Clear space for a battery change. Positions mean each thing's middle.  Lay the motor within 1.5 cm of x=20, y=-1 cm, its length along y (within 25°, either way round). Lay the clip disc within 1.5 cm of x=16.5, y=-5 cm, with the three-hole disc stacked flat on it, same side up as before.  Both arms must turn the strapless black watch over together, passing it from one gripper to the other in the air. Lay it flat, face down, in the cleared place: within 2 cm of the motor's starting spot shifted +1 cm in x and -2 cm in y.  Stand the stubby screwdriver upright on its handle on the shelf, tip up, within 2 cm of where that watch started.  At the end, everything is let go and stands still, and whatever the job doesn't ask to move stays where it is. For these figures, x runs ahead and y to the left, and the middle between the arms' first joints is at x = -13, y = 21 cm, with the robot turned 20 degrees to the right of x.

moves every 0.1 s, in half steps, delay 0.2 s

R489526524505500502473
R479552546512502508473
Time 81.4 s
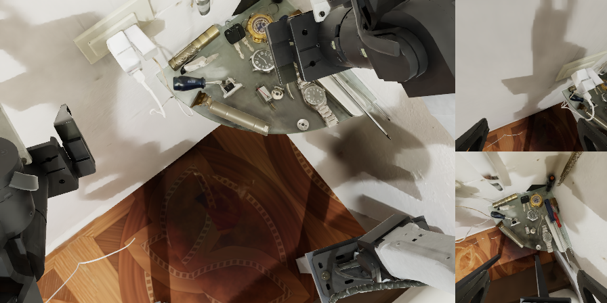C576 R526628317484589544594501533093 L444626290476555580595499530093

R475584561514504508477
R472588571517504510490
R470584576520504514495
R471582579522504514500
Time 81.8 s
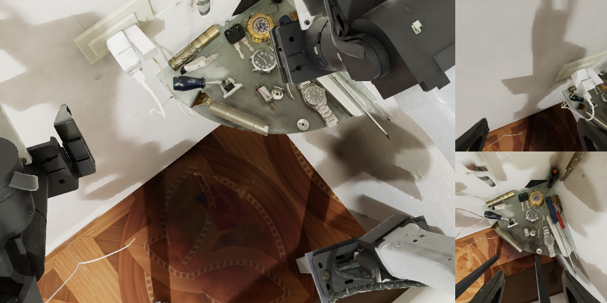C576 R524646323486590542595500531057 L444626290476555580595499530093

R470586581521504512500
R467592582519502511500
R467596584519502511500
R467596582519502511500
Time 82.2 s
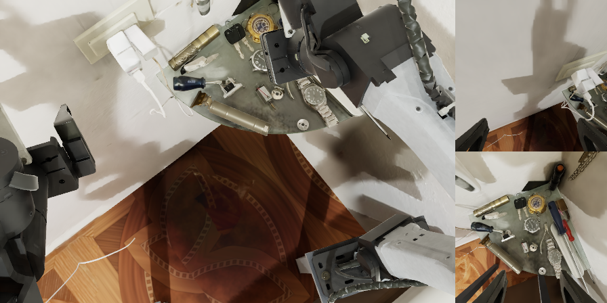C576 R522665331485588546596501528057 L444626290476555580595499530093

R468596580519502511500
R469596578517502510500
R477588566513502506500
R482580554509502504500
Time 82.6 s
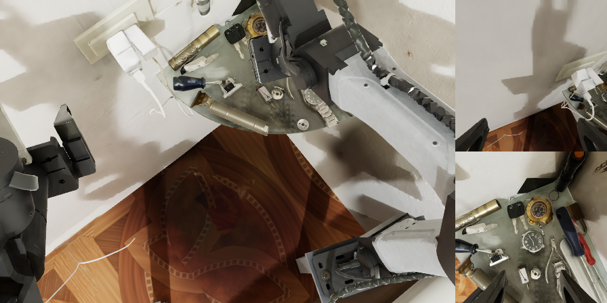C576 R519682339485587547596502527057 L444626290476555580595499530093

R490556533505500502500
R496542518502500501500
R500520511
R500510509
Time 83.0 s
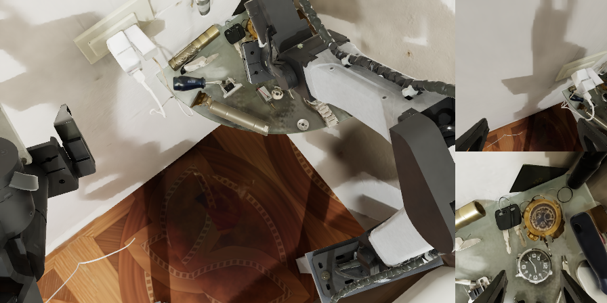C576 R518694343486587547597502526057 L444626290476555580595499530093

R500506504
R501506503
R502506501
R503506499
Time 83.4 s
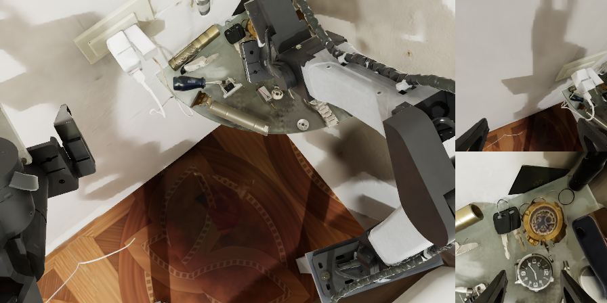C576 R517695344485586548597502526057 L444626290476555580595499530093

hold
hold
hold
hold
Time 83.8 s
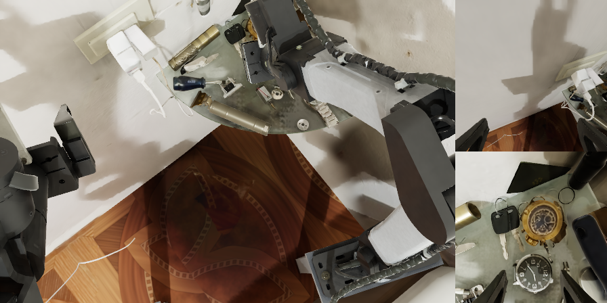C576 R518696344485586548597502526057 L444626290476555580595499530093

R496504498496502498500
R495508496495502498500
R494514495494502495500
R495512498494502495500
R496512498494502495500
R499512497494502495500
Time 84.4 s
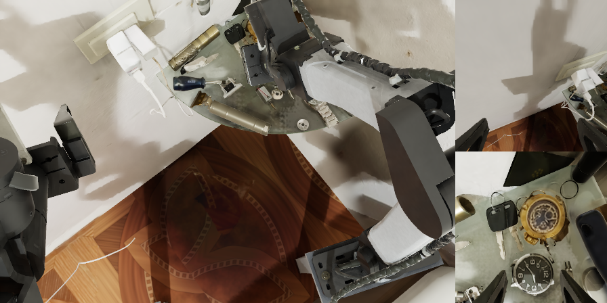C576 R518700343487589545597501526057 L444626290476555580595499530093

R499512497495502496500
R500514496494502495500
R500514496494502495500
R501514494494502495500
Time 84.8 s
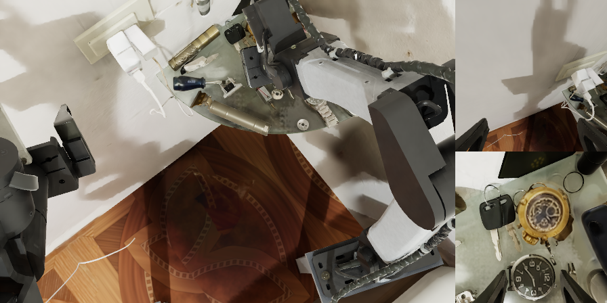C576 R518701343488589544597501526057 L444626290476555580595499530093

R504514491494502495500
R502514490494502495500
R503514488494502495478
R502514490494502495478
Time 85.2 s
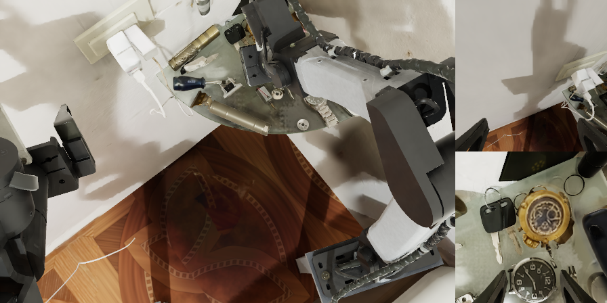C576 R518701344488589544597501526053 L444626290476555580595499530093

R504514486494502495488
R506514487493500497489
R507514485493500497489
R507512485493500497490
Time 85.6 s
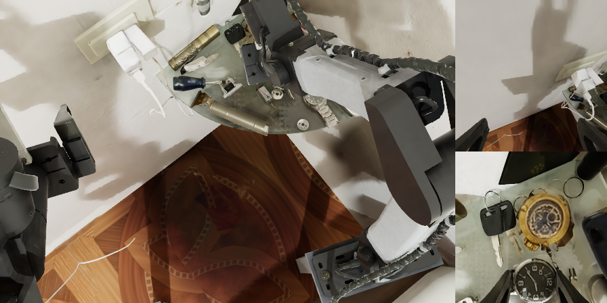C576 R518701345488589545597500525048 L444626290476555580595499530093

R507514485493500497490
R507504484491498496490 L529502500508520497493
R507494484492498494490 L557506499516540494493
R507478484492498494490 L578508493524556495490
R507464485493498497490 L587494491533562495494
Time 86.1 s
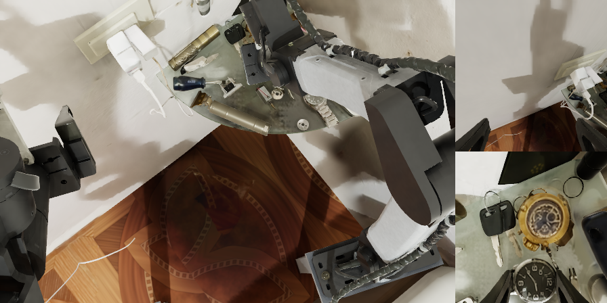C576 R518701344489589544597500525048 L446630290481556580597498524087

R506444483 L593486487538568498491
R505426480502500501490 L599486485542572499494
R499404473504502511490 L601484480545570498500
R488384473508504521490 L598482478545568498500
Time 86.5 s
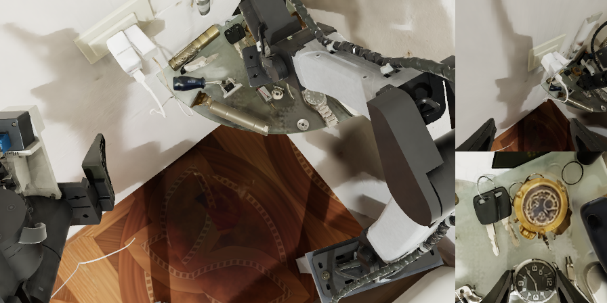C576 R520699339493593535597498525048 L459634285511543589599494491076

R475384473503512541490 L598468492543564487500
R466394469497516556490 L598458507541562477500
R461408465487522567490 L593452527531556466494
R462414463483524571490 L588450538522552457494
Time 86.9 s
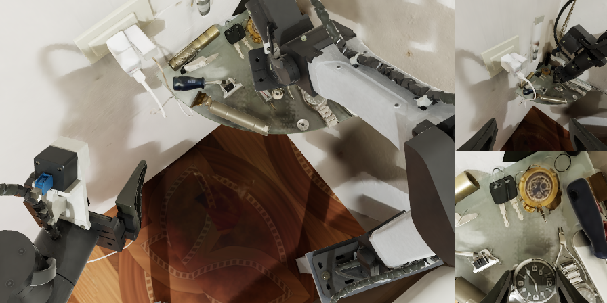C576 R518687333482593533597512520048 L472636284540529587592490462074

R466416458479526572490 L587452541511552450494
R465416456477524571490 L583458535508552449500
R465408451474522572490 L575464523505552450495
R464404449473520574490 L568468511504554451500
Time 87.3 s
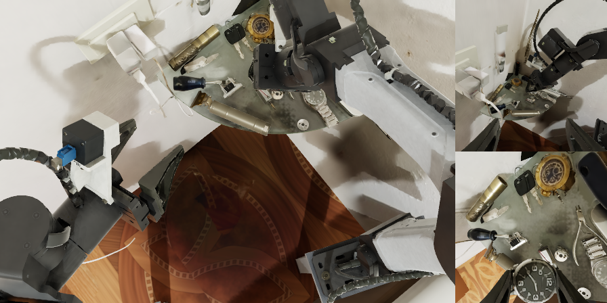C576 R515680326460588524591541501048 L484636292564519574576469443067

R466398445472518573490 L558474498502554457500
R467394441472516573490 L552480491500552461500
R470388440470514572490 L547484479500552467500
R475386438470512572490 L541494477498550471500
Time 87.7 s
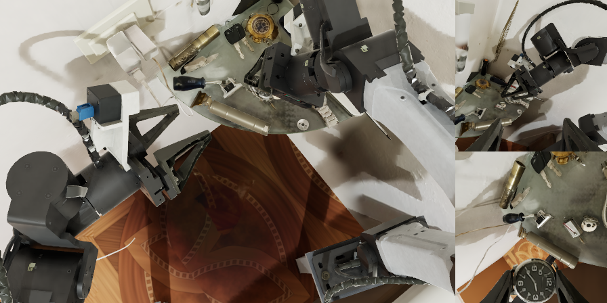C576 R512670318437576516574565481048 L493640295582510556553449432064

R479386436469508569490 L539498482498540479500
R481386435467504568490 L535498490502528486500
R486382430465500568490 L536488494506518492500
R490378425464498569490 L538486499507510494500
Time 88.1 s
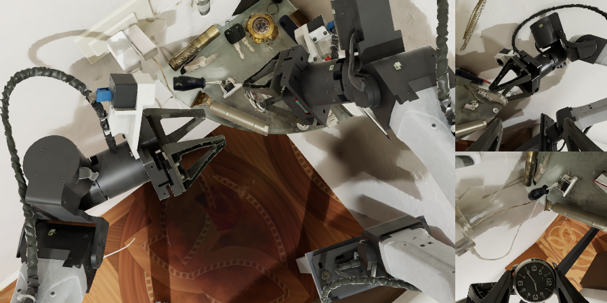C576 R511660310421560510553576463048 L497643295590505543537440429064

R495386428471496564490 L529484500508506497500
R500394432479496556490 L514482504508502497500
R500418452490496542490 L504480506508500497500
R501440470498494528490 L502480505508498497500
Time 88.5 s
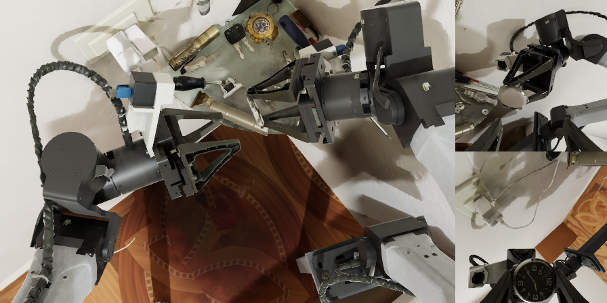C576 R510648301408538503531579446048 L502644294593503537531439427064

R499456482504494520490 L502482505507498499500
R500464489509496515490 L502484505507500499500
R500466491512496512490 L503484503507500499500
R501468494515496511490 L503486503507500499500
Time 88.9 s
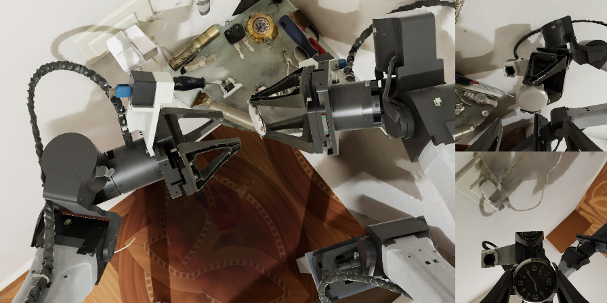C576 R510645298405532500525577441048 L502644294592503538532439427064

R500470496515498511490 L503488503
R501476498514498508490 L501494503
R500486500511498505490
hold
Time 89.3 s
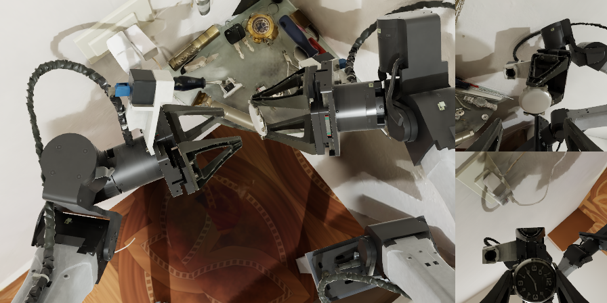C576 R510641297404527500522581445048 L502641294592501538531442425064

hold
hold
hold
hold
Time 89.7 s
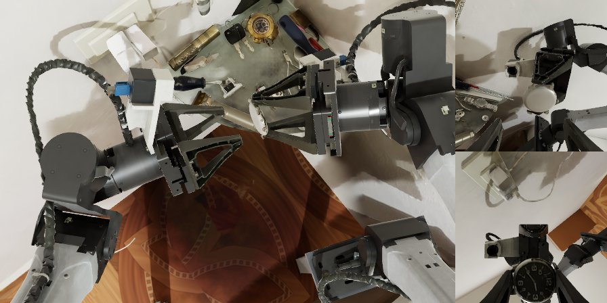C576 R510641297403526500522582446048 L502642294592501538531441425064

hold
hold
hold
hold
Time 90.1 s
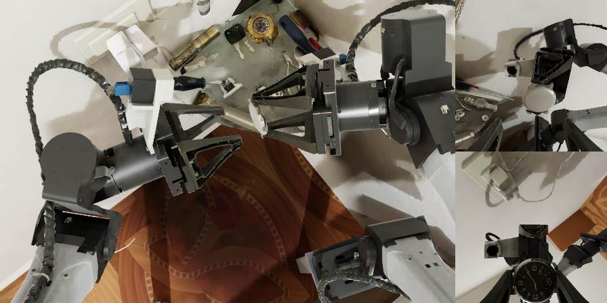C576 R510641297403526500522582447048 L502642294592501538531441425064

L505500502
L512498503499498502500
L522494505
L525492507
L525494509
L522500510
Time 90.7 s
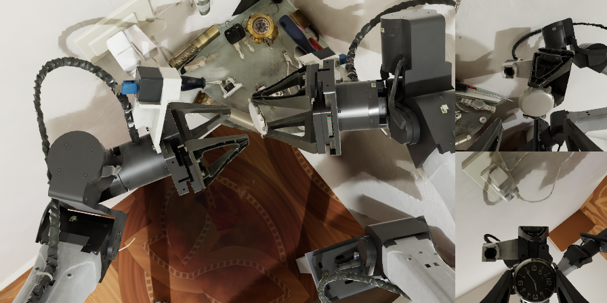C576 R510641297403526500522582447048 L506640295593501537531442425064

L519504511
L518504513
L517504512499498502500
L516504509
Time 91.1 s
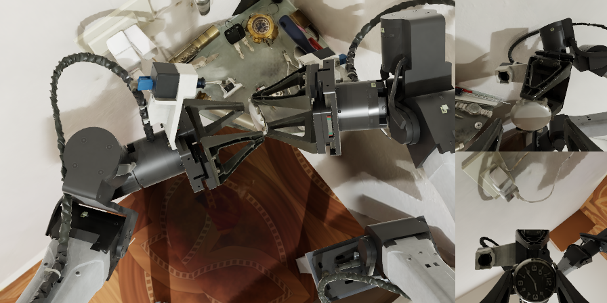C576 R510641297403526500522582447048 L509640296593501538531441425064

L508504506
L503502503
hold
hold
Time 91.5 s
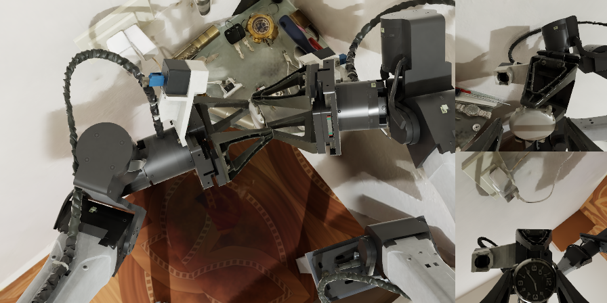C576 R510641297403526501522582447048 L511640296592502538532441426064

hold
L501498503502500501471
L501498503502500501471
L500500500502500501485
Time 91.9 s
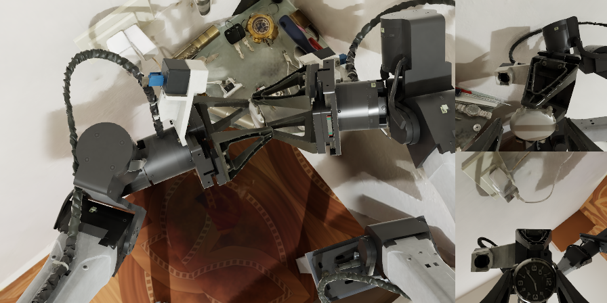C576 R510641297404526501522582447048 L511640297592502538532441426047

L500500500502502501492
L500500500502502501492
L500500500502500501492
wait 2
R498500499498500499520
R498500499498500499520
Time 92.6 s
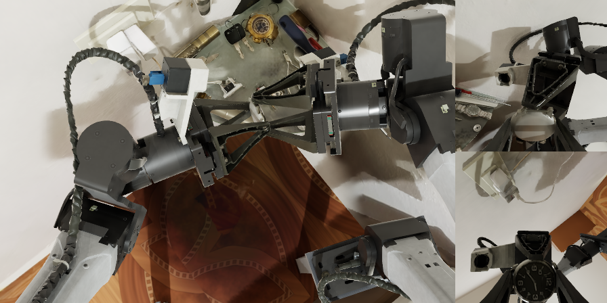C576 R510641298403526501522582447048 L511640297592502538532441426044

R500500500498500499514
hold
hold
hold
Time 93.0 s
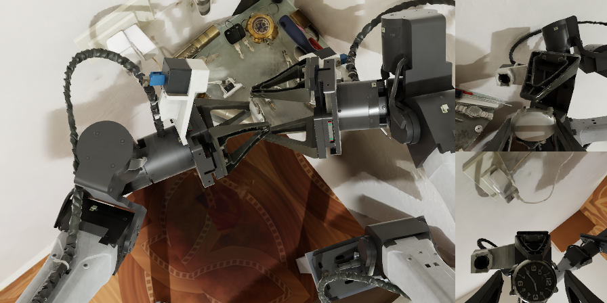C576 R510641298404526501522581446066 L511640297592502538532442425044

hold
hold
L493500492496502498490
R500496500 L484502486496504498490
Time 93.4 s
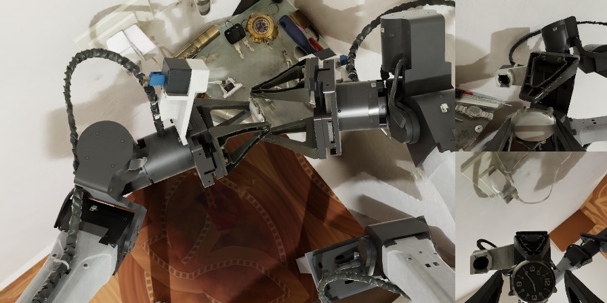C576 R510641298404527501522581445066 L511640297592502538532442425044

L466506478494504499490
L449510468491506500490
L439524459495504511490
L442538454499506522490
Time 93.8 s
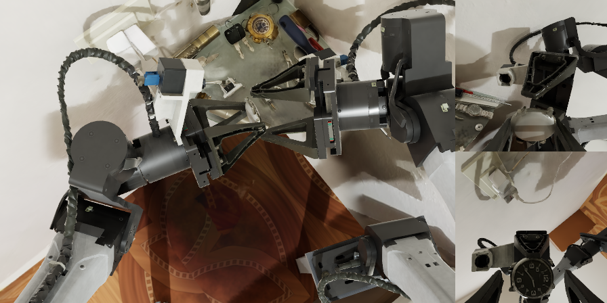C576 R510641298404527501522581446066 L507640296592502539532442426044

R502528510504500500500 L460550447507510538490
R506556520506500501500 L473562444510514551490
R513594534498504486488 L483558446513516559490
R520616544490510474488 L482550452517514560490
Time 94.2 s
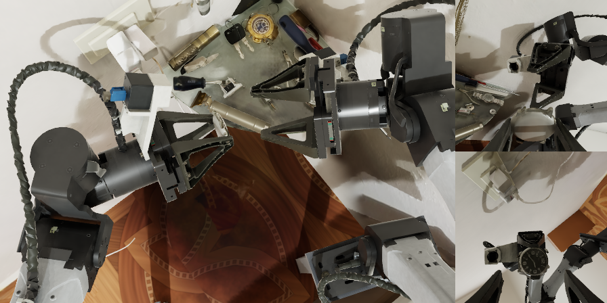C576 R510643298404527501522582447066 L500643291591513539540449423044

R525612551486514452474 L479550453518512563490
R530610551485518436480 L477554454518510563490
R533600554485520425491 L478554457517510565490
R535592559487520422500 L480550458518510563490
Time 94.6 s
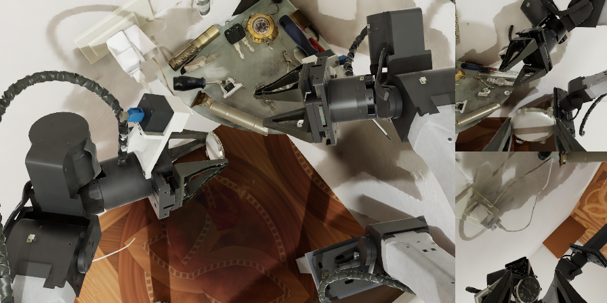C576 R514661308413549504536570438036 L497647286585537537548474416044

R535592558487520417500 L485538460517510556490
R540596557486524415500 L488526464516510547490
R542596554488524414500 L489516475512506532490
R545594555493524413500 L490510484507504519490
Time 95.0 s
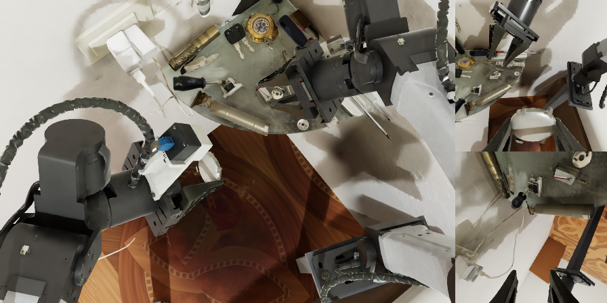C576 R517673318438578507555549432036 L496652281575555537548494412044

R545590555497522413500 L491506491502502510490
R545586555501520415500 L496502494
R539578544502514427500 L498498495
R535572533500512436500 L500496496
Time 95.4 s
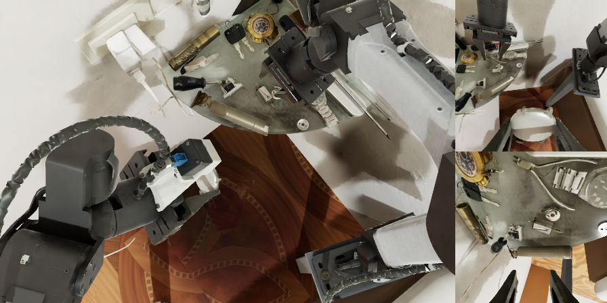C576 R519684326468595508565527429036 L495653280572558537547498412044

R531558514498510455500 L500496496
R523548502493508471500 L500496496
R520530494495508482500 L501498498
R514518493495506487500 L501496498
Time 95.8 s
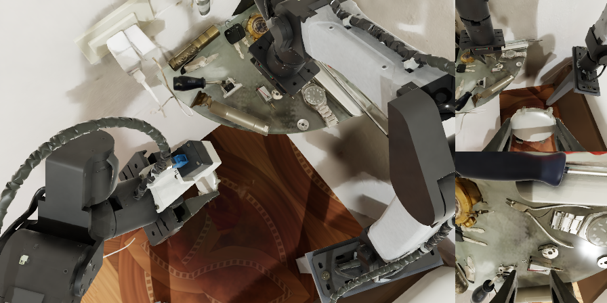C576 R521694330491599508568512428036 L494653279572559537547498412044

R510510493498504490500
R510510493497504492500
R509510489497504492500
R509510489497504492500
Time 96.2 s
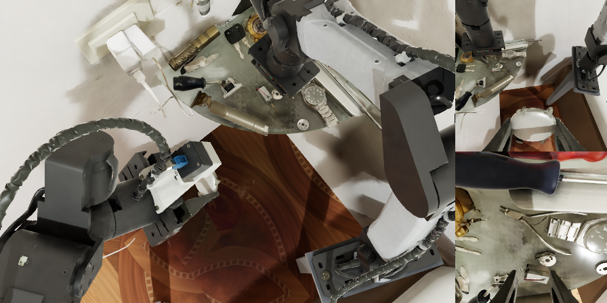C576 R522695331493599508568510427036 L494653279572559537547499412044

R508510488496504494500
R508510488495502496500
R507510490495502496500
R506508492
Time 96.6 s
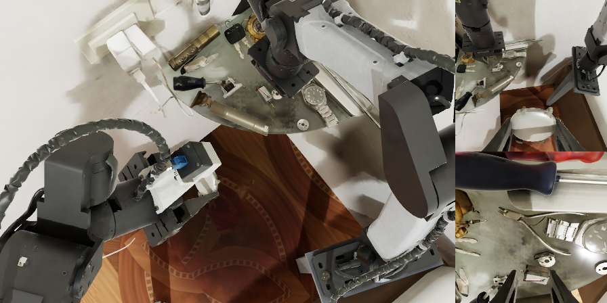C576 R522695331495600508567509426036 L494653279572559537547499412044

R505506494
R502504495
R502502496
hold
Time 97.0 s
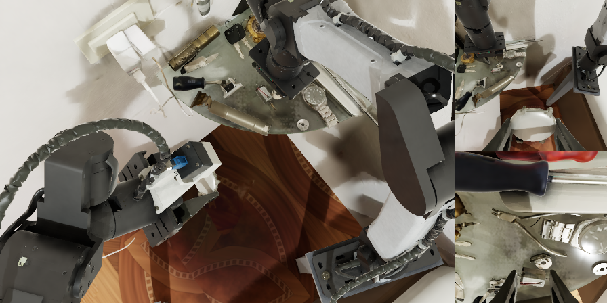C576 R523696330497600506566507426036 L494653279572559537547499412044

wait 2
R501504498
R502508496498502499500
R502512496496502498500
R501514498495502498500
R502516496495502498500
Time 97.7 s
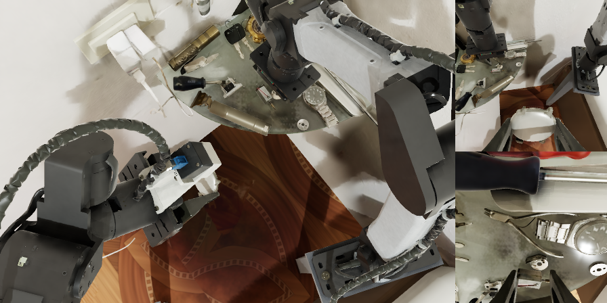C576 R524697329497600505566505425036 L494653279572559537546498411044

R501514498
R499512497496502498500
R499512497
R501516498495502498500
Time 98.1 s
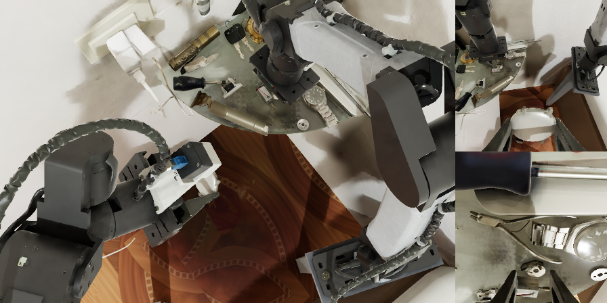C576 R524700328499600502566502425036 L494653279572559537546498411044

R501516498
R501516498495500498500
R501516498
R501516498
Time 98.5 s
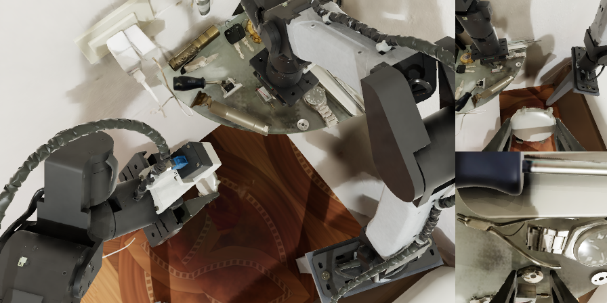C576 R524701327500600500566500425036 L494653279572559537546498411044

R501516498
R501516498
R501516498
R501516498495500498479
R501516498496500498479
R502516496495500498488
R502516496495500498489
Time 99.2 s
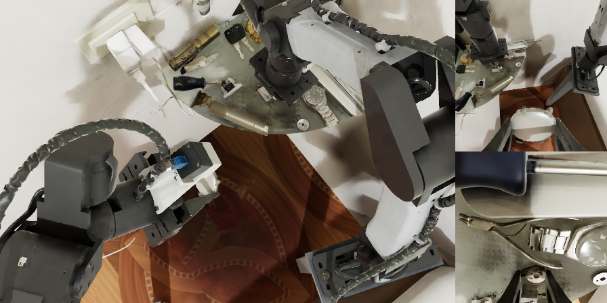C576 R524701328500600500566500425026 L494653279572559537546498411044

R502516496495500498489
R502516496496500498489
R502516496
R502516496
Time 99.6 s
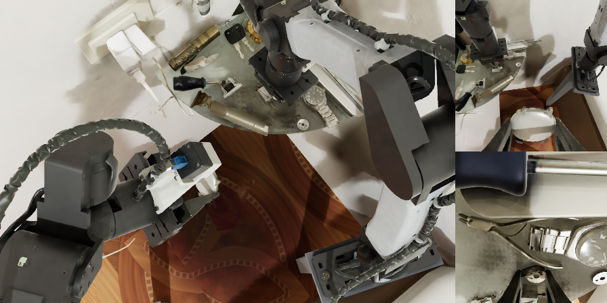C576 R524701328500600499566499425026 L494653279572559537546498411044

R502512496
R502508495
R501504498
R500500500
R500498504
R500496511
R498494514
R498490519
R497478521504496502490
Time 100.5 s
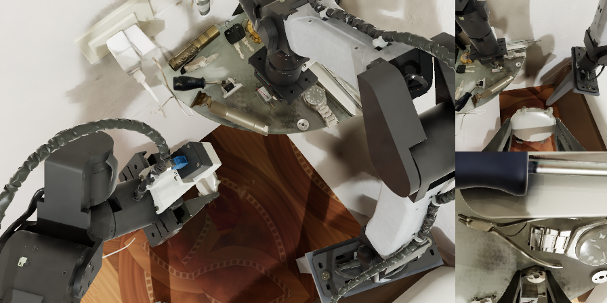C576 R524701328501600497566497425026 L494653279572559537546498411044

R496468524508492501490
R490452526516476503490
R484442530523464502490
R473434536532448501490
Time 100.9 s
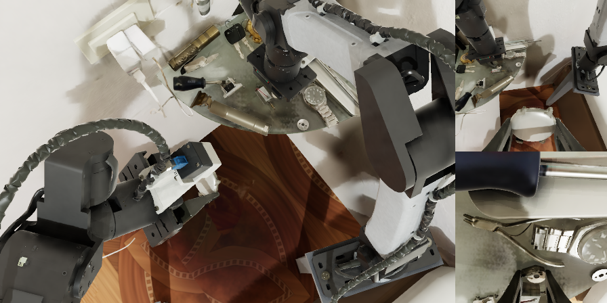C576 R524700329502600497568496427026 L494653279572559537546498411044

R463428543539438502490
R455434550546432501490
R456448555548430500490
R457464551547430497490
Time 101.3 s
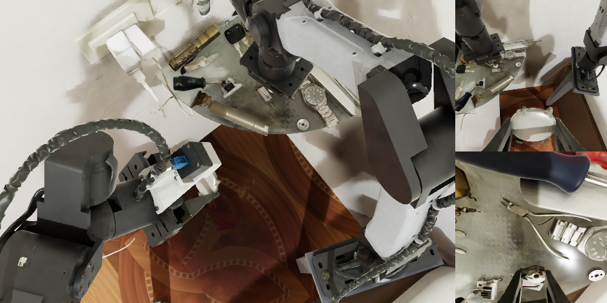C576 R519695332503599510587502451026 L494653279572559537546498411044

R458476549546430495490
R460482545542436495490
R460484541538444498490
R470488533527462499490
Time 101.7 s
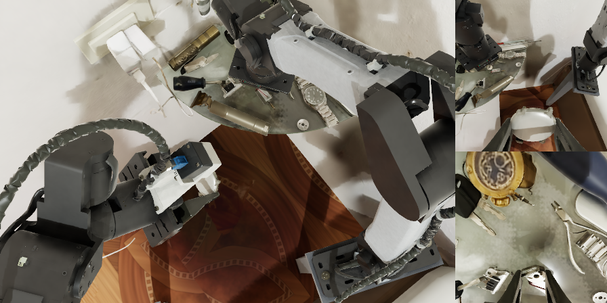C576 R516697333503597522598502479026 L494653279572559537546498411044

R482498520516478498490
R489494519511488500490
R489492519510492502490
R490490517509494504490
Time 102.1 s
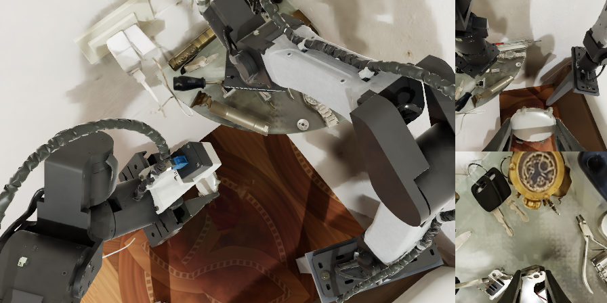C576 R514698335502596529600500493026 L494653279572559537546498411044

R490488517509496504490
R490486517509498504490
R488486517508498506490
R489486515508498506490
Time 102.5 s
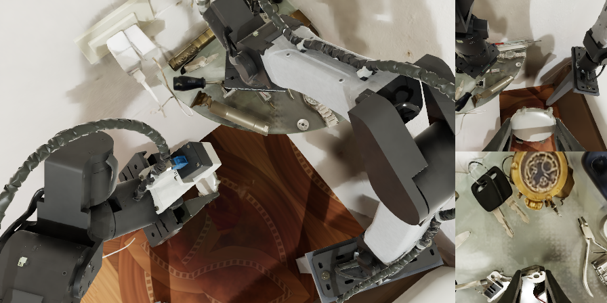C576 R514698335502595530600500495026 L494653279572559537546498411044

R492488512506498505490
R494490508505500504490
R498490505
R499492502
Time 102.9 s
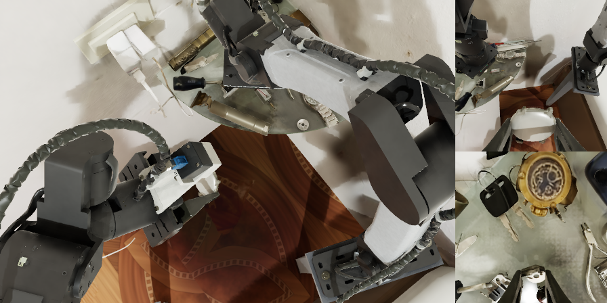C576 R513698337500595532600501496026 L494653279572559537546498411044

R499492502
R499492502
R499492502
R500492500
R500494500
hold
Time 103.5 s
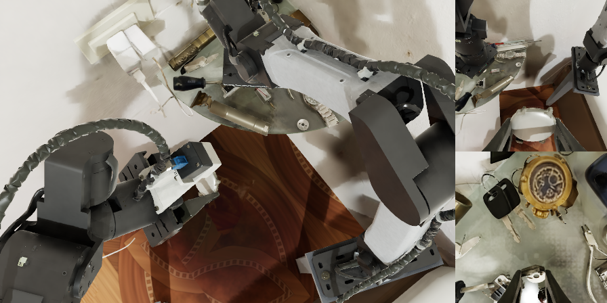C576 R512697337500594533600502496026 L494653279572559537546498411044

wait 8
R501508498498500499490
R502512496497500497490
R502518495495500496490
R505526494494500495490
R506530492492500494490
R506534492490500493490
R506534492492500494490
R505528494494500495490
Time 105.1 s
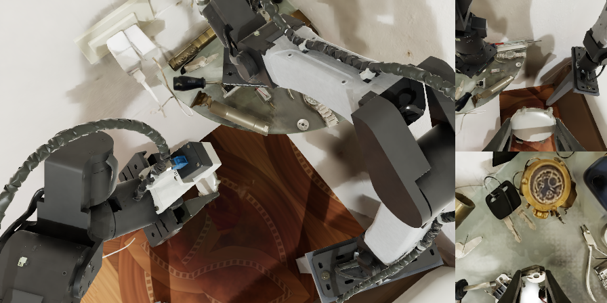C576 R512698337500595532600502495026 L494653279572559537546498411044

R502522495495500496490
R504520495495500496490
R504520495495500496514
R504520495495500496500
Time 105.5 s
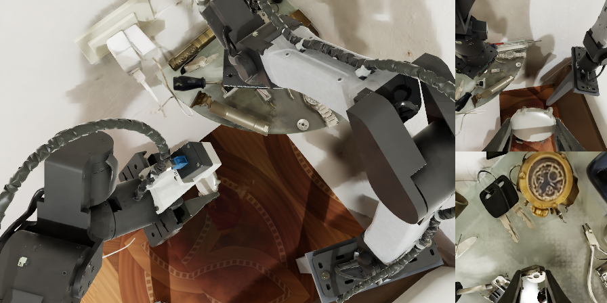C576 R513698336500595531600501495026 L494653279572559537546498411044

R503518497495500496500
R503512497497500497491
R500504500498500499491
R500502500500500500495
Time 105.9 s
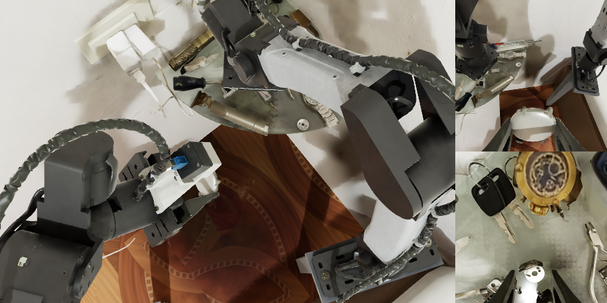C576 R513701336502596529600500495035 L494653279572559537546498411044

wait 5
R499492502502500501500
R498484504504500502500
R497472507506500505500
R494460508510500507500
R505444494507490508500
R514430478503482508500
R541430448493470506500
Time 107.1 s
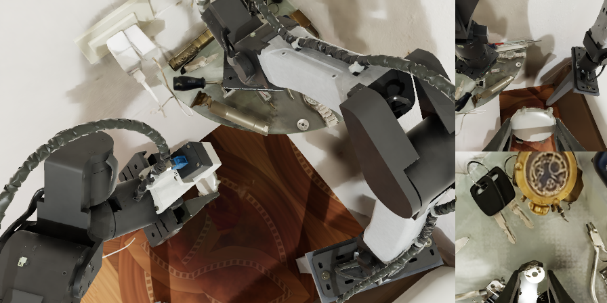C576 R513700336501595530600500496030 L494653279572559537546498411044

R562442425483460503500
R582470405477456498500
R585488398473454497500
R571506411475460497500
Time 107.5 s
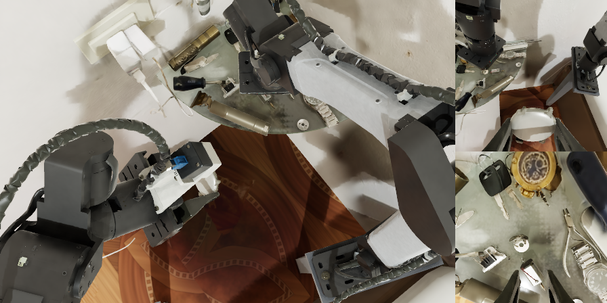C576 R524692326496597523599502511030 L494653279572559537546498411044

R556514429477466496500
R532518453481478498500
R515518467485486500500
R504508482490490502500
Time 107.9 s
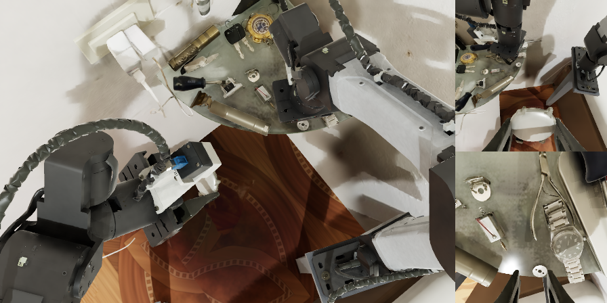C576 R533695316497599511597500522030 L494653279572559537546498411044

R502506486493494501500
R500502489495496502500
R500500491
R500498491
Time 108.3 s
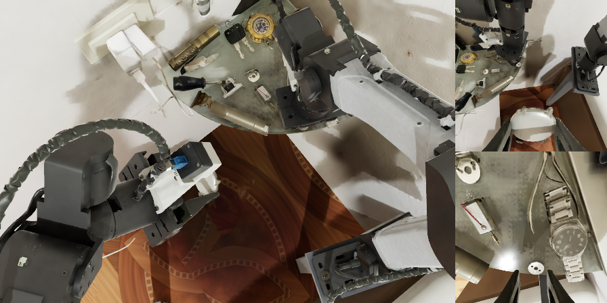C576 R533696315497600509597500525030 L494653279572559537546498411044

R501498492
R501498494
R502498495
R500498496
hold
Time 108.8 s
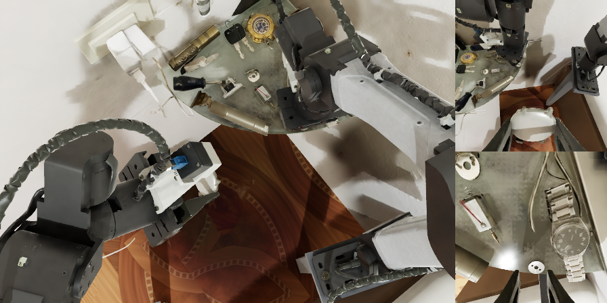C576 R533696314497600507597501526030 L494653279572559537546498411044

R499496502
R499494502
R498494504
R498494504
R498496504
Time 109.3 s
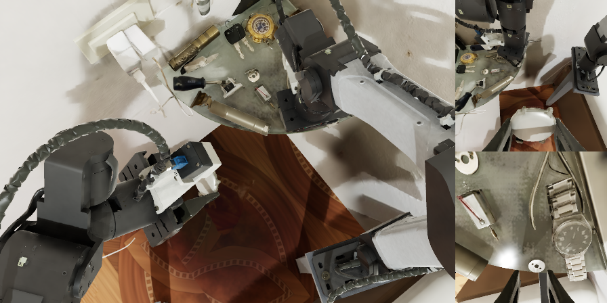C576 R533696314497600507597502526030 L494653279572559537546498411044

R499498502
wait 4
R501506503498500499500
R505512504496500498500
R506520501493500497500
R507528499490500493500
R505534494486498492500
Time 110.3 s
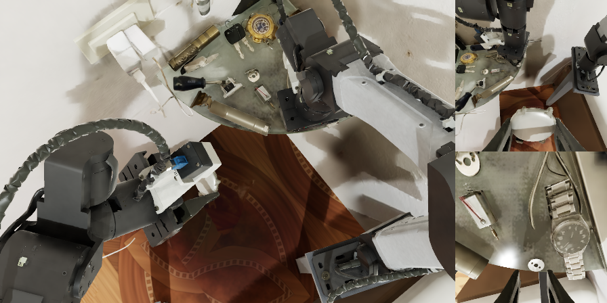C576 R534696314497600507597502526030 L494653279572559537546498411044

R506534492485498493500
R503530493487498494500
R501526492489500495500
R502520496491500496500
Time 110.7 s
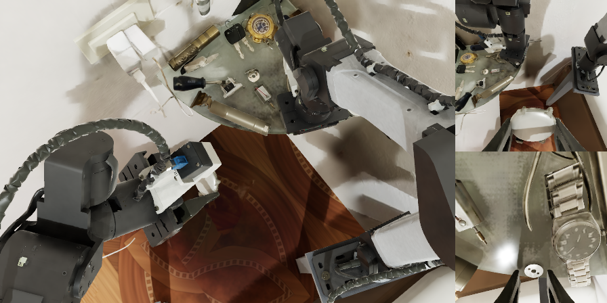C576 R535701312500600500597500526030 L494653279572559537546498411044

R501516498493500497500
R499516497493500497500
R501516498495500498500
R502516496495500498482
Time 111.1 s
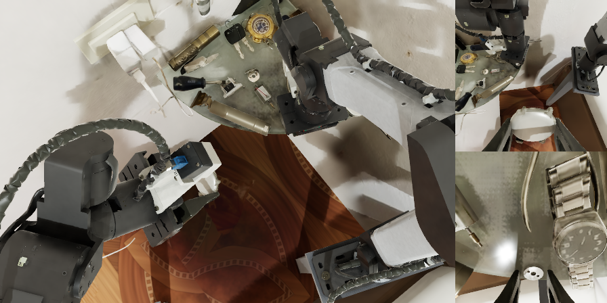C576 R535701312500600499597500526030 L494653279572559537546498411044

R502516496495500498482
R502516496495500498491
R502516496495500498494
R502516495495500496494
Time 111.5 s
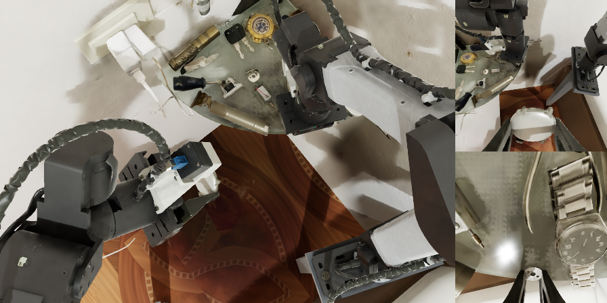C576 R534701312500600498597500526019 L494653279572559537546498411044

R503516493496500498494
R503516493496500498504
R505516494
R503508493495500496500
R504498491494500495500
R501482498499502497500
R498466505503502499500
R486448520512506503500
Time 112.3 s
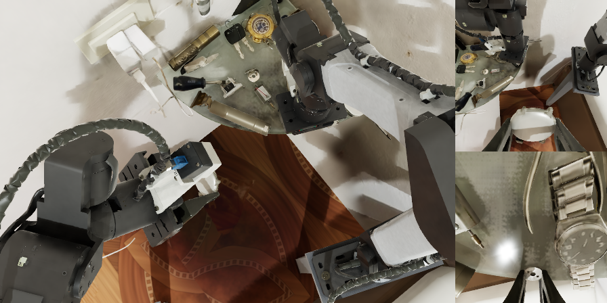C576 R535701312501600497597500526019 L494653279572559537546498411044

R475432537524508506500
R459426556533510509500
R447426568540512509500
R440442580543514511500
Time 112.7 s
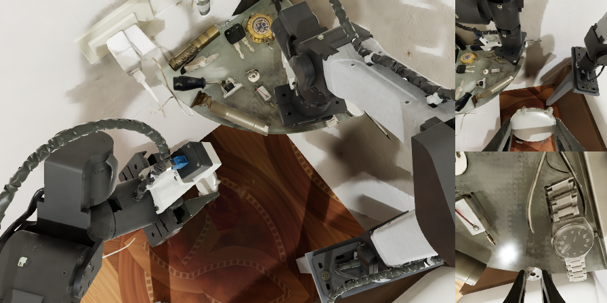C576 R531694317498600506597501523019 L494653279572559537546498411044

R436456588547516512500
R431474594551516514500
R427488599553518515500
R434508589544514513500
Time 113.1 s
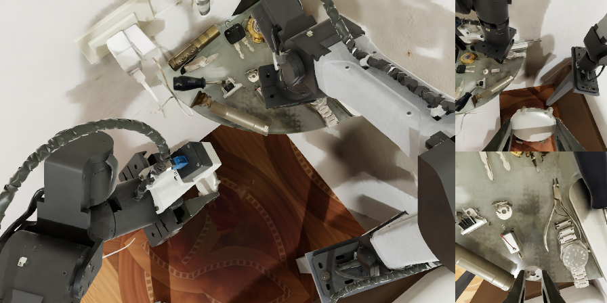C576 R523690325494598521598501519019 L494653279572559537546498411044

R444522576537512510500
R465526548524510504500
R481526527513508499500
R491512516509506500500
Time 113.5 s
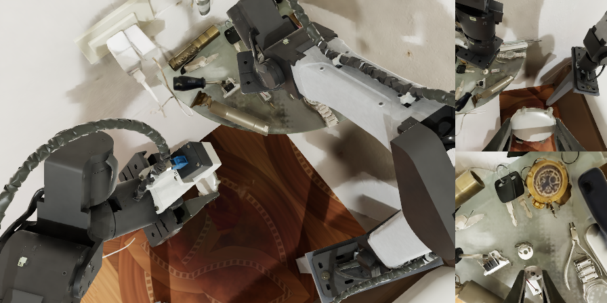C576 R515695335492593536599502515019 L494653279572559537546498411044

R494502513508504501500
R493496510508502501500
R494496508508502501500
R495496506506502501500
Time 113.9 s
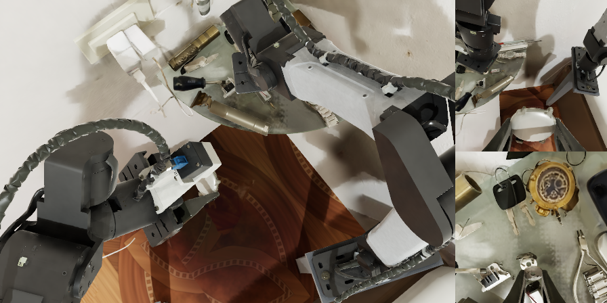C576 R515696336493593536599502514019 L494653279572559537546498411044

R495498506506502501500
R495496506506502501500
R498498505
hold
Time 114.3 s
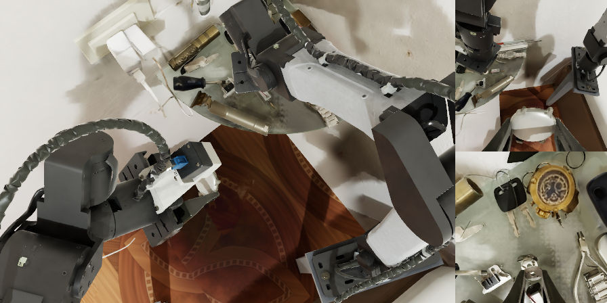C576 R514696336493592539599502513019 L494653279572559537546498411044

hold
hold
hold
hold
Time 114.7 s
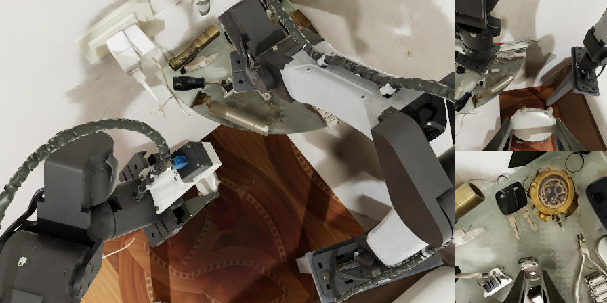C576 R514696337493592540599502513019 L494653279572559537546498411044

R497502497
R496506494498500499500
R494510493496500498500
R496514494
R499520493494500495500
R501522494494500495500
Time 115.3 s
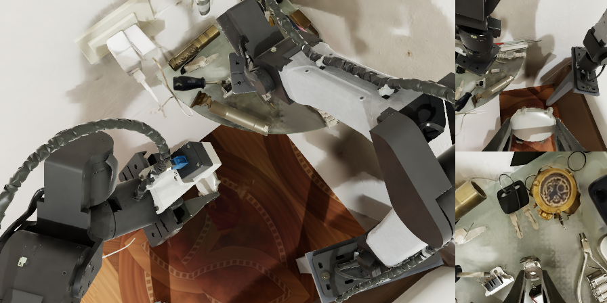C576 R513697336493592539599502513019 L494653279572559537546498411044

R501522494494500495500
R502518496494500495500
R502512496
R501508498
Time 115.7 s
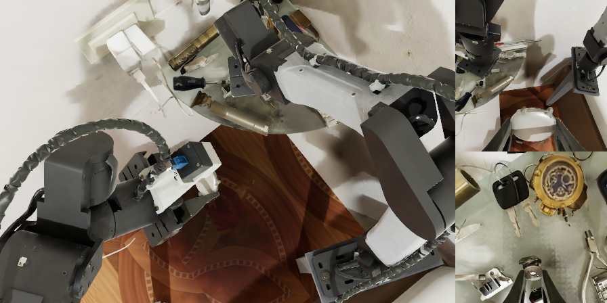C576 R514699335495593537599500513019 L494653279572559537546498411044

hold
hold
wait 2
R498502499498500499514
R498502499498500499509
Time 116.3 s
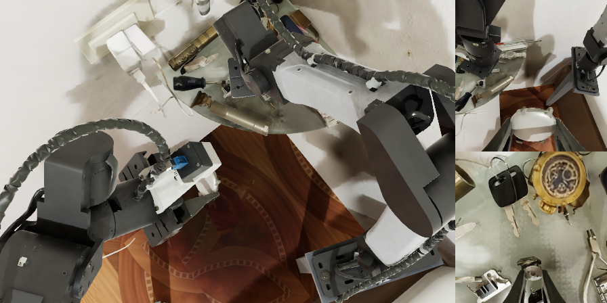C576 R514700335496593536599500513021 L494653279572559537546498411044

hold
hold
hold
hold
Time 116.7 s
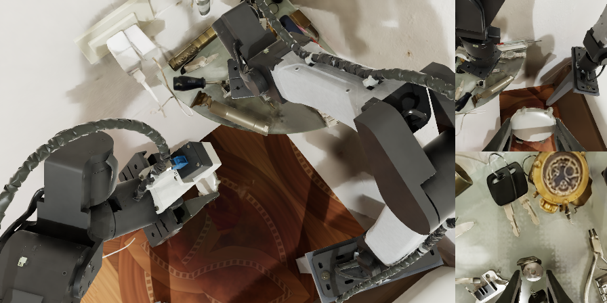C576 R514701335496593535599499513028 L494653279572559537546498411044

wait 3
R498490504503500503500
R496482505
R495470506508500506500
R493458510511500509500
R489448506510514518500
R485440504508528526500
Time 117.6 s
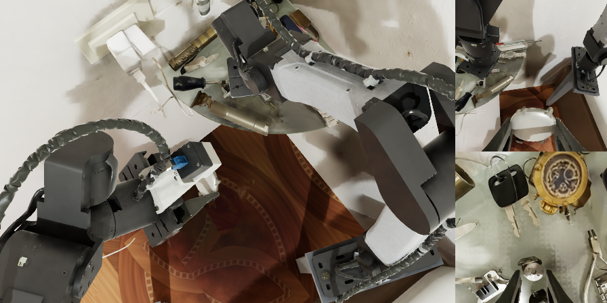C576 R513699335496593536599500513028 L494653279572559537546498411044

R477446496501546536490
R470452493496560542490
R468462488491566544495
R468466488488568545500
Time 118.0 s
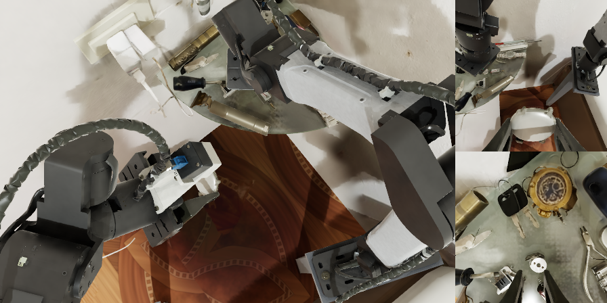C576 R510693336491591539599514491019 L494653279572559537546498411044

R471472487488572547500
R468474488485574548500
R468476488485574548500
R467478490484572545500
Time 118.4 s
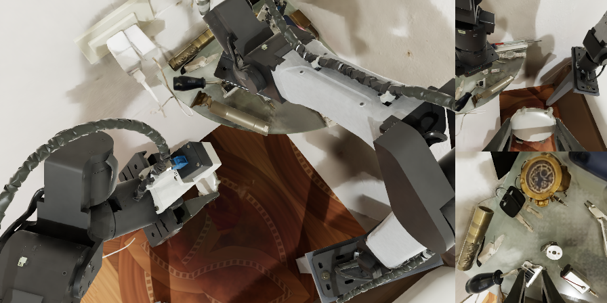C576 R507692334487592537588528461019 L494653279572559537546498411044

R468482488482574545500
R466486487481574546500
R466492487479574546500
R466498487478574543500
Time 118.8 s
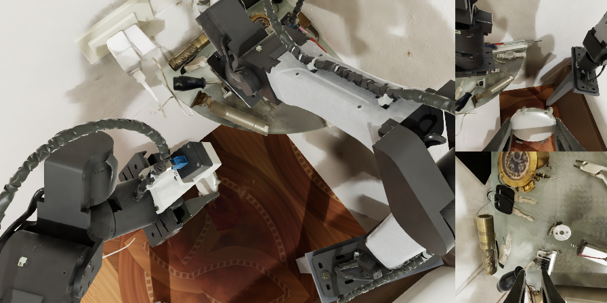C576 R502690332482592536561539431019 L494653279572559537546498411044

R469504495482562536500
R471510500486550531500
R478520505491530520500
R481526507494516513500
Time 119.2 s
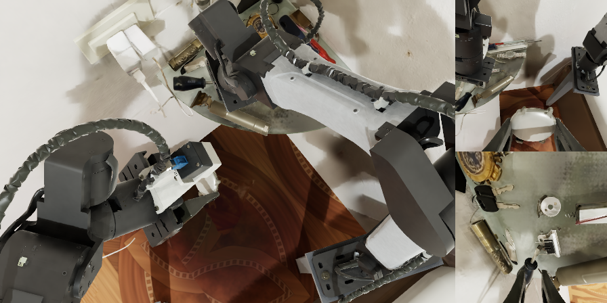C576 R498691331478591534527539412019 L494653279572559537546498411044

R488520503497506507500
R490512502498502505500
R494504499
R494502499
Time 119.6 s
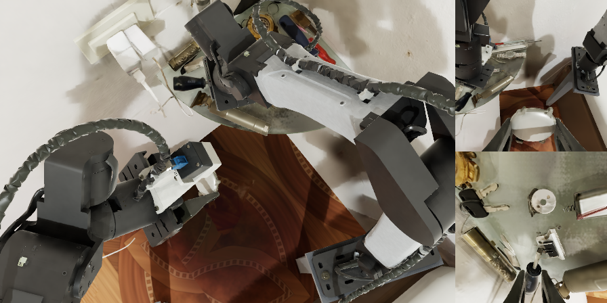C576 R497694331477591533521538410019 L494653279572559537546498411044

R496502500
R496502500
R496504498
R498504499
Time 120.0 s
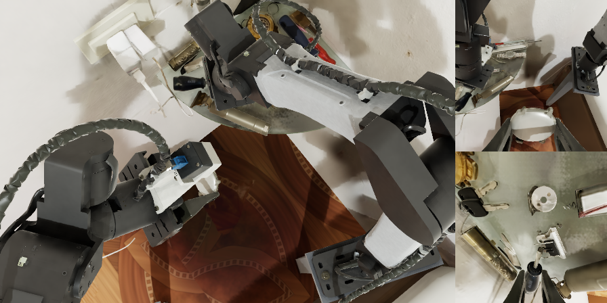C576 R496694332475591533520538410019 L494653279572559537546498411044

R501504498
R503504497
R503504497
R503504497
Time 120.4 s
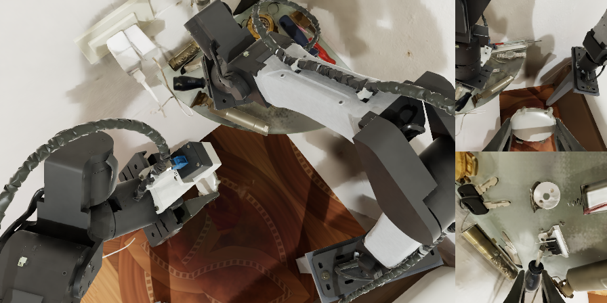C576 R496694332475591533520539410019 L494653279572559537546498411044

R503504497
R499506497500500500500
R495508498501498503500
R490510498
R486512498500498504500
R483512499499498506500
R483512499499498506500
R485512500
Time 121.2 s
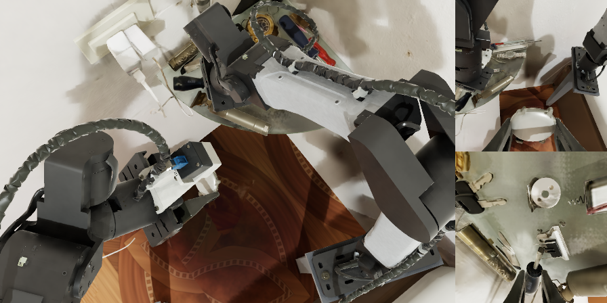C576 R494696332473590533521539410019 L494653279572559537546498411044

R487512501
R490514502
R493516506
R495516506
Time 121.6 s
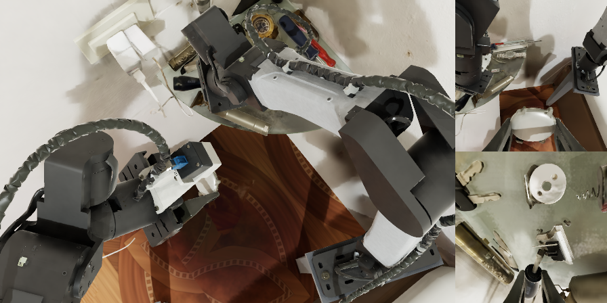C576 R493698332471590533521539410019 L494653279572559537546498411044

R495516506
R498514505
R498516505
R501516503
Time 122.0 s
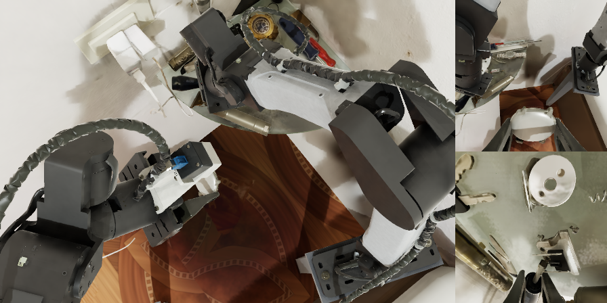C576 R492700333471590533521540411019 L494653279572559537546498411044

R504516500
R506516496495500498500
R509516495494500495500
R509516495494500495490
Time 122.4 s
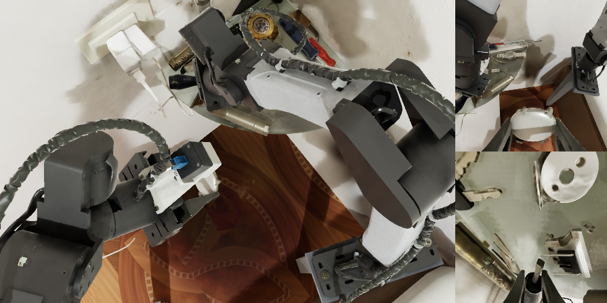C576 R491700334469589534520541411019 L494653279572559537546498411044

R509516495494500495490
R510516493494500495492
R509516491494500495492
R509514491494500495492
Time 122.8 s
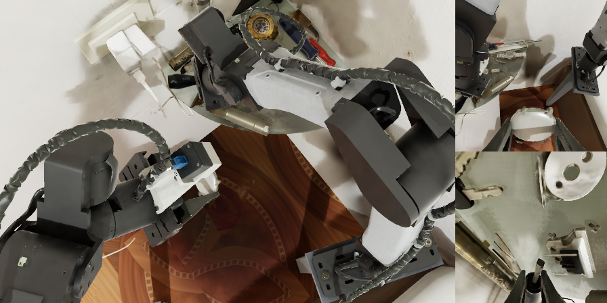C576 R490700334469589534520542411017 L494653279572559537546498411044

R509514491495500496483
R510514492495500496490
R509514489495500496490
R509514489495500496490
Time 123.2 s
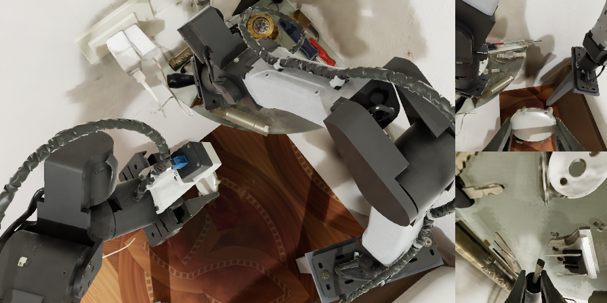C576 R490700334468588534520542411017 L494653279572559537546498411044

R509514491495500496490
R510514492495500496490
R510514492495500496490
R512510488495500496490
R513508486494500495490
R513504486494500495490
R513502486494500495490
R512498488494500495490
R513494491494500493490
R518486489494500493490
R523478488494500493490
R527464488495500496492
R532450488498500495495
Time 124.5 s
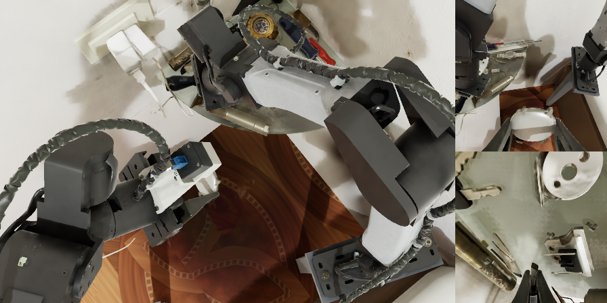C576 R491700333470590532521539410005 L494653279572559537546498411044

R540432494502498495495
R542416504508496497495
R549404528520496489495
R552396550534494483495
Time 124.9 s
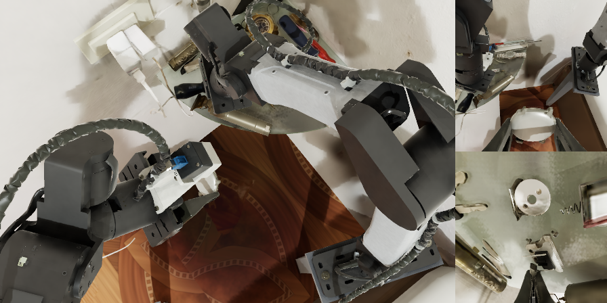C576 R497699330476594525524531408005 L494653279572559537546498411044

R548396563549490469495
R548396570558488458495
R538398566563486452495
R531400562567484449495
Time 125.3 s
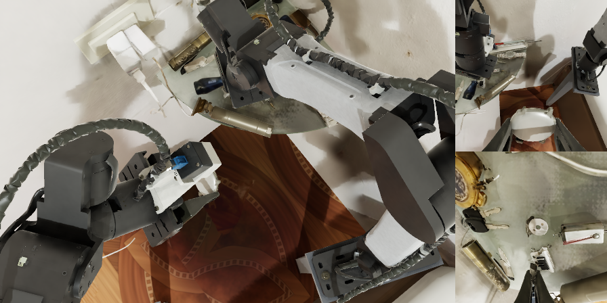C576 R507693333489594533533535412005 L494653279572559537546498411044

R519400555567484449495
R516400553568484452495
R515404550568486456495
R516410547566488455495
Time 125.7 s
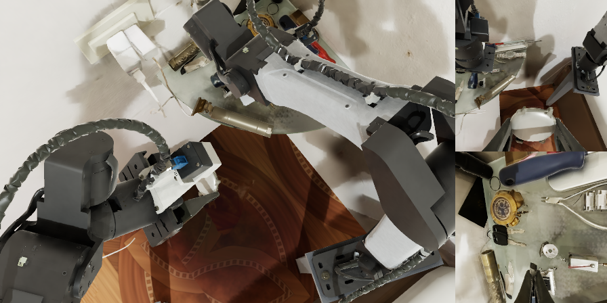C576 R511688338512583554557539427005 L494653279572559537546498411044

R512412543564490461495
R505410542561490466495
R502414538560492470495
R499414537557492471495
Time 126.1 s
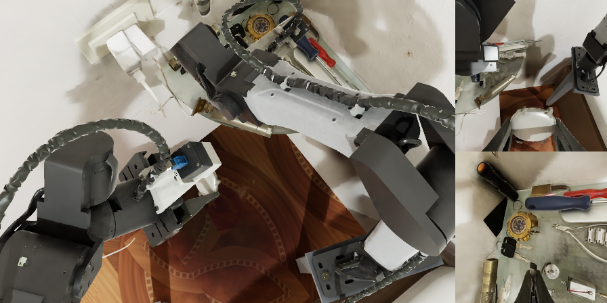C576 R514686340523569568571536440005 L494653279572559537546498411044

R497414536557492471495
R496416533557492471495
R495420531556494473495
R494420528556494473495
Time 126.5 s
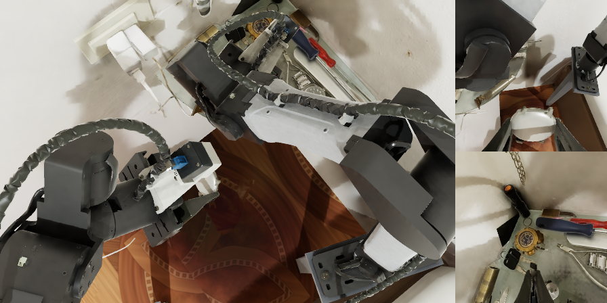C576 R516682342529549582584528453005 L494653279572559537546498411044

R492414527557494475495
R494410524558494478495
R495408520557496480495
R497408516557496482495
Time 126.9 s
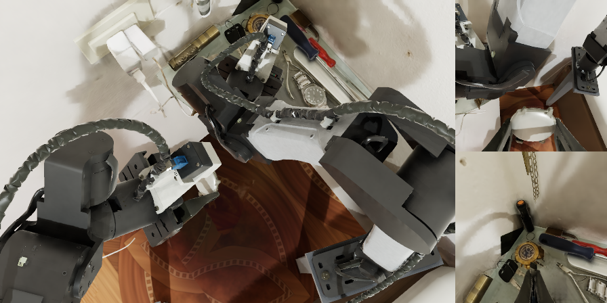C576 R517682344530529591592514465005 L494653279572559537546498411044

R497422512548498486495
R500434509542498490495
R502452505530500496495
R503466503521502503495
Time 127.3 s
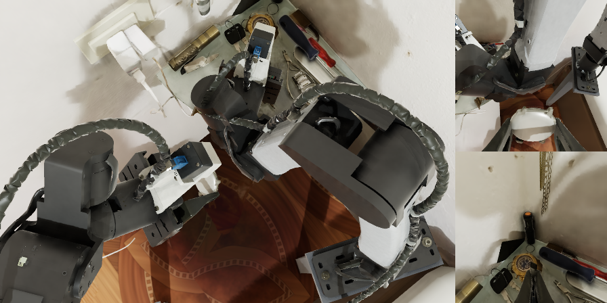C576 R517683345529514595596501471005 L494653279572559537546498411044

R501468503517504510495
R501476503515506511495
R501476503513506510495
R501474503510504511495
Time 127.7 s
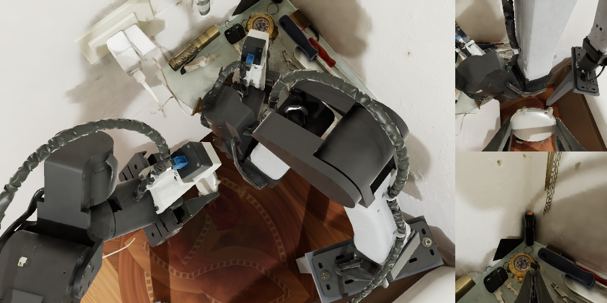C576 R517684345529510595596497471005 L494653279572559537546498411044

R499476502509502509495
R499476502509502509495
R499476502508502510495
R499476502507502510495
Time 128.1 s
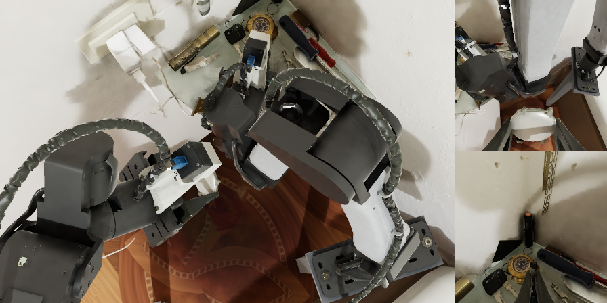C576 R518684345529509595596497471005 L494653279572559537546498411044

R499476502507502510495
R499476502507502510495
R499476502507502510495
R499478502507502510495
R499480502506502507495
R499486502505502504495
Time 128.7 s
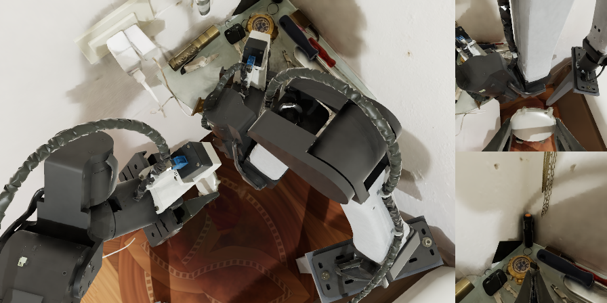C576 R518683345530508595596499470005 L494653279572559537546498411044

R499492502
R497494503
R497494503
R497494503
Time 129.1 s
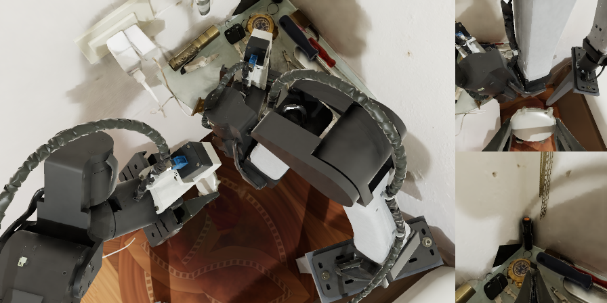C576 R518682345530508595595500469005 L494653279572559537546498411044

R497496501
hold
hold
hold
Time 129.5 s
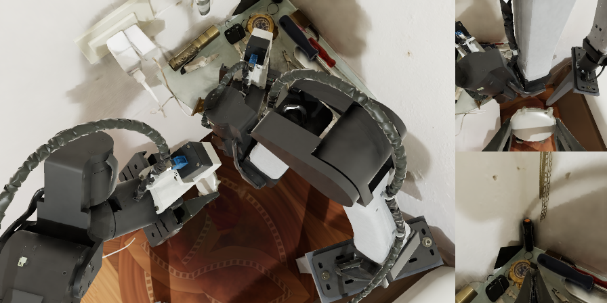C576 R518681345530507595595502469005 L494653279572559537546498411044

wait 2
R500506500
R500512500497498497495
R501518498
R501524498494498495495
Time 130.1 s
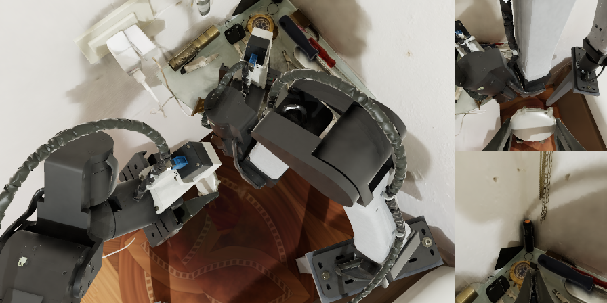C576 R518681345530507595595502469005 L494653279572559537546498411044

R503530499493500492495
R503536497491498491495
R503536497491498491495
R503532497493498492495
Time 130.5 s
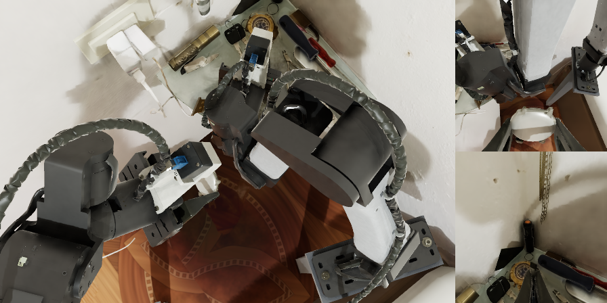C576 R518681345530507595595502469005 L494653279572559537546498411044

R503530497493498492495
R503528497493498492495
R501526498494498493495
R503526499494500493495
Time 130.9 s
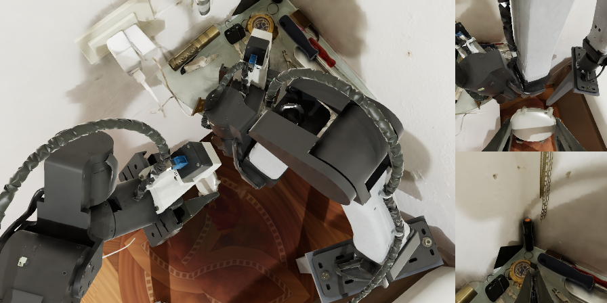C576 R518682345530507595595501469005 L494653279572559537546498411044

R503522499494500495521
R501510498496500498521
R500508500496498498516
R500506500
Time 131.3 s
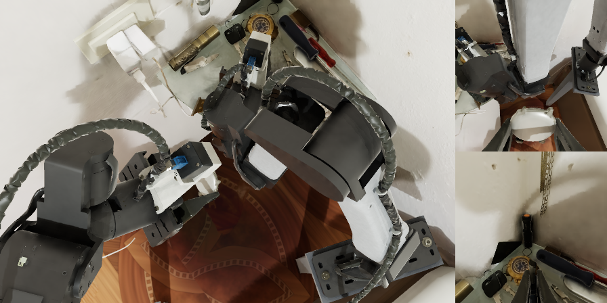C576 R518684345531508595595498469025 L494653279572559537546498411044

hold
hold
hold
hold
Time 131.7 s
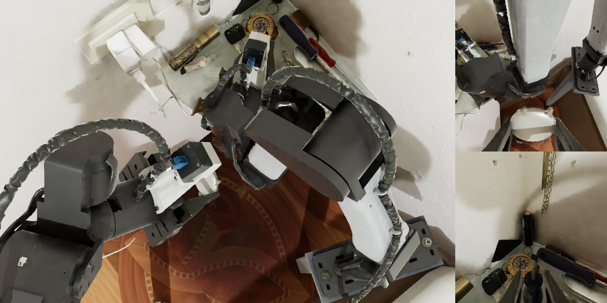C576 R518685345530509595595498470025 L494653279572559537546498411044

R500502485496502498500
R499502473492504499500
R497498463490502498500
R495488458490500498500
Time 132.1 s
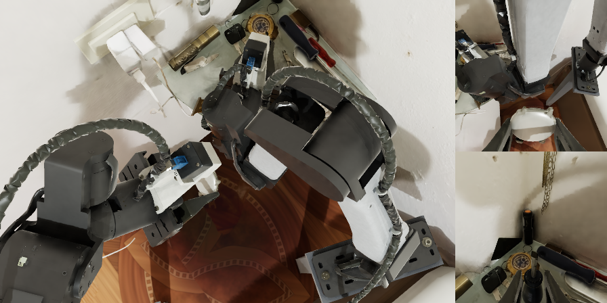C576 R517687343530512595596495471025 L494653279572559537546498411044

R498492460481496489493
R501500463470490480493
R507506466460484473488
R509514467453480468492
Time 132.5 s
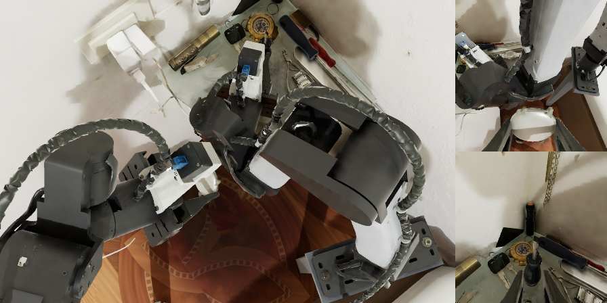C576 R516685338526520594596489475017 L494653279572559537546498411044

R509522467449478466500
R509524467449478468500
R508518468446478469500
R507508470444478473500
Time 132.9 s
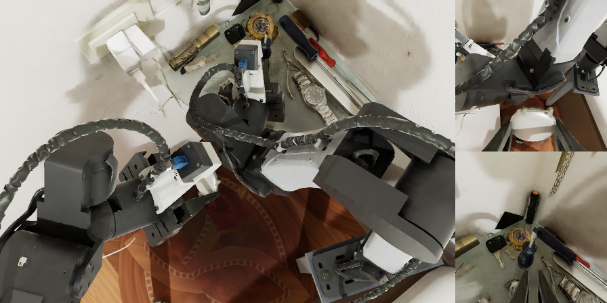C576 R517686334521536591596473488011 L494653279572559537546498411044

R505502469442480474500
R510502467437480474500
R513506462433482474500
R517508457430482475500
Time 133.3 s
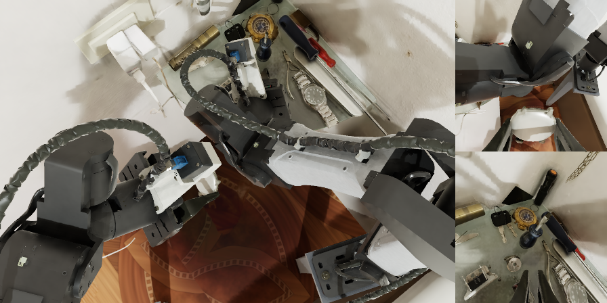C576 R516687330517560578592462509011 L494653279572559537546498411044

R517508453425482477500
R519508449420484477500
R516512450419486481500
R517522448416488482500
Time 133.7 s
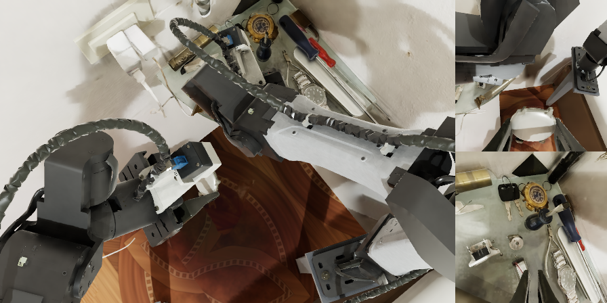C576 R517686327517579559589462525011 L494653279572559537546498411044

R518530455427492482500
R516528464439494484500
R513528471458494486500
R512526479471494487500
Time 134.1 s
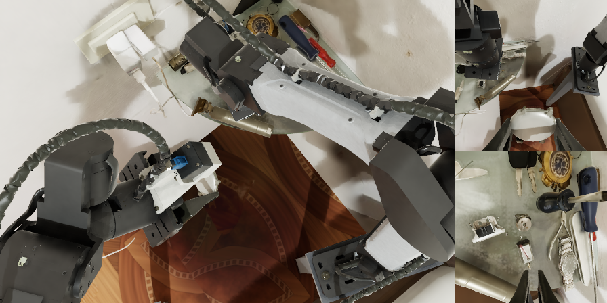C576 R517691324522594527586468540011 L494653279572559537546498411044

R509514484483496490500
R507502494492496494500
R504494500495496498500
R504492502
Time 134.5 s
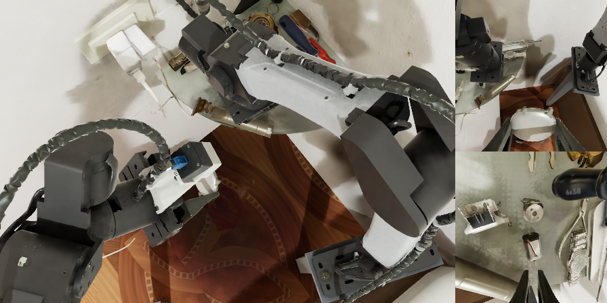C576 R518694321525595519584469544011 L494653279572559537546498411044

R504492502
R504492502
R504494502
R504496502
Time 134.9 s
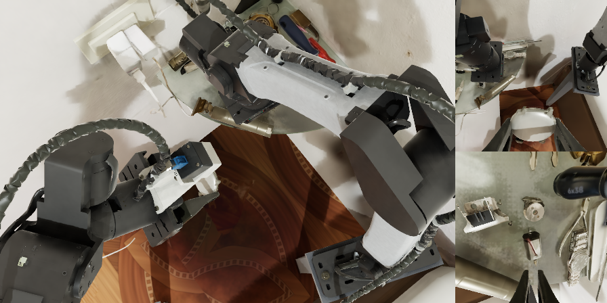C576 R518694322525595519584469545011 L494653279572559537546498411044

hold
hold
hold
hold
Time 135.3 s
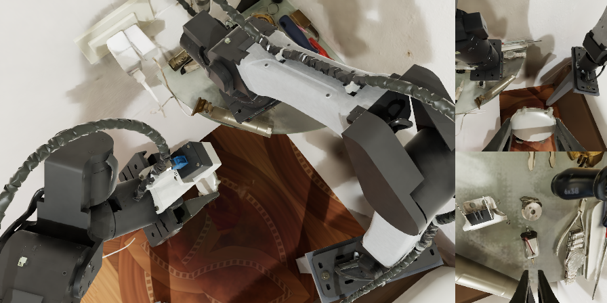C576 R519693322526595518583469546011 L494653279572559537546498411044

R505508502499498497500
R511512505497496497500
R514522502496496494500
R515528500495496491500
R513534495493496490500
R512538492492498490500
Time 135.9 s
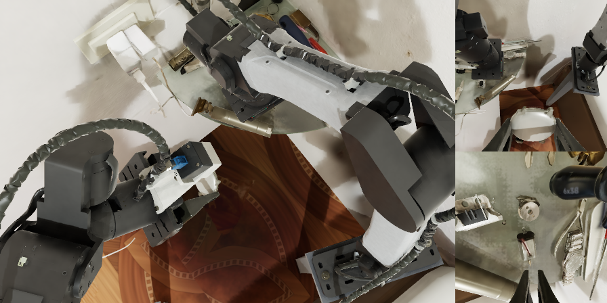C576 R520695322528595516582468548011 L494653279572559537546498411044

R510538492493498490500
R510536492493500490500
R507524494496500494500
R506516496
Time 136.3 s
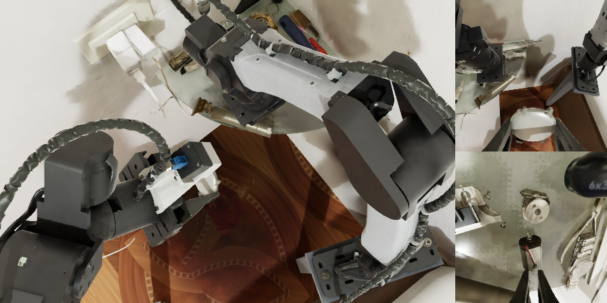C576 R521699321531594512580467550011 L494653279572559537546498411044

R503508497
R503508497
R503508497503500499489
R503508497501500498489
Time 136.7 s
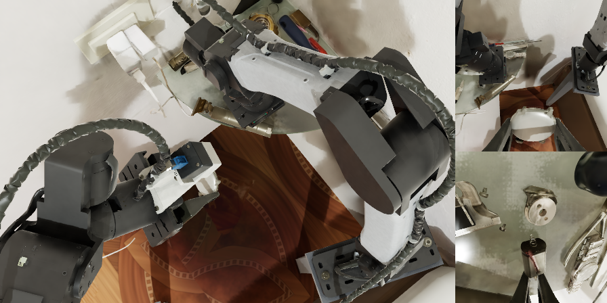C576 R521700321532594511580467550007 L494653279572559537546498411044

R503508497
R504506495
R504506495
R502506495
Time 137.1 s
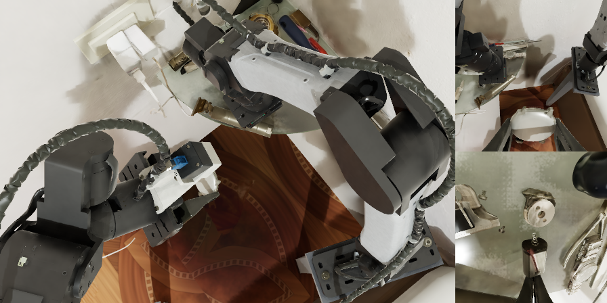C576 R521700321533594512580466550003 L494653279572559537546498411044

R503506493
R503494493
R504484491
R502470495498494499497
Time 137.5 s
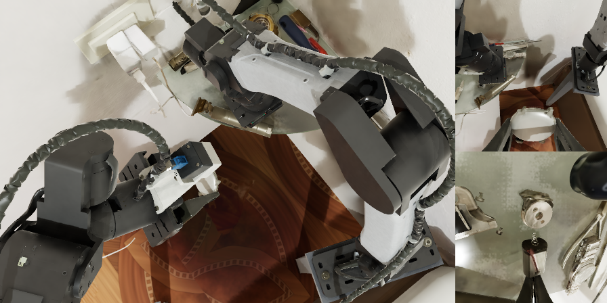C576 R522700321533594512579465550003 L494653279572559537546498411044

R501456498500488500497
R495448506504470502497
R485444518510454502497
R478448525514436504497
R473456530516426503497
R471462531519420502497
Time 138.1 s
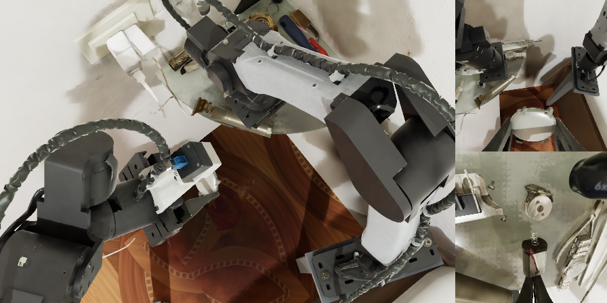C576 R522697321531594517570466563003 L494653279572559537546498411044

R469462534521418503497
R464462536523416504497
R460460539523416504497
R455458541522416505497
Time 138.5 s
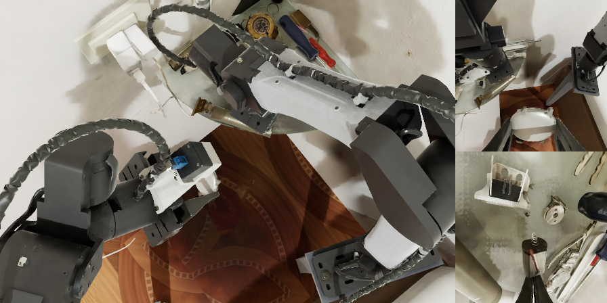C576 R521696322521593531538463585003 L494653279572559537546498411044

R452458542522416505497
R448458547521416507497
R442458551521416507497
R438460560522418510497
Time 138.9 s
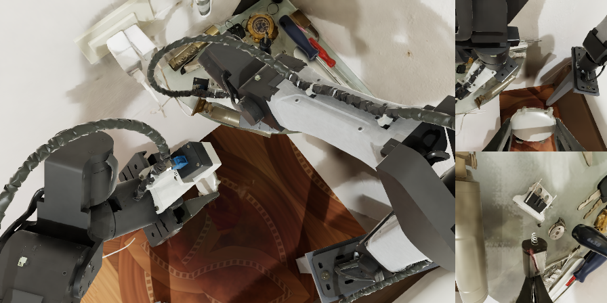C576 R518695325509591540506459591003 L494653279572559537546498411044

R430462563522418510497
R427466566521418512497
R423472568520420509497
R427484566516430507497
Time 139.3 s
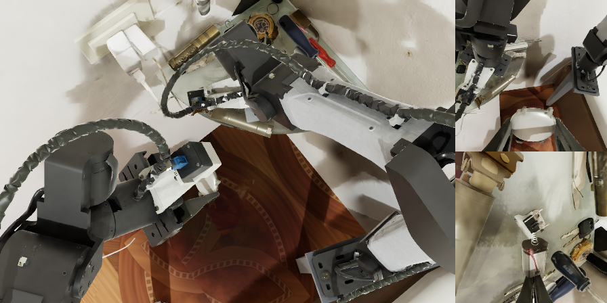C576 R512694332491589545469455584003 L494653279572559537546498411044

R428484566514438508497
R442482555511458509497
R456484544509474509497
R467480529509484509497
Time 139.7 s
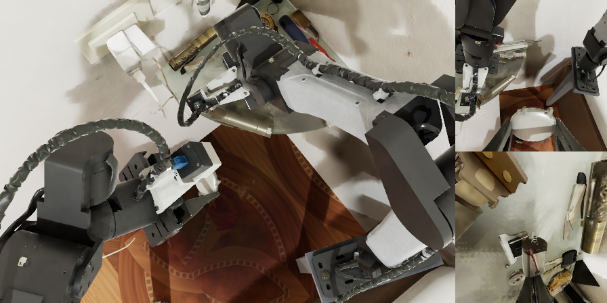C576 R506698338481589541449455573003 L494653279572559537546498411044

R471476524508490510497
R473470525508494510497
R476468524508496510497
R476468524508496510497
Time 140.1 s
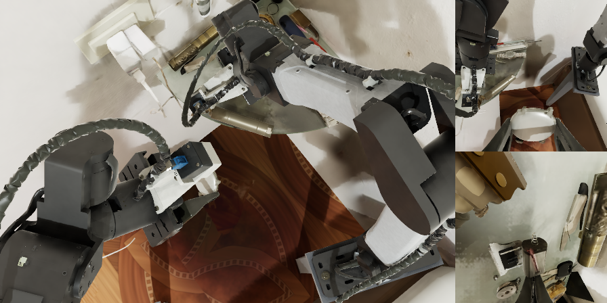C576 R505699338480589540446456571003 L494653279572559537546498411044

R476470524508496510497
R479474521507498510497
R487482514506500507497
R495490506
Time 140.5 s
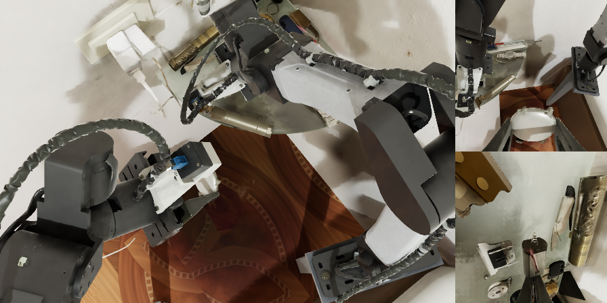C576 R503696341476587542446452569003 L494653279572559537546498411044

R499496502
hold
hold
hold
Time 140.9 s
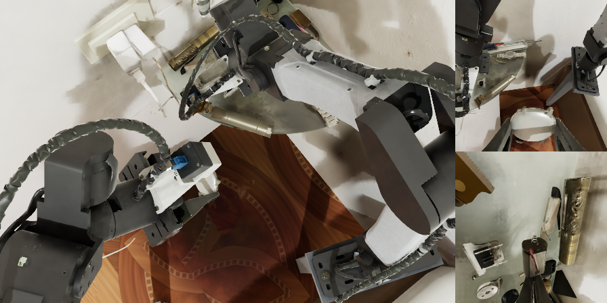C576 R502695342475587543447451569003 L494653279572559537546498411044

R502504501498500499497
R503510499
R503518499495500498497
R502524496494500495497
R502528495492500494497
R503528493492500494497
R502520495494500495497
R502516495
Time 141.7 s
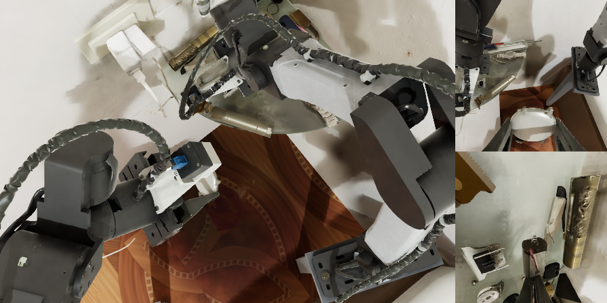C576 R502698342476588541446453570003 L494653279572559537546498411044

R502512495
R502512495
R502512495497500497516
R502512495497500497516
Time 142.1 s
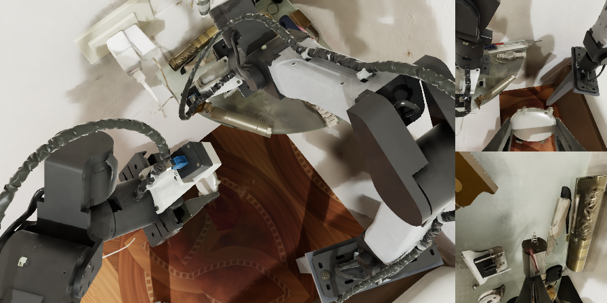C576 R502698342476588541446453570003 L494653279572559537546498411044

R502510495497500497512
R502508495
R502504496
R503502497
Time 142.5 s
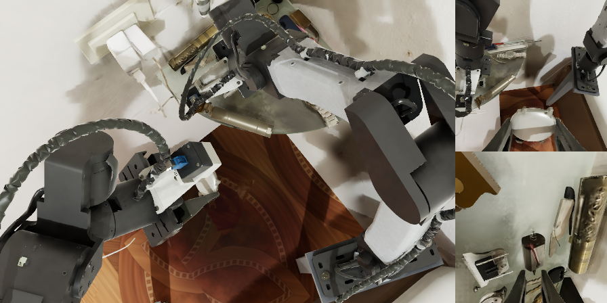C576 R502699341477589540446454570018 L494653279572559537546498411044

R503502497
R503502499
R502494501502500501500
R501486503
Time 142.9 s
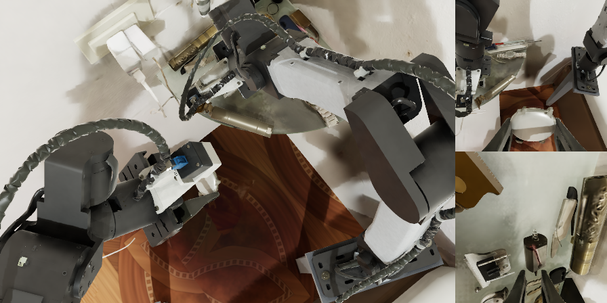C576 R503700341478589540446455571018 L494653279572559537546498411044

R499474502505500504500
R497462501506500505500
R507448485499504508510
R515436467491508509510
R532428440478514510507
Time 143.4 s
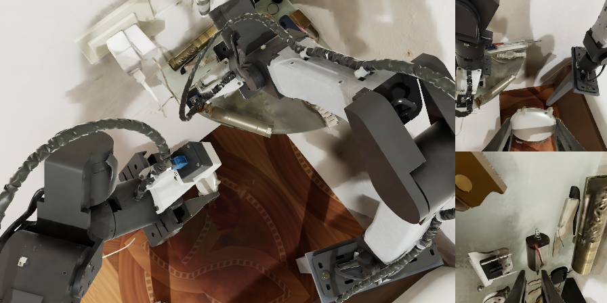C576 R503699340478589539446455571023 L494653279572559537546498411044

R546432418465518510500
R556436405456522509500
R561442398453524507500
R566448392459522503500
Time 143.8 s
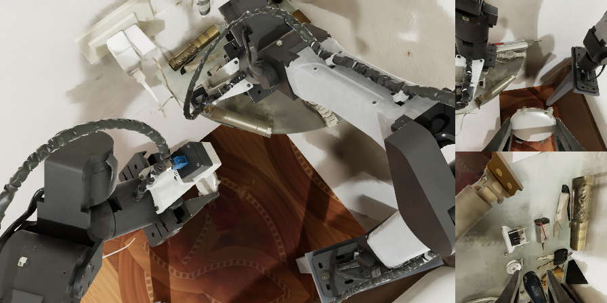C576 R510687331478593529454464581029 L494653279572559537546498411044

R574452389466522502500
R582460386479520497500
R593474382485520493500
R596484379490518489500 L508518517494506517490
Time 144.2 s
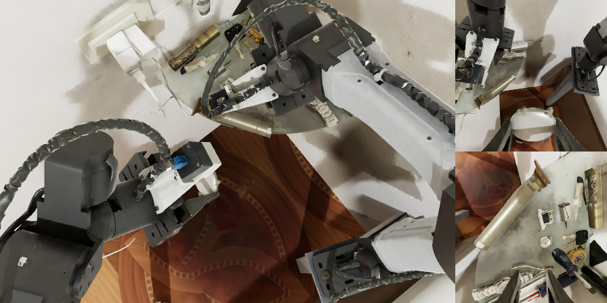C576 R519679320479595521463472588029 L494653279572559537546498411044

R601488383491518485500 L515534531490514533490
R602488386492518483500 L527540552486520546490
R602492386492516483500 L529546561484524554490
R604492382492518483500 L528550565488522556490
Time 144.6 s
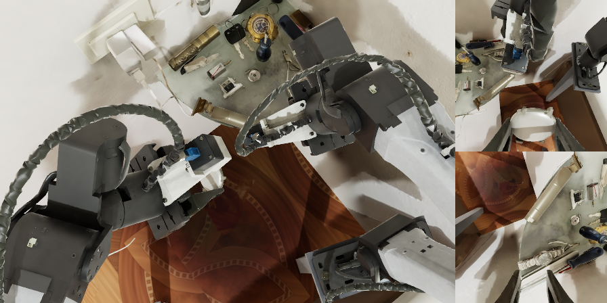C576 R534674301485596523470474592029 L499657285566571526540497408044

R608494378492518483500 L525546571495520555490
R594494393496516485500 L524556574500514553490
R581496409497514488500 L524566579502510554490
R552504438493508490500 L520568577503508552490
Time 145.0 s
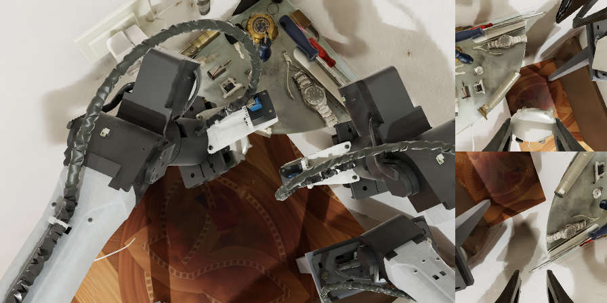C576 R547669288490596528477471593029 L506663297551584518531501405044

R531512459491504491500 L518564576504508550490
R515512476492498494500 L514564576504508550490
R507510485 L514566576503508552490
R505508489 L517568578503508552490
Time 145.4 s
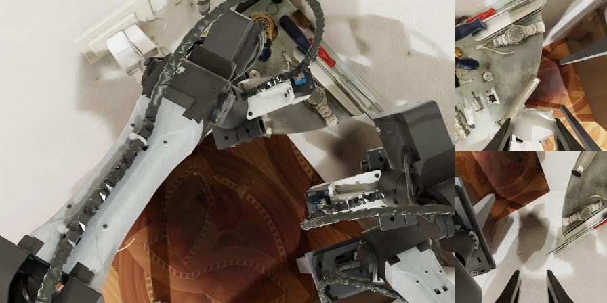C576 R553669282495596526480473594029 L512674311532593517525509404044

R504508491 L516572575500508553490
R503508493 L515568559499508546490
R502506495 L510566546495508540490
R502504496 L495558520492506532490
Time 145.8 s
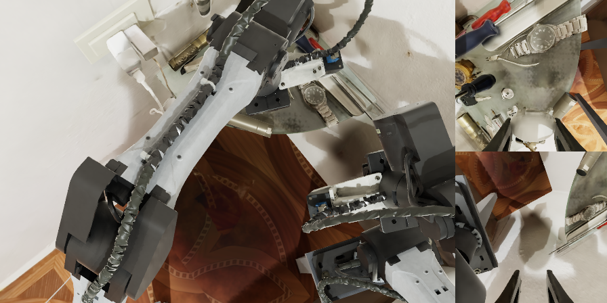C576 R553670281495597525479474594029 L520685327512597520518518403044

L487552505491504525490
L478550490488502521490
L481544489488502517490
L486534492492502514490
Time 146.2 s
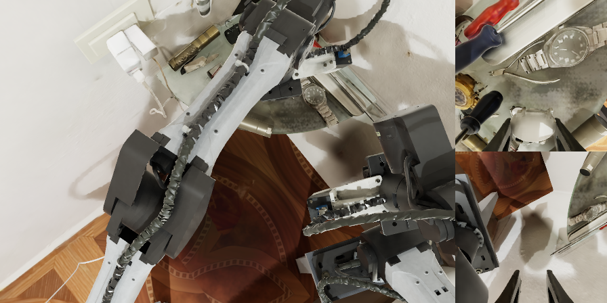C576 R554670280495597525478475594029 L520691330505598518515517403044

L487524490492502512490
L487516490493502510490
L488512492496502509490
L489514491496502509490
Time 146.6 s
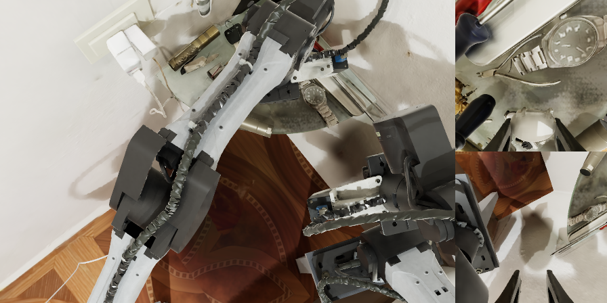C576 R554670280495597525478475594029 L520694330503599516515515402044

L489514491496502509490
L491514491494502508490
L493514492495502506490
L498508495
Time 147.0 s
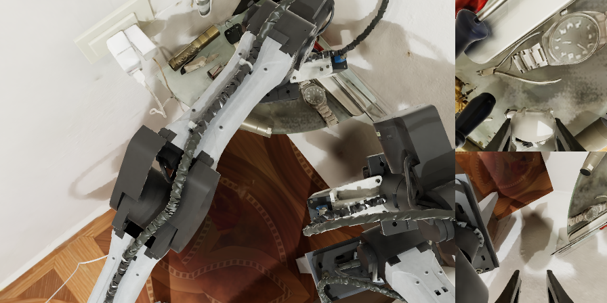C576 R554670280495597525478475594029 L519695329500599515514515402044

hold
L503496499
L502496501
L501496503
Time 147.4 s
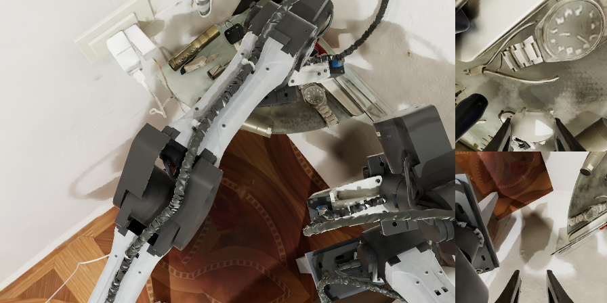C576 R554670280495597525478475594029 L519696329499599513513513402044

L501496503
L501496503
L501496503
L501496503
L501496503
L501496503
L501500503500500500490
L502504501497500501490
L502514501
L497528497494500504490
L493538490490500507490
L493540490490500507490
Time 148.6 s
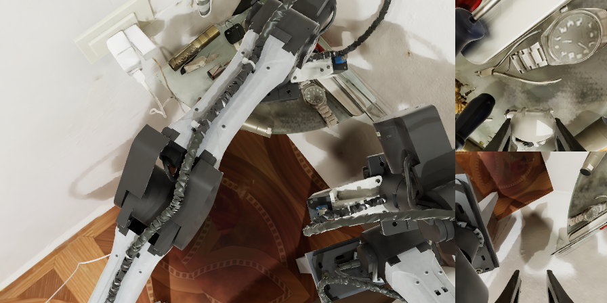C576 R554670280495597525478475594029 L519695330500599515513515402044

L495528491491500505490
L494518493494500504490
L496512494
L496512494
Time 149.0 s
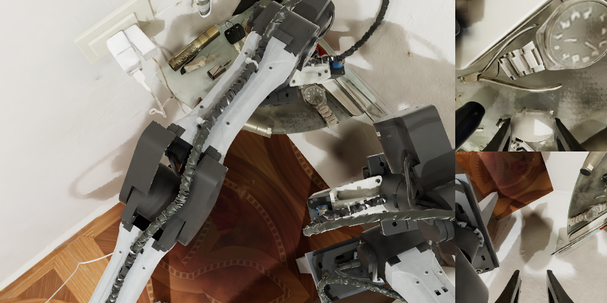C576 R554670280495597525478475594029 L519698329498599512513512402044

L496512494497500503514
L496512494497500503513
L496512494497500503509
L496512494
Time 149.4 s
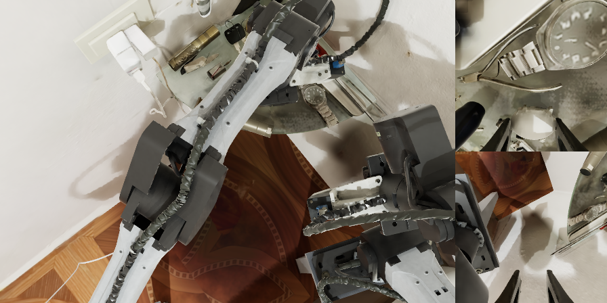C576 R554670280495597525478475594029 L519698329498599512513512402056

L498510495
L497506497
L499504497
L499504497
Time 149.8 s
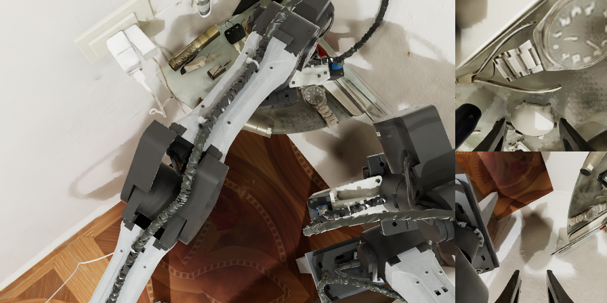C576 R554670280495597525478475594029 L519699329497599511513511401056

L500496500500500500500
L500488500501500498500
L503474503504500495500
L504462506507500494500
L501438498507500494500
L497416492507500494500
L494392484509500495500
L493368481510500492500
L497358488514500489500
L500362491516500490500
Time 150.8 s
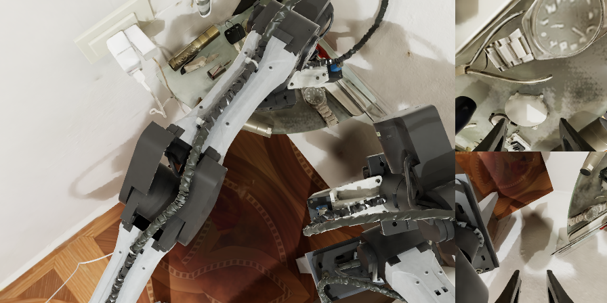C576 R554670280495597525478475594029 L517693326496599509513510401056

L502396495513498491500
L501428494510498493500
L500448496507498494500
L501452498507498494500
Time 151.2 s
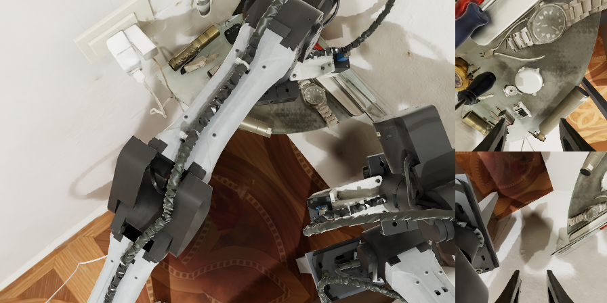C576 R554670280495597525478475594029 L517683325497599512512512401056

L501452503510498493500
L503452503510498492500
L505454504510498492500
L503464503508498493500
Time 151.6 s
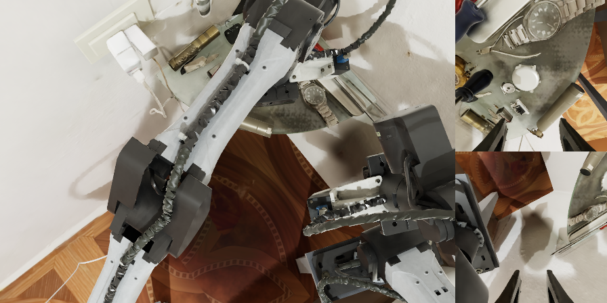C576 R554670280495597525478475594029 L517682325497599512512512401056

L503484503
L501504503
L502512501
L502512501
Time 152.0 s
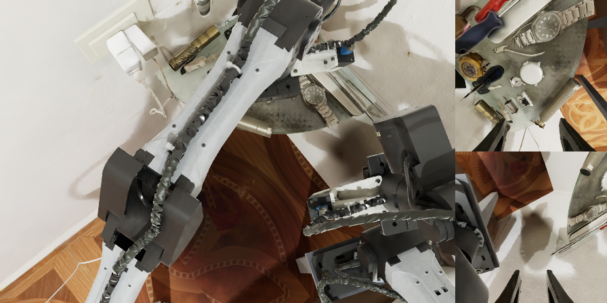C576 R554670280495597525478475594029 L517676325500599516513516402056

L502512501
L500512500
L500514500
L498512499
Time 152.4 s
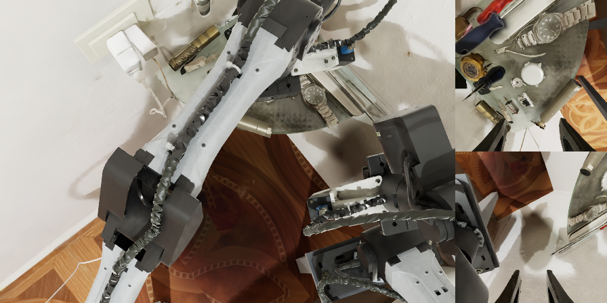C576 R554670280495597525478475594029 L517675325501599517514516402056

L499512497
L499512497
L498510499
L500508500
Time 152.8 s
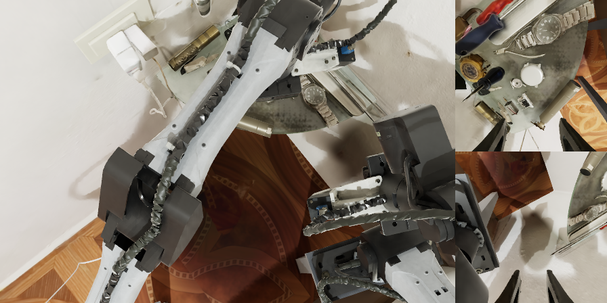C576 R554670280495597525478475594029 L517676325501599516514516402056

L500508500
L500508500
L500508500
L500504500
hold
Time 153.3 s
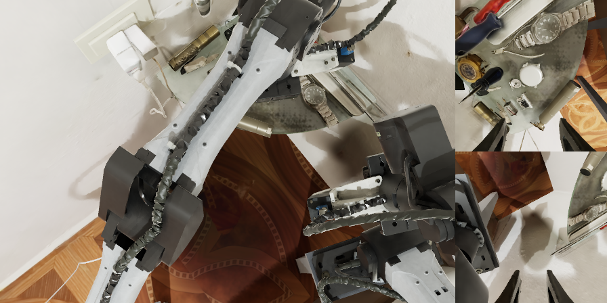C576 R554670280495597525478475594029 L517677325501599515514515402056

hold
hold
hold
hold
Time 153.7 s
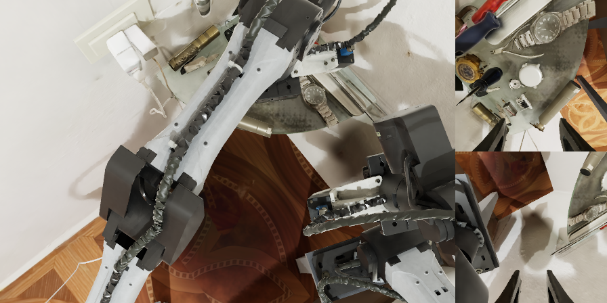C576 R554670280495597525478475594029 L517677325501599515514515402056

hold
hold
hold
hold
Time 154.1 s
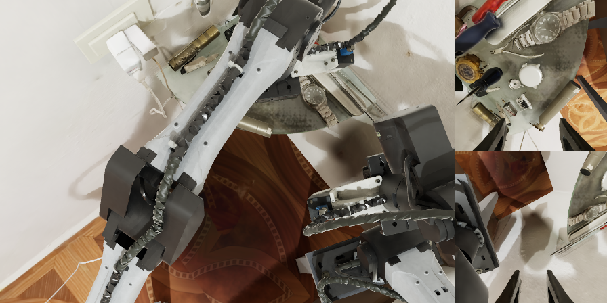C576 R554670280495597525478475594029 L517677325501599515514515402056

hold
hold
hold
hold
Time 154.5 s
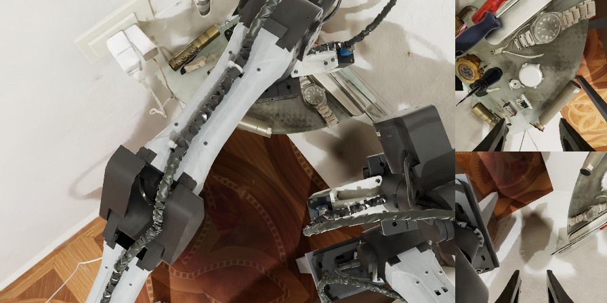C576 R554670280495597525478475594029 L517677325501599515514515402056

hold
hold
hold
hold
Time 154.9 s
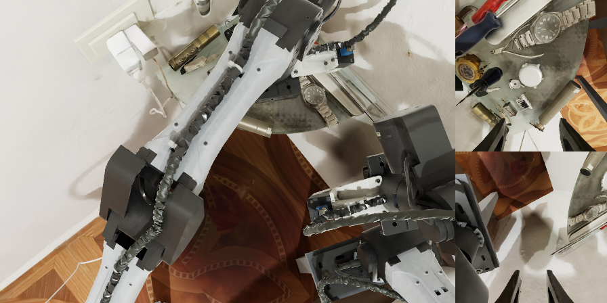C576 R554670280495597525478475594029 L517677325501599515514515402056

done
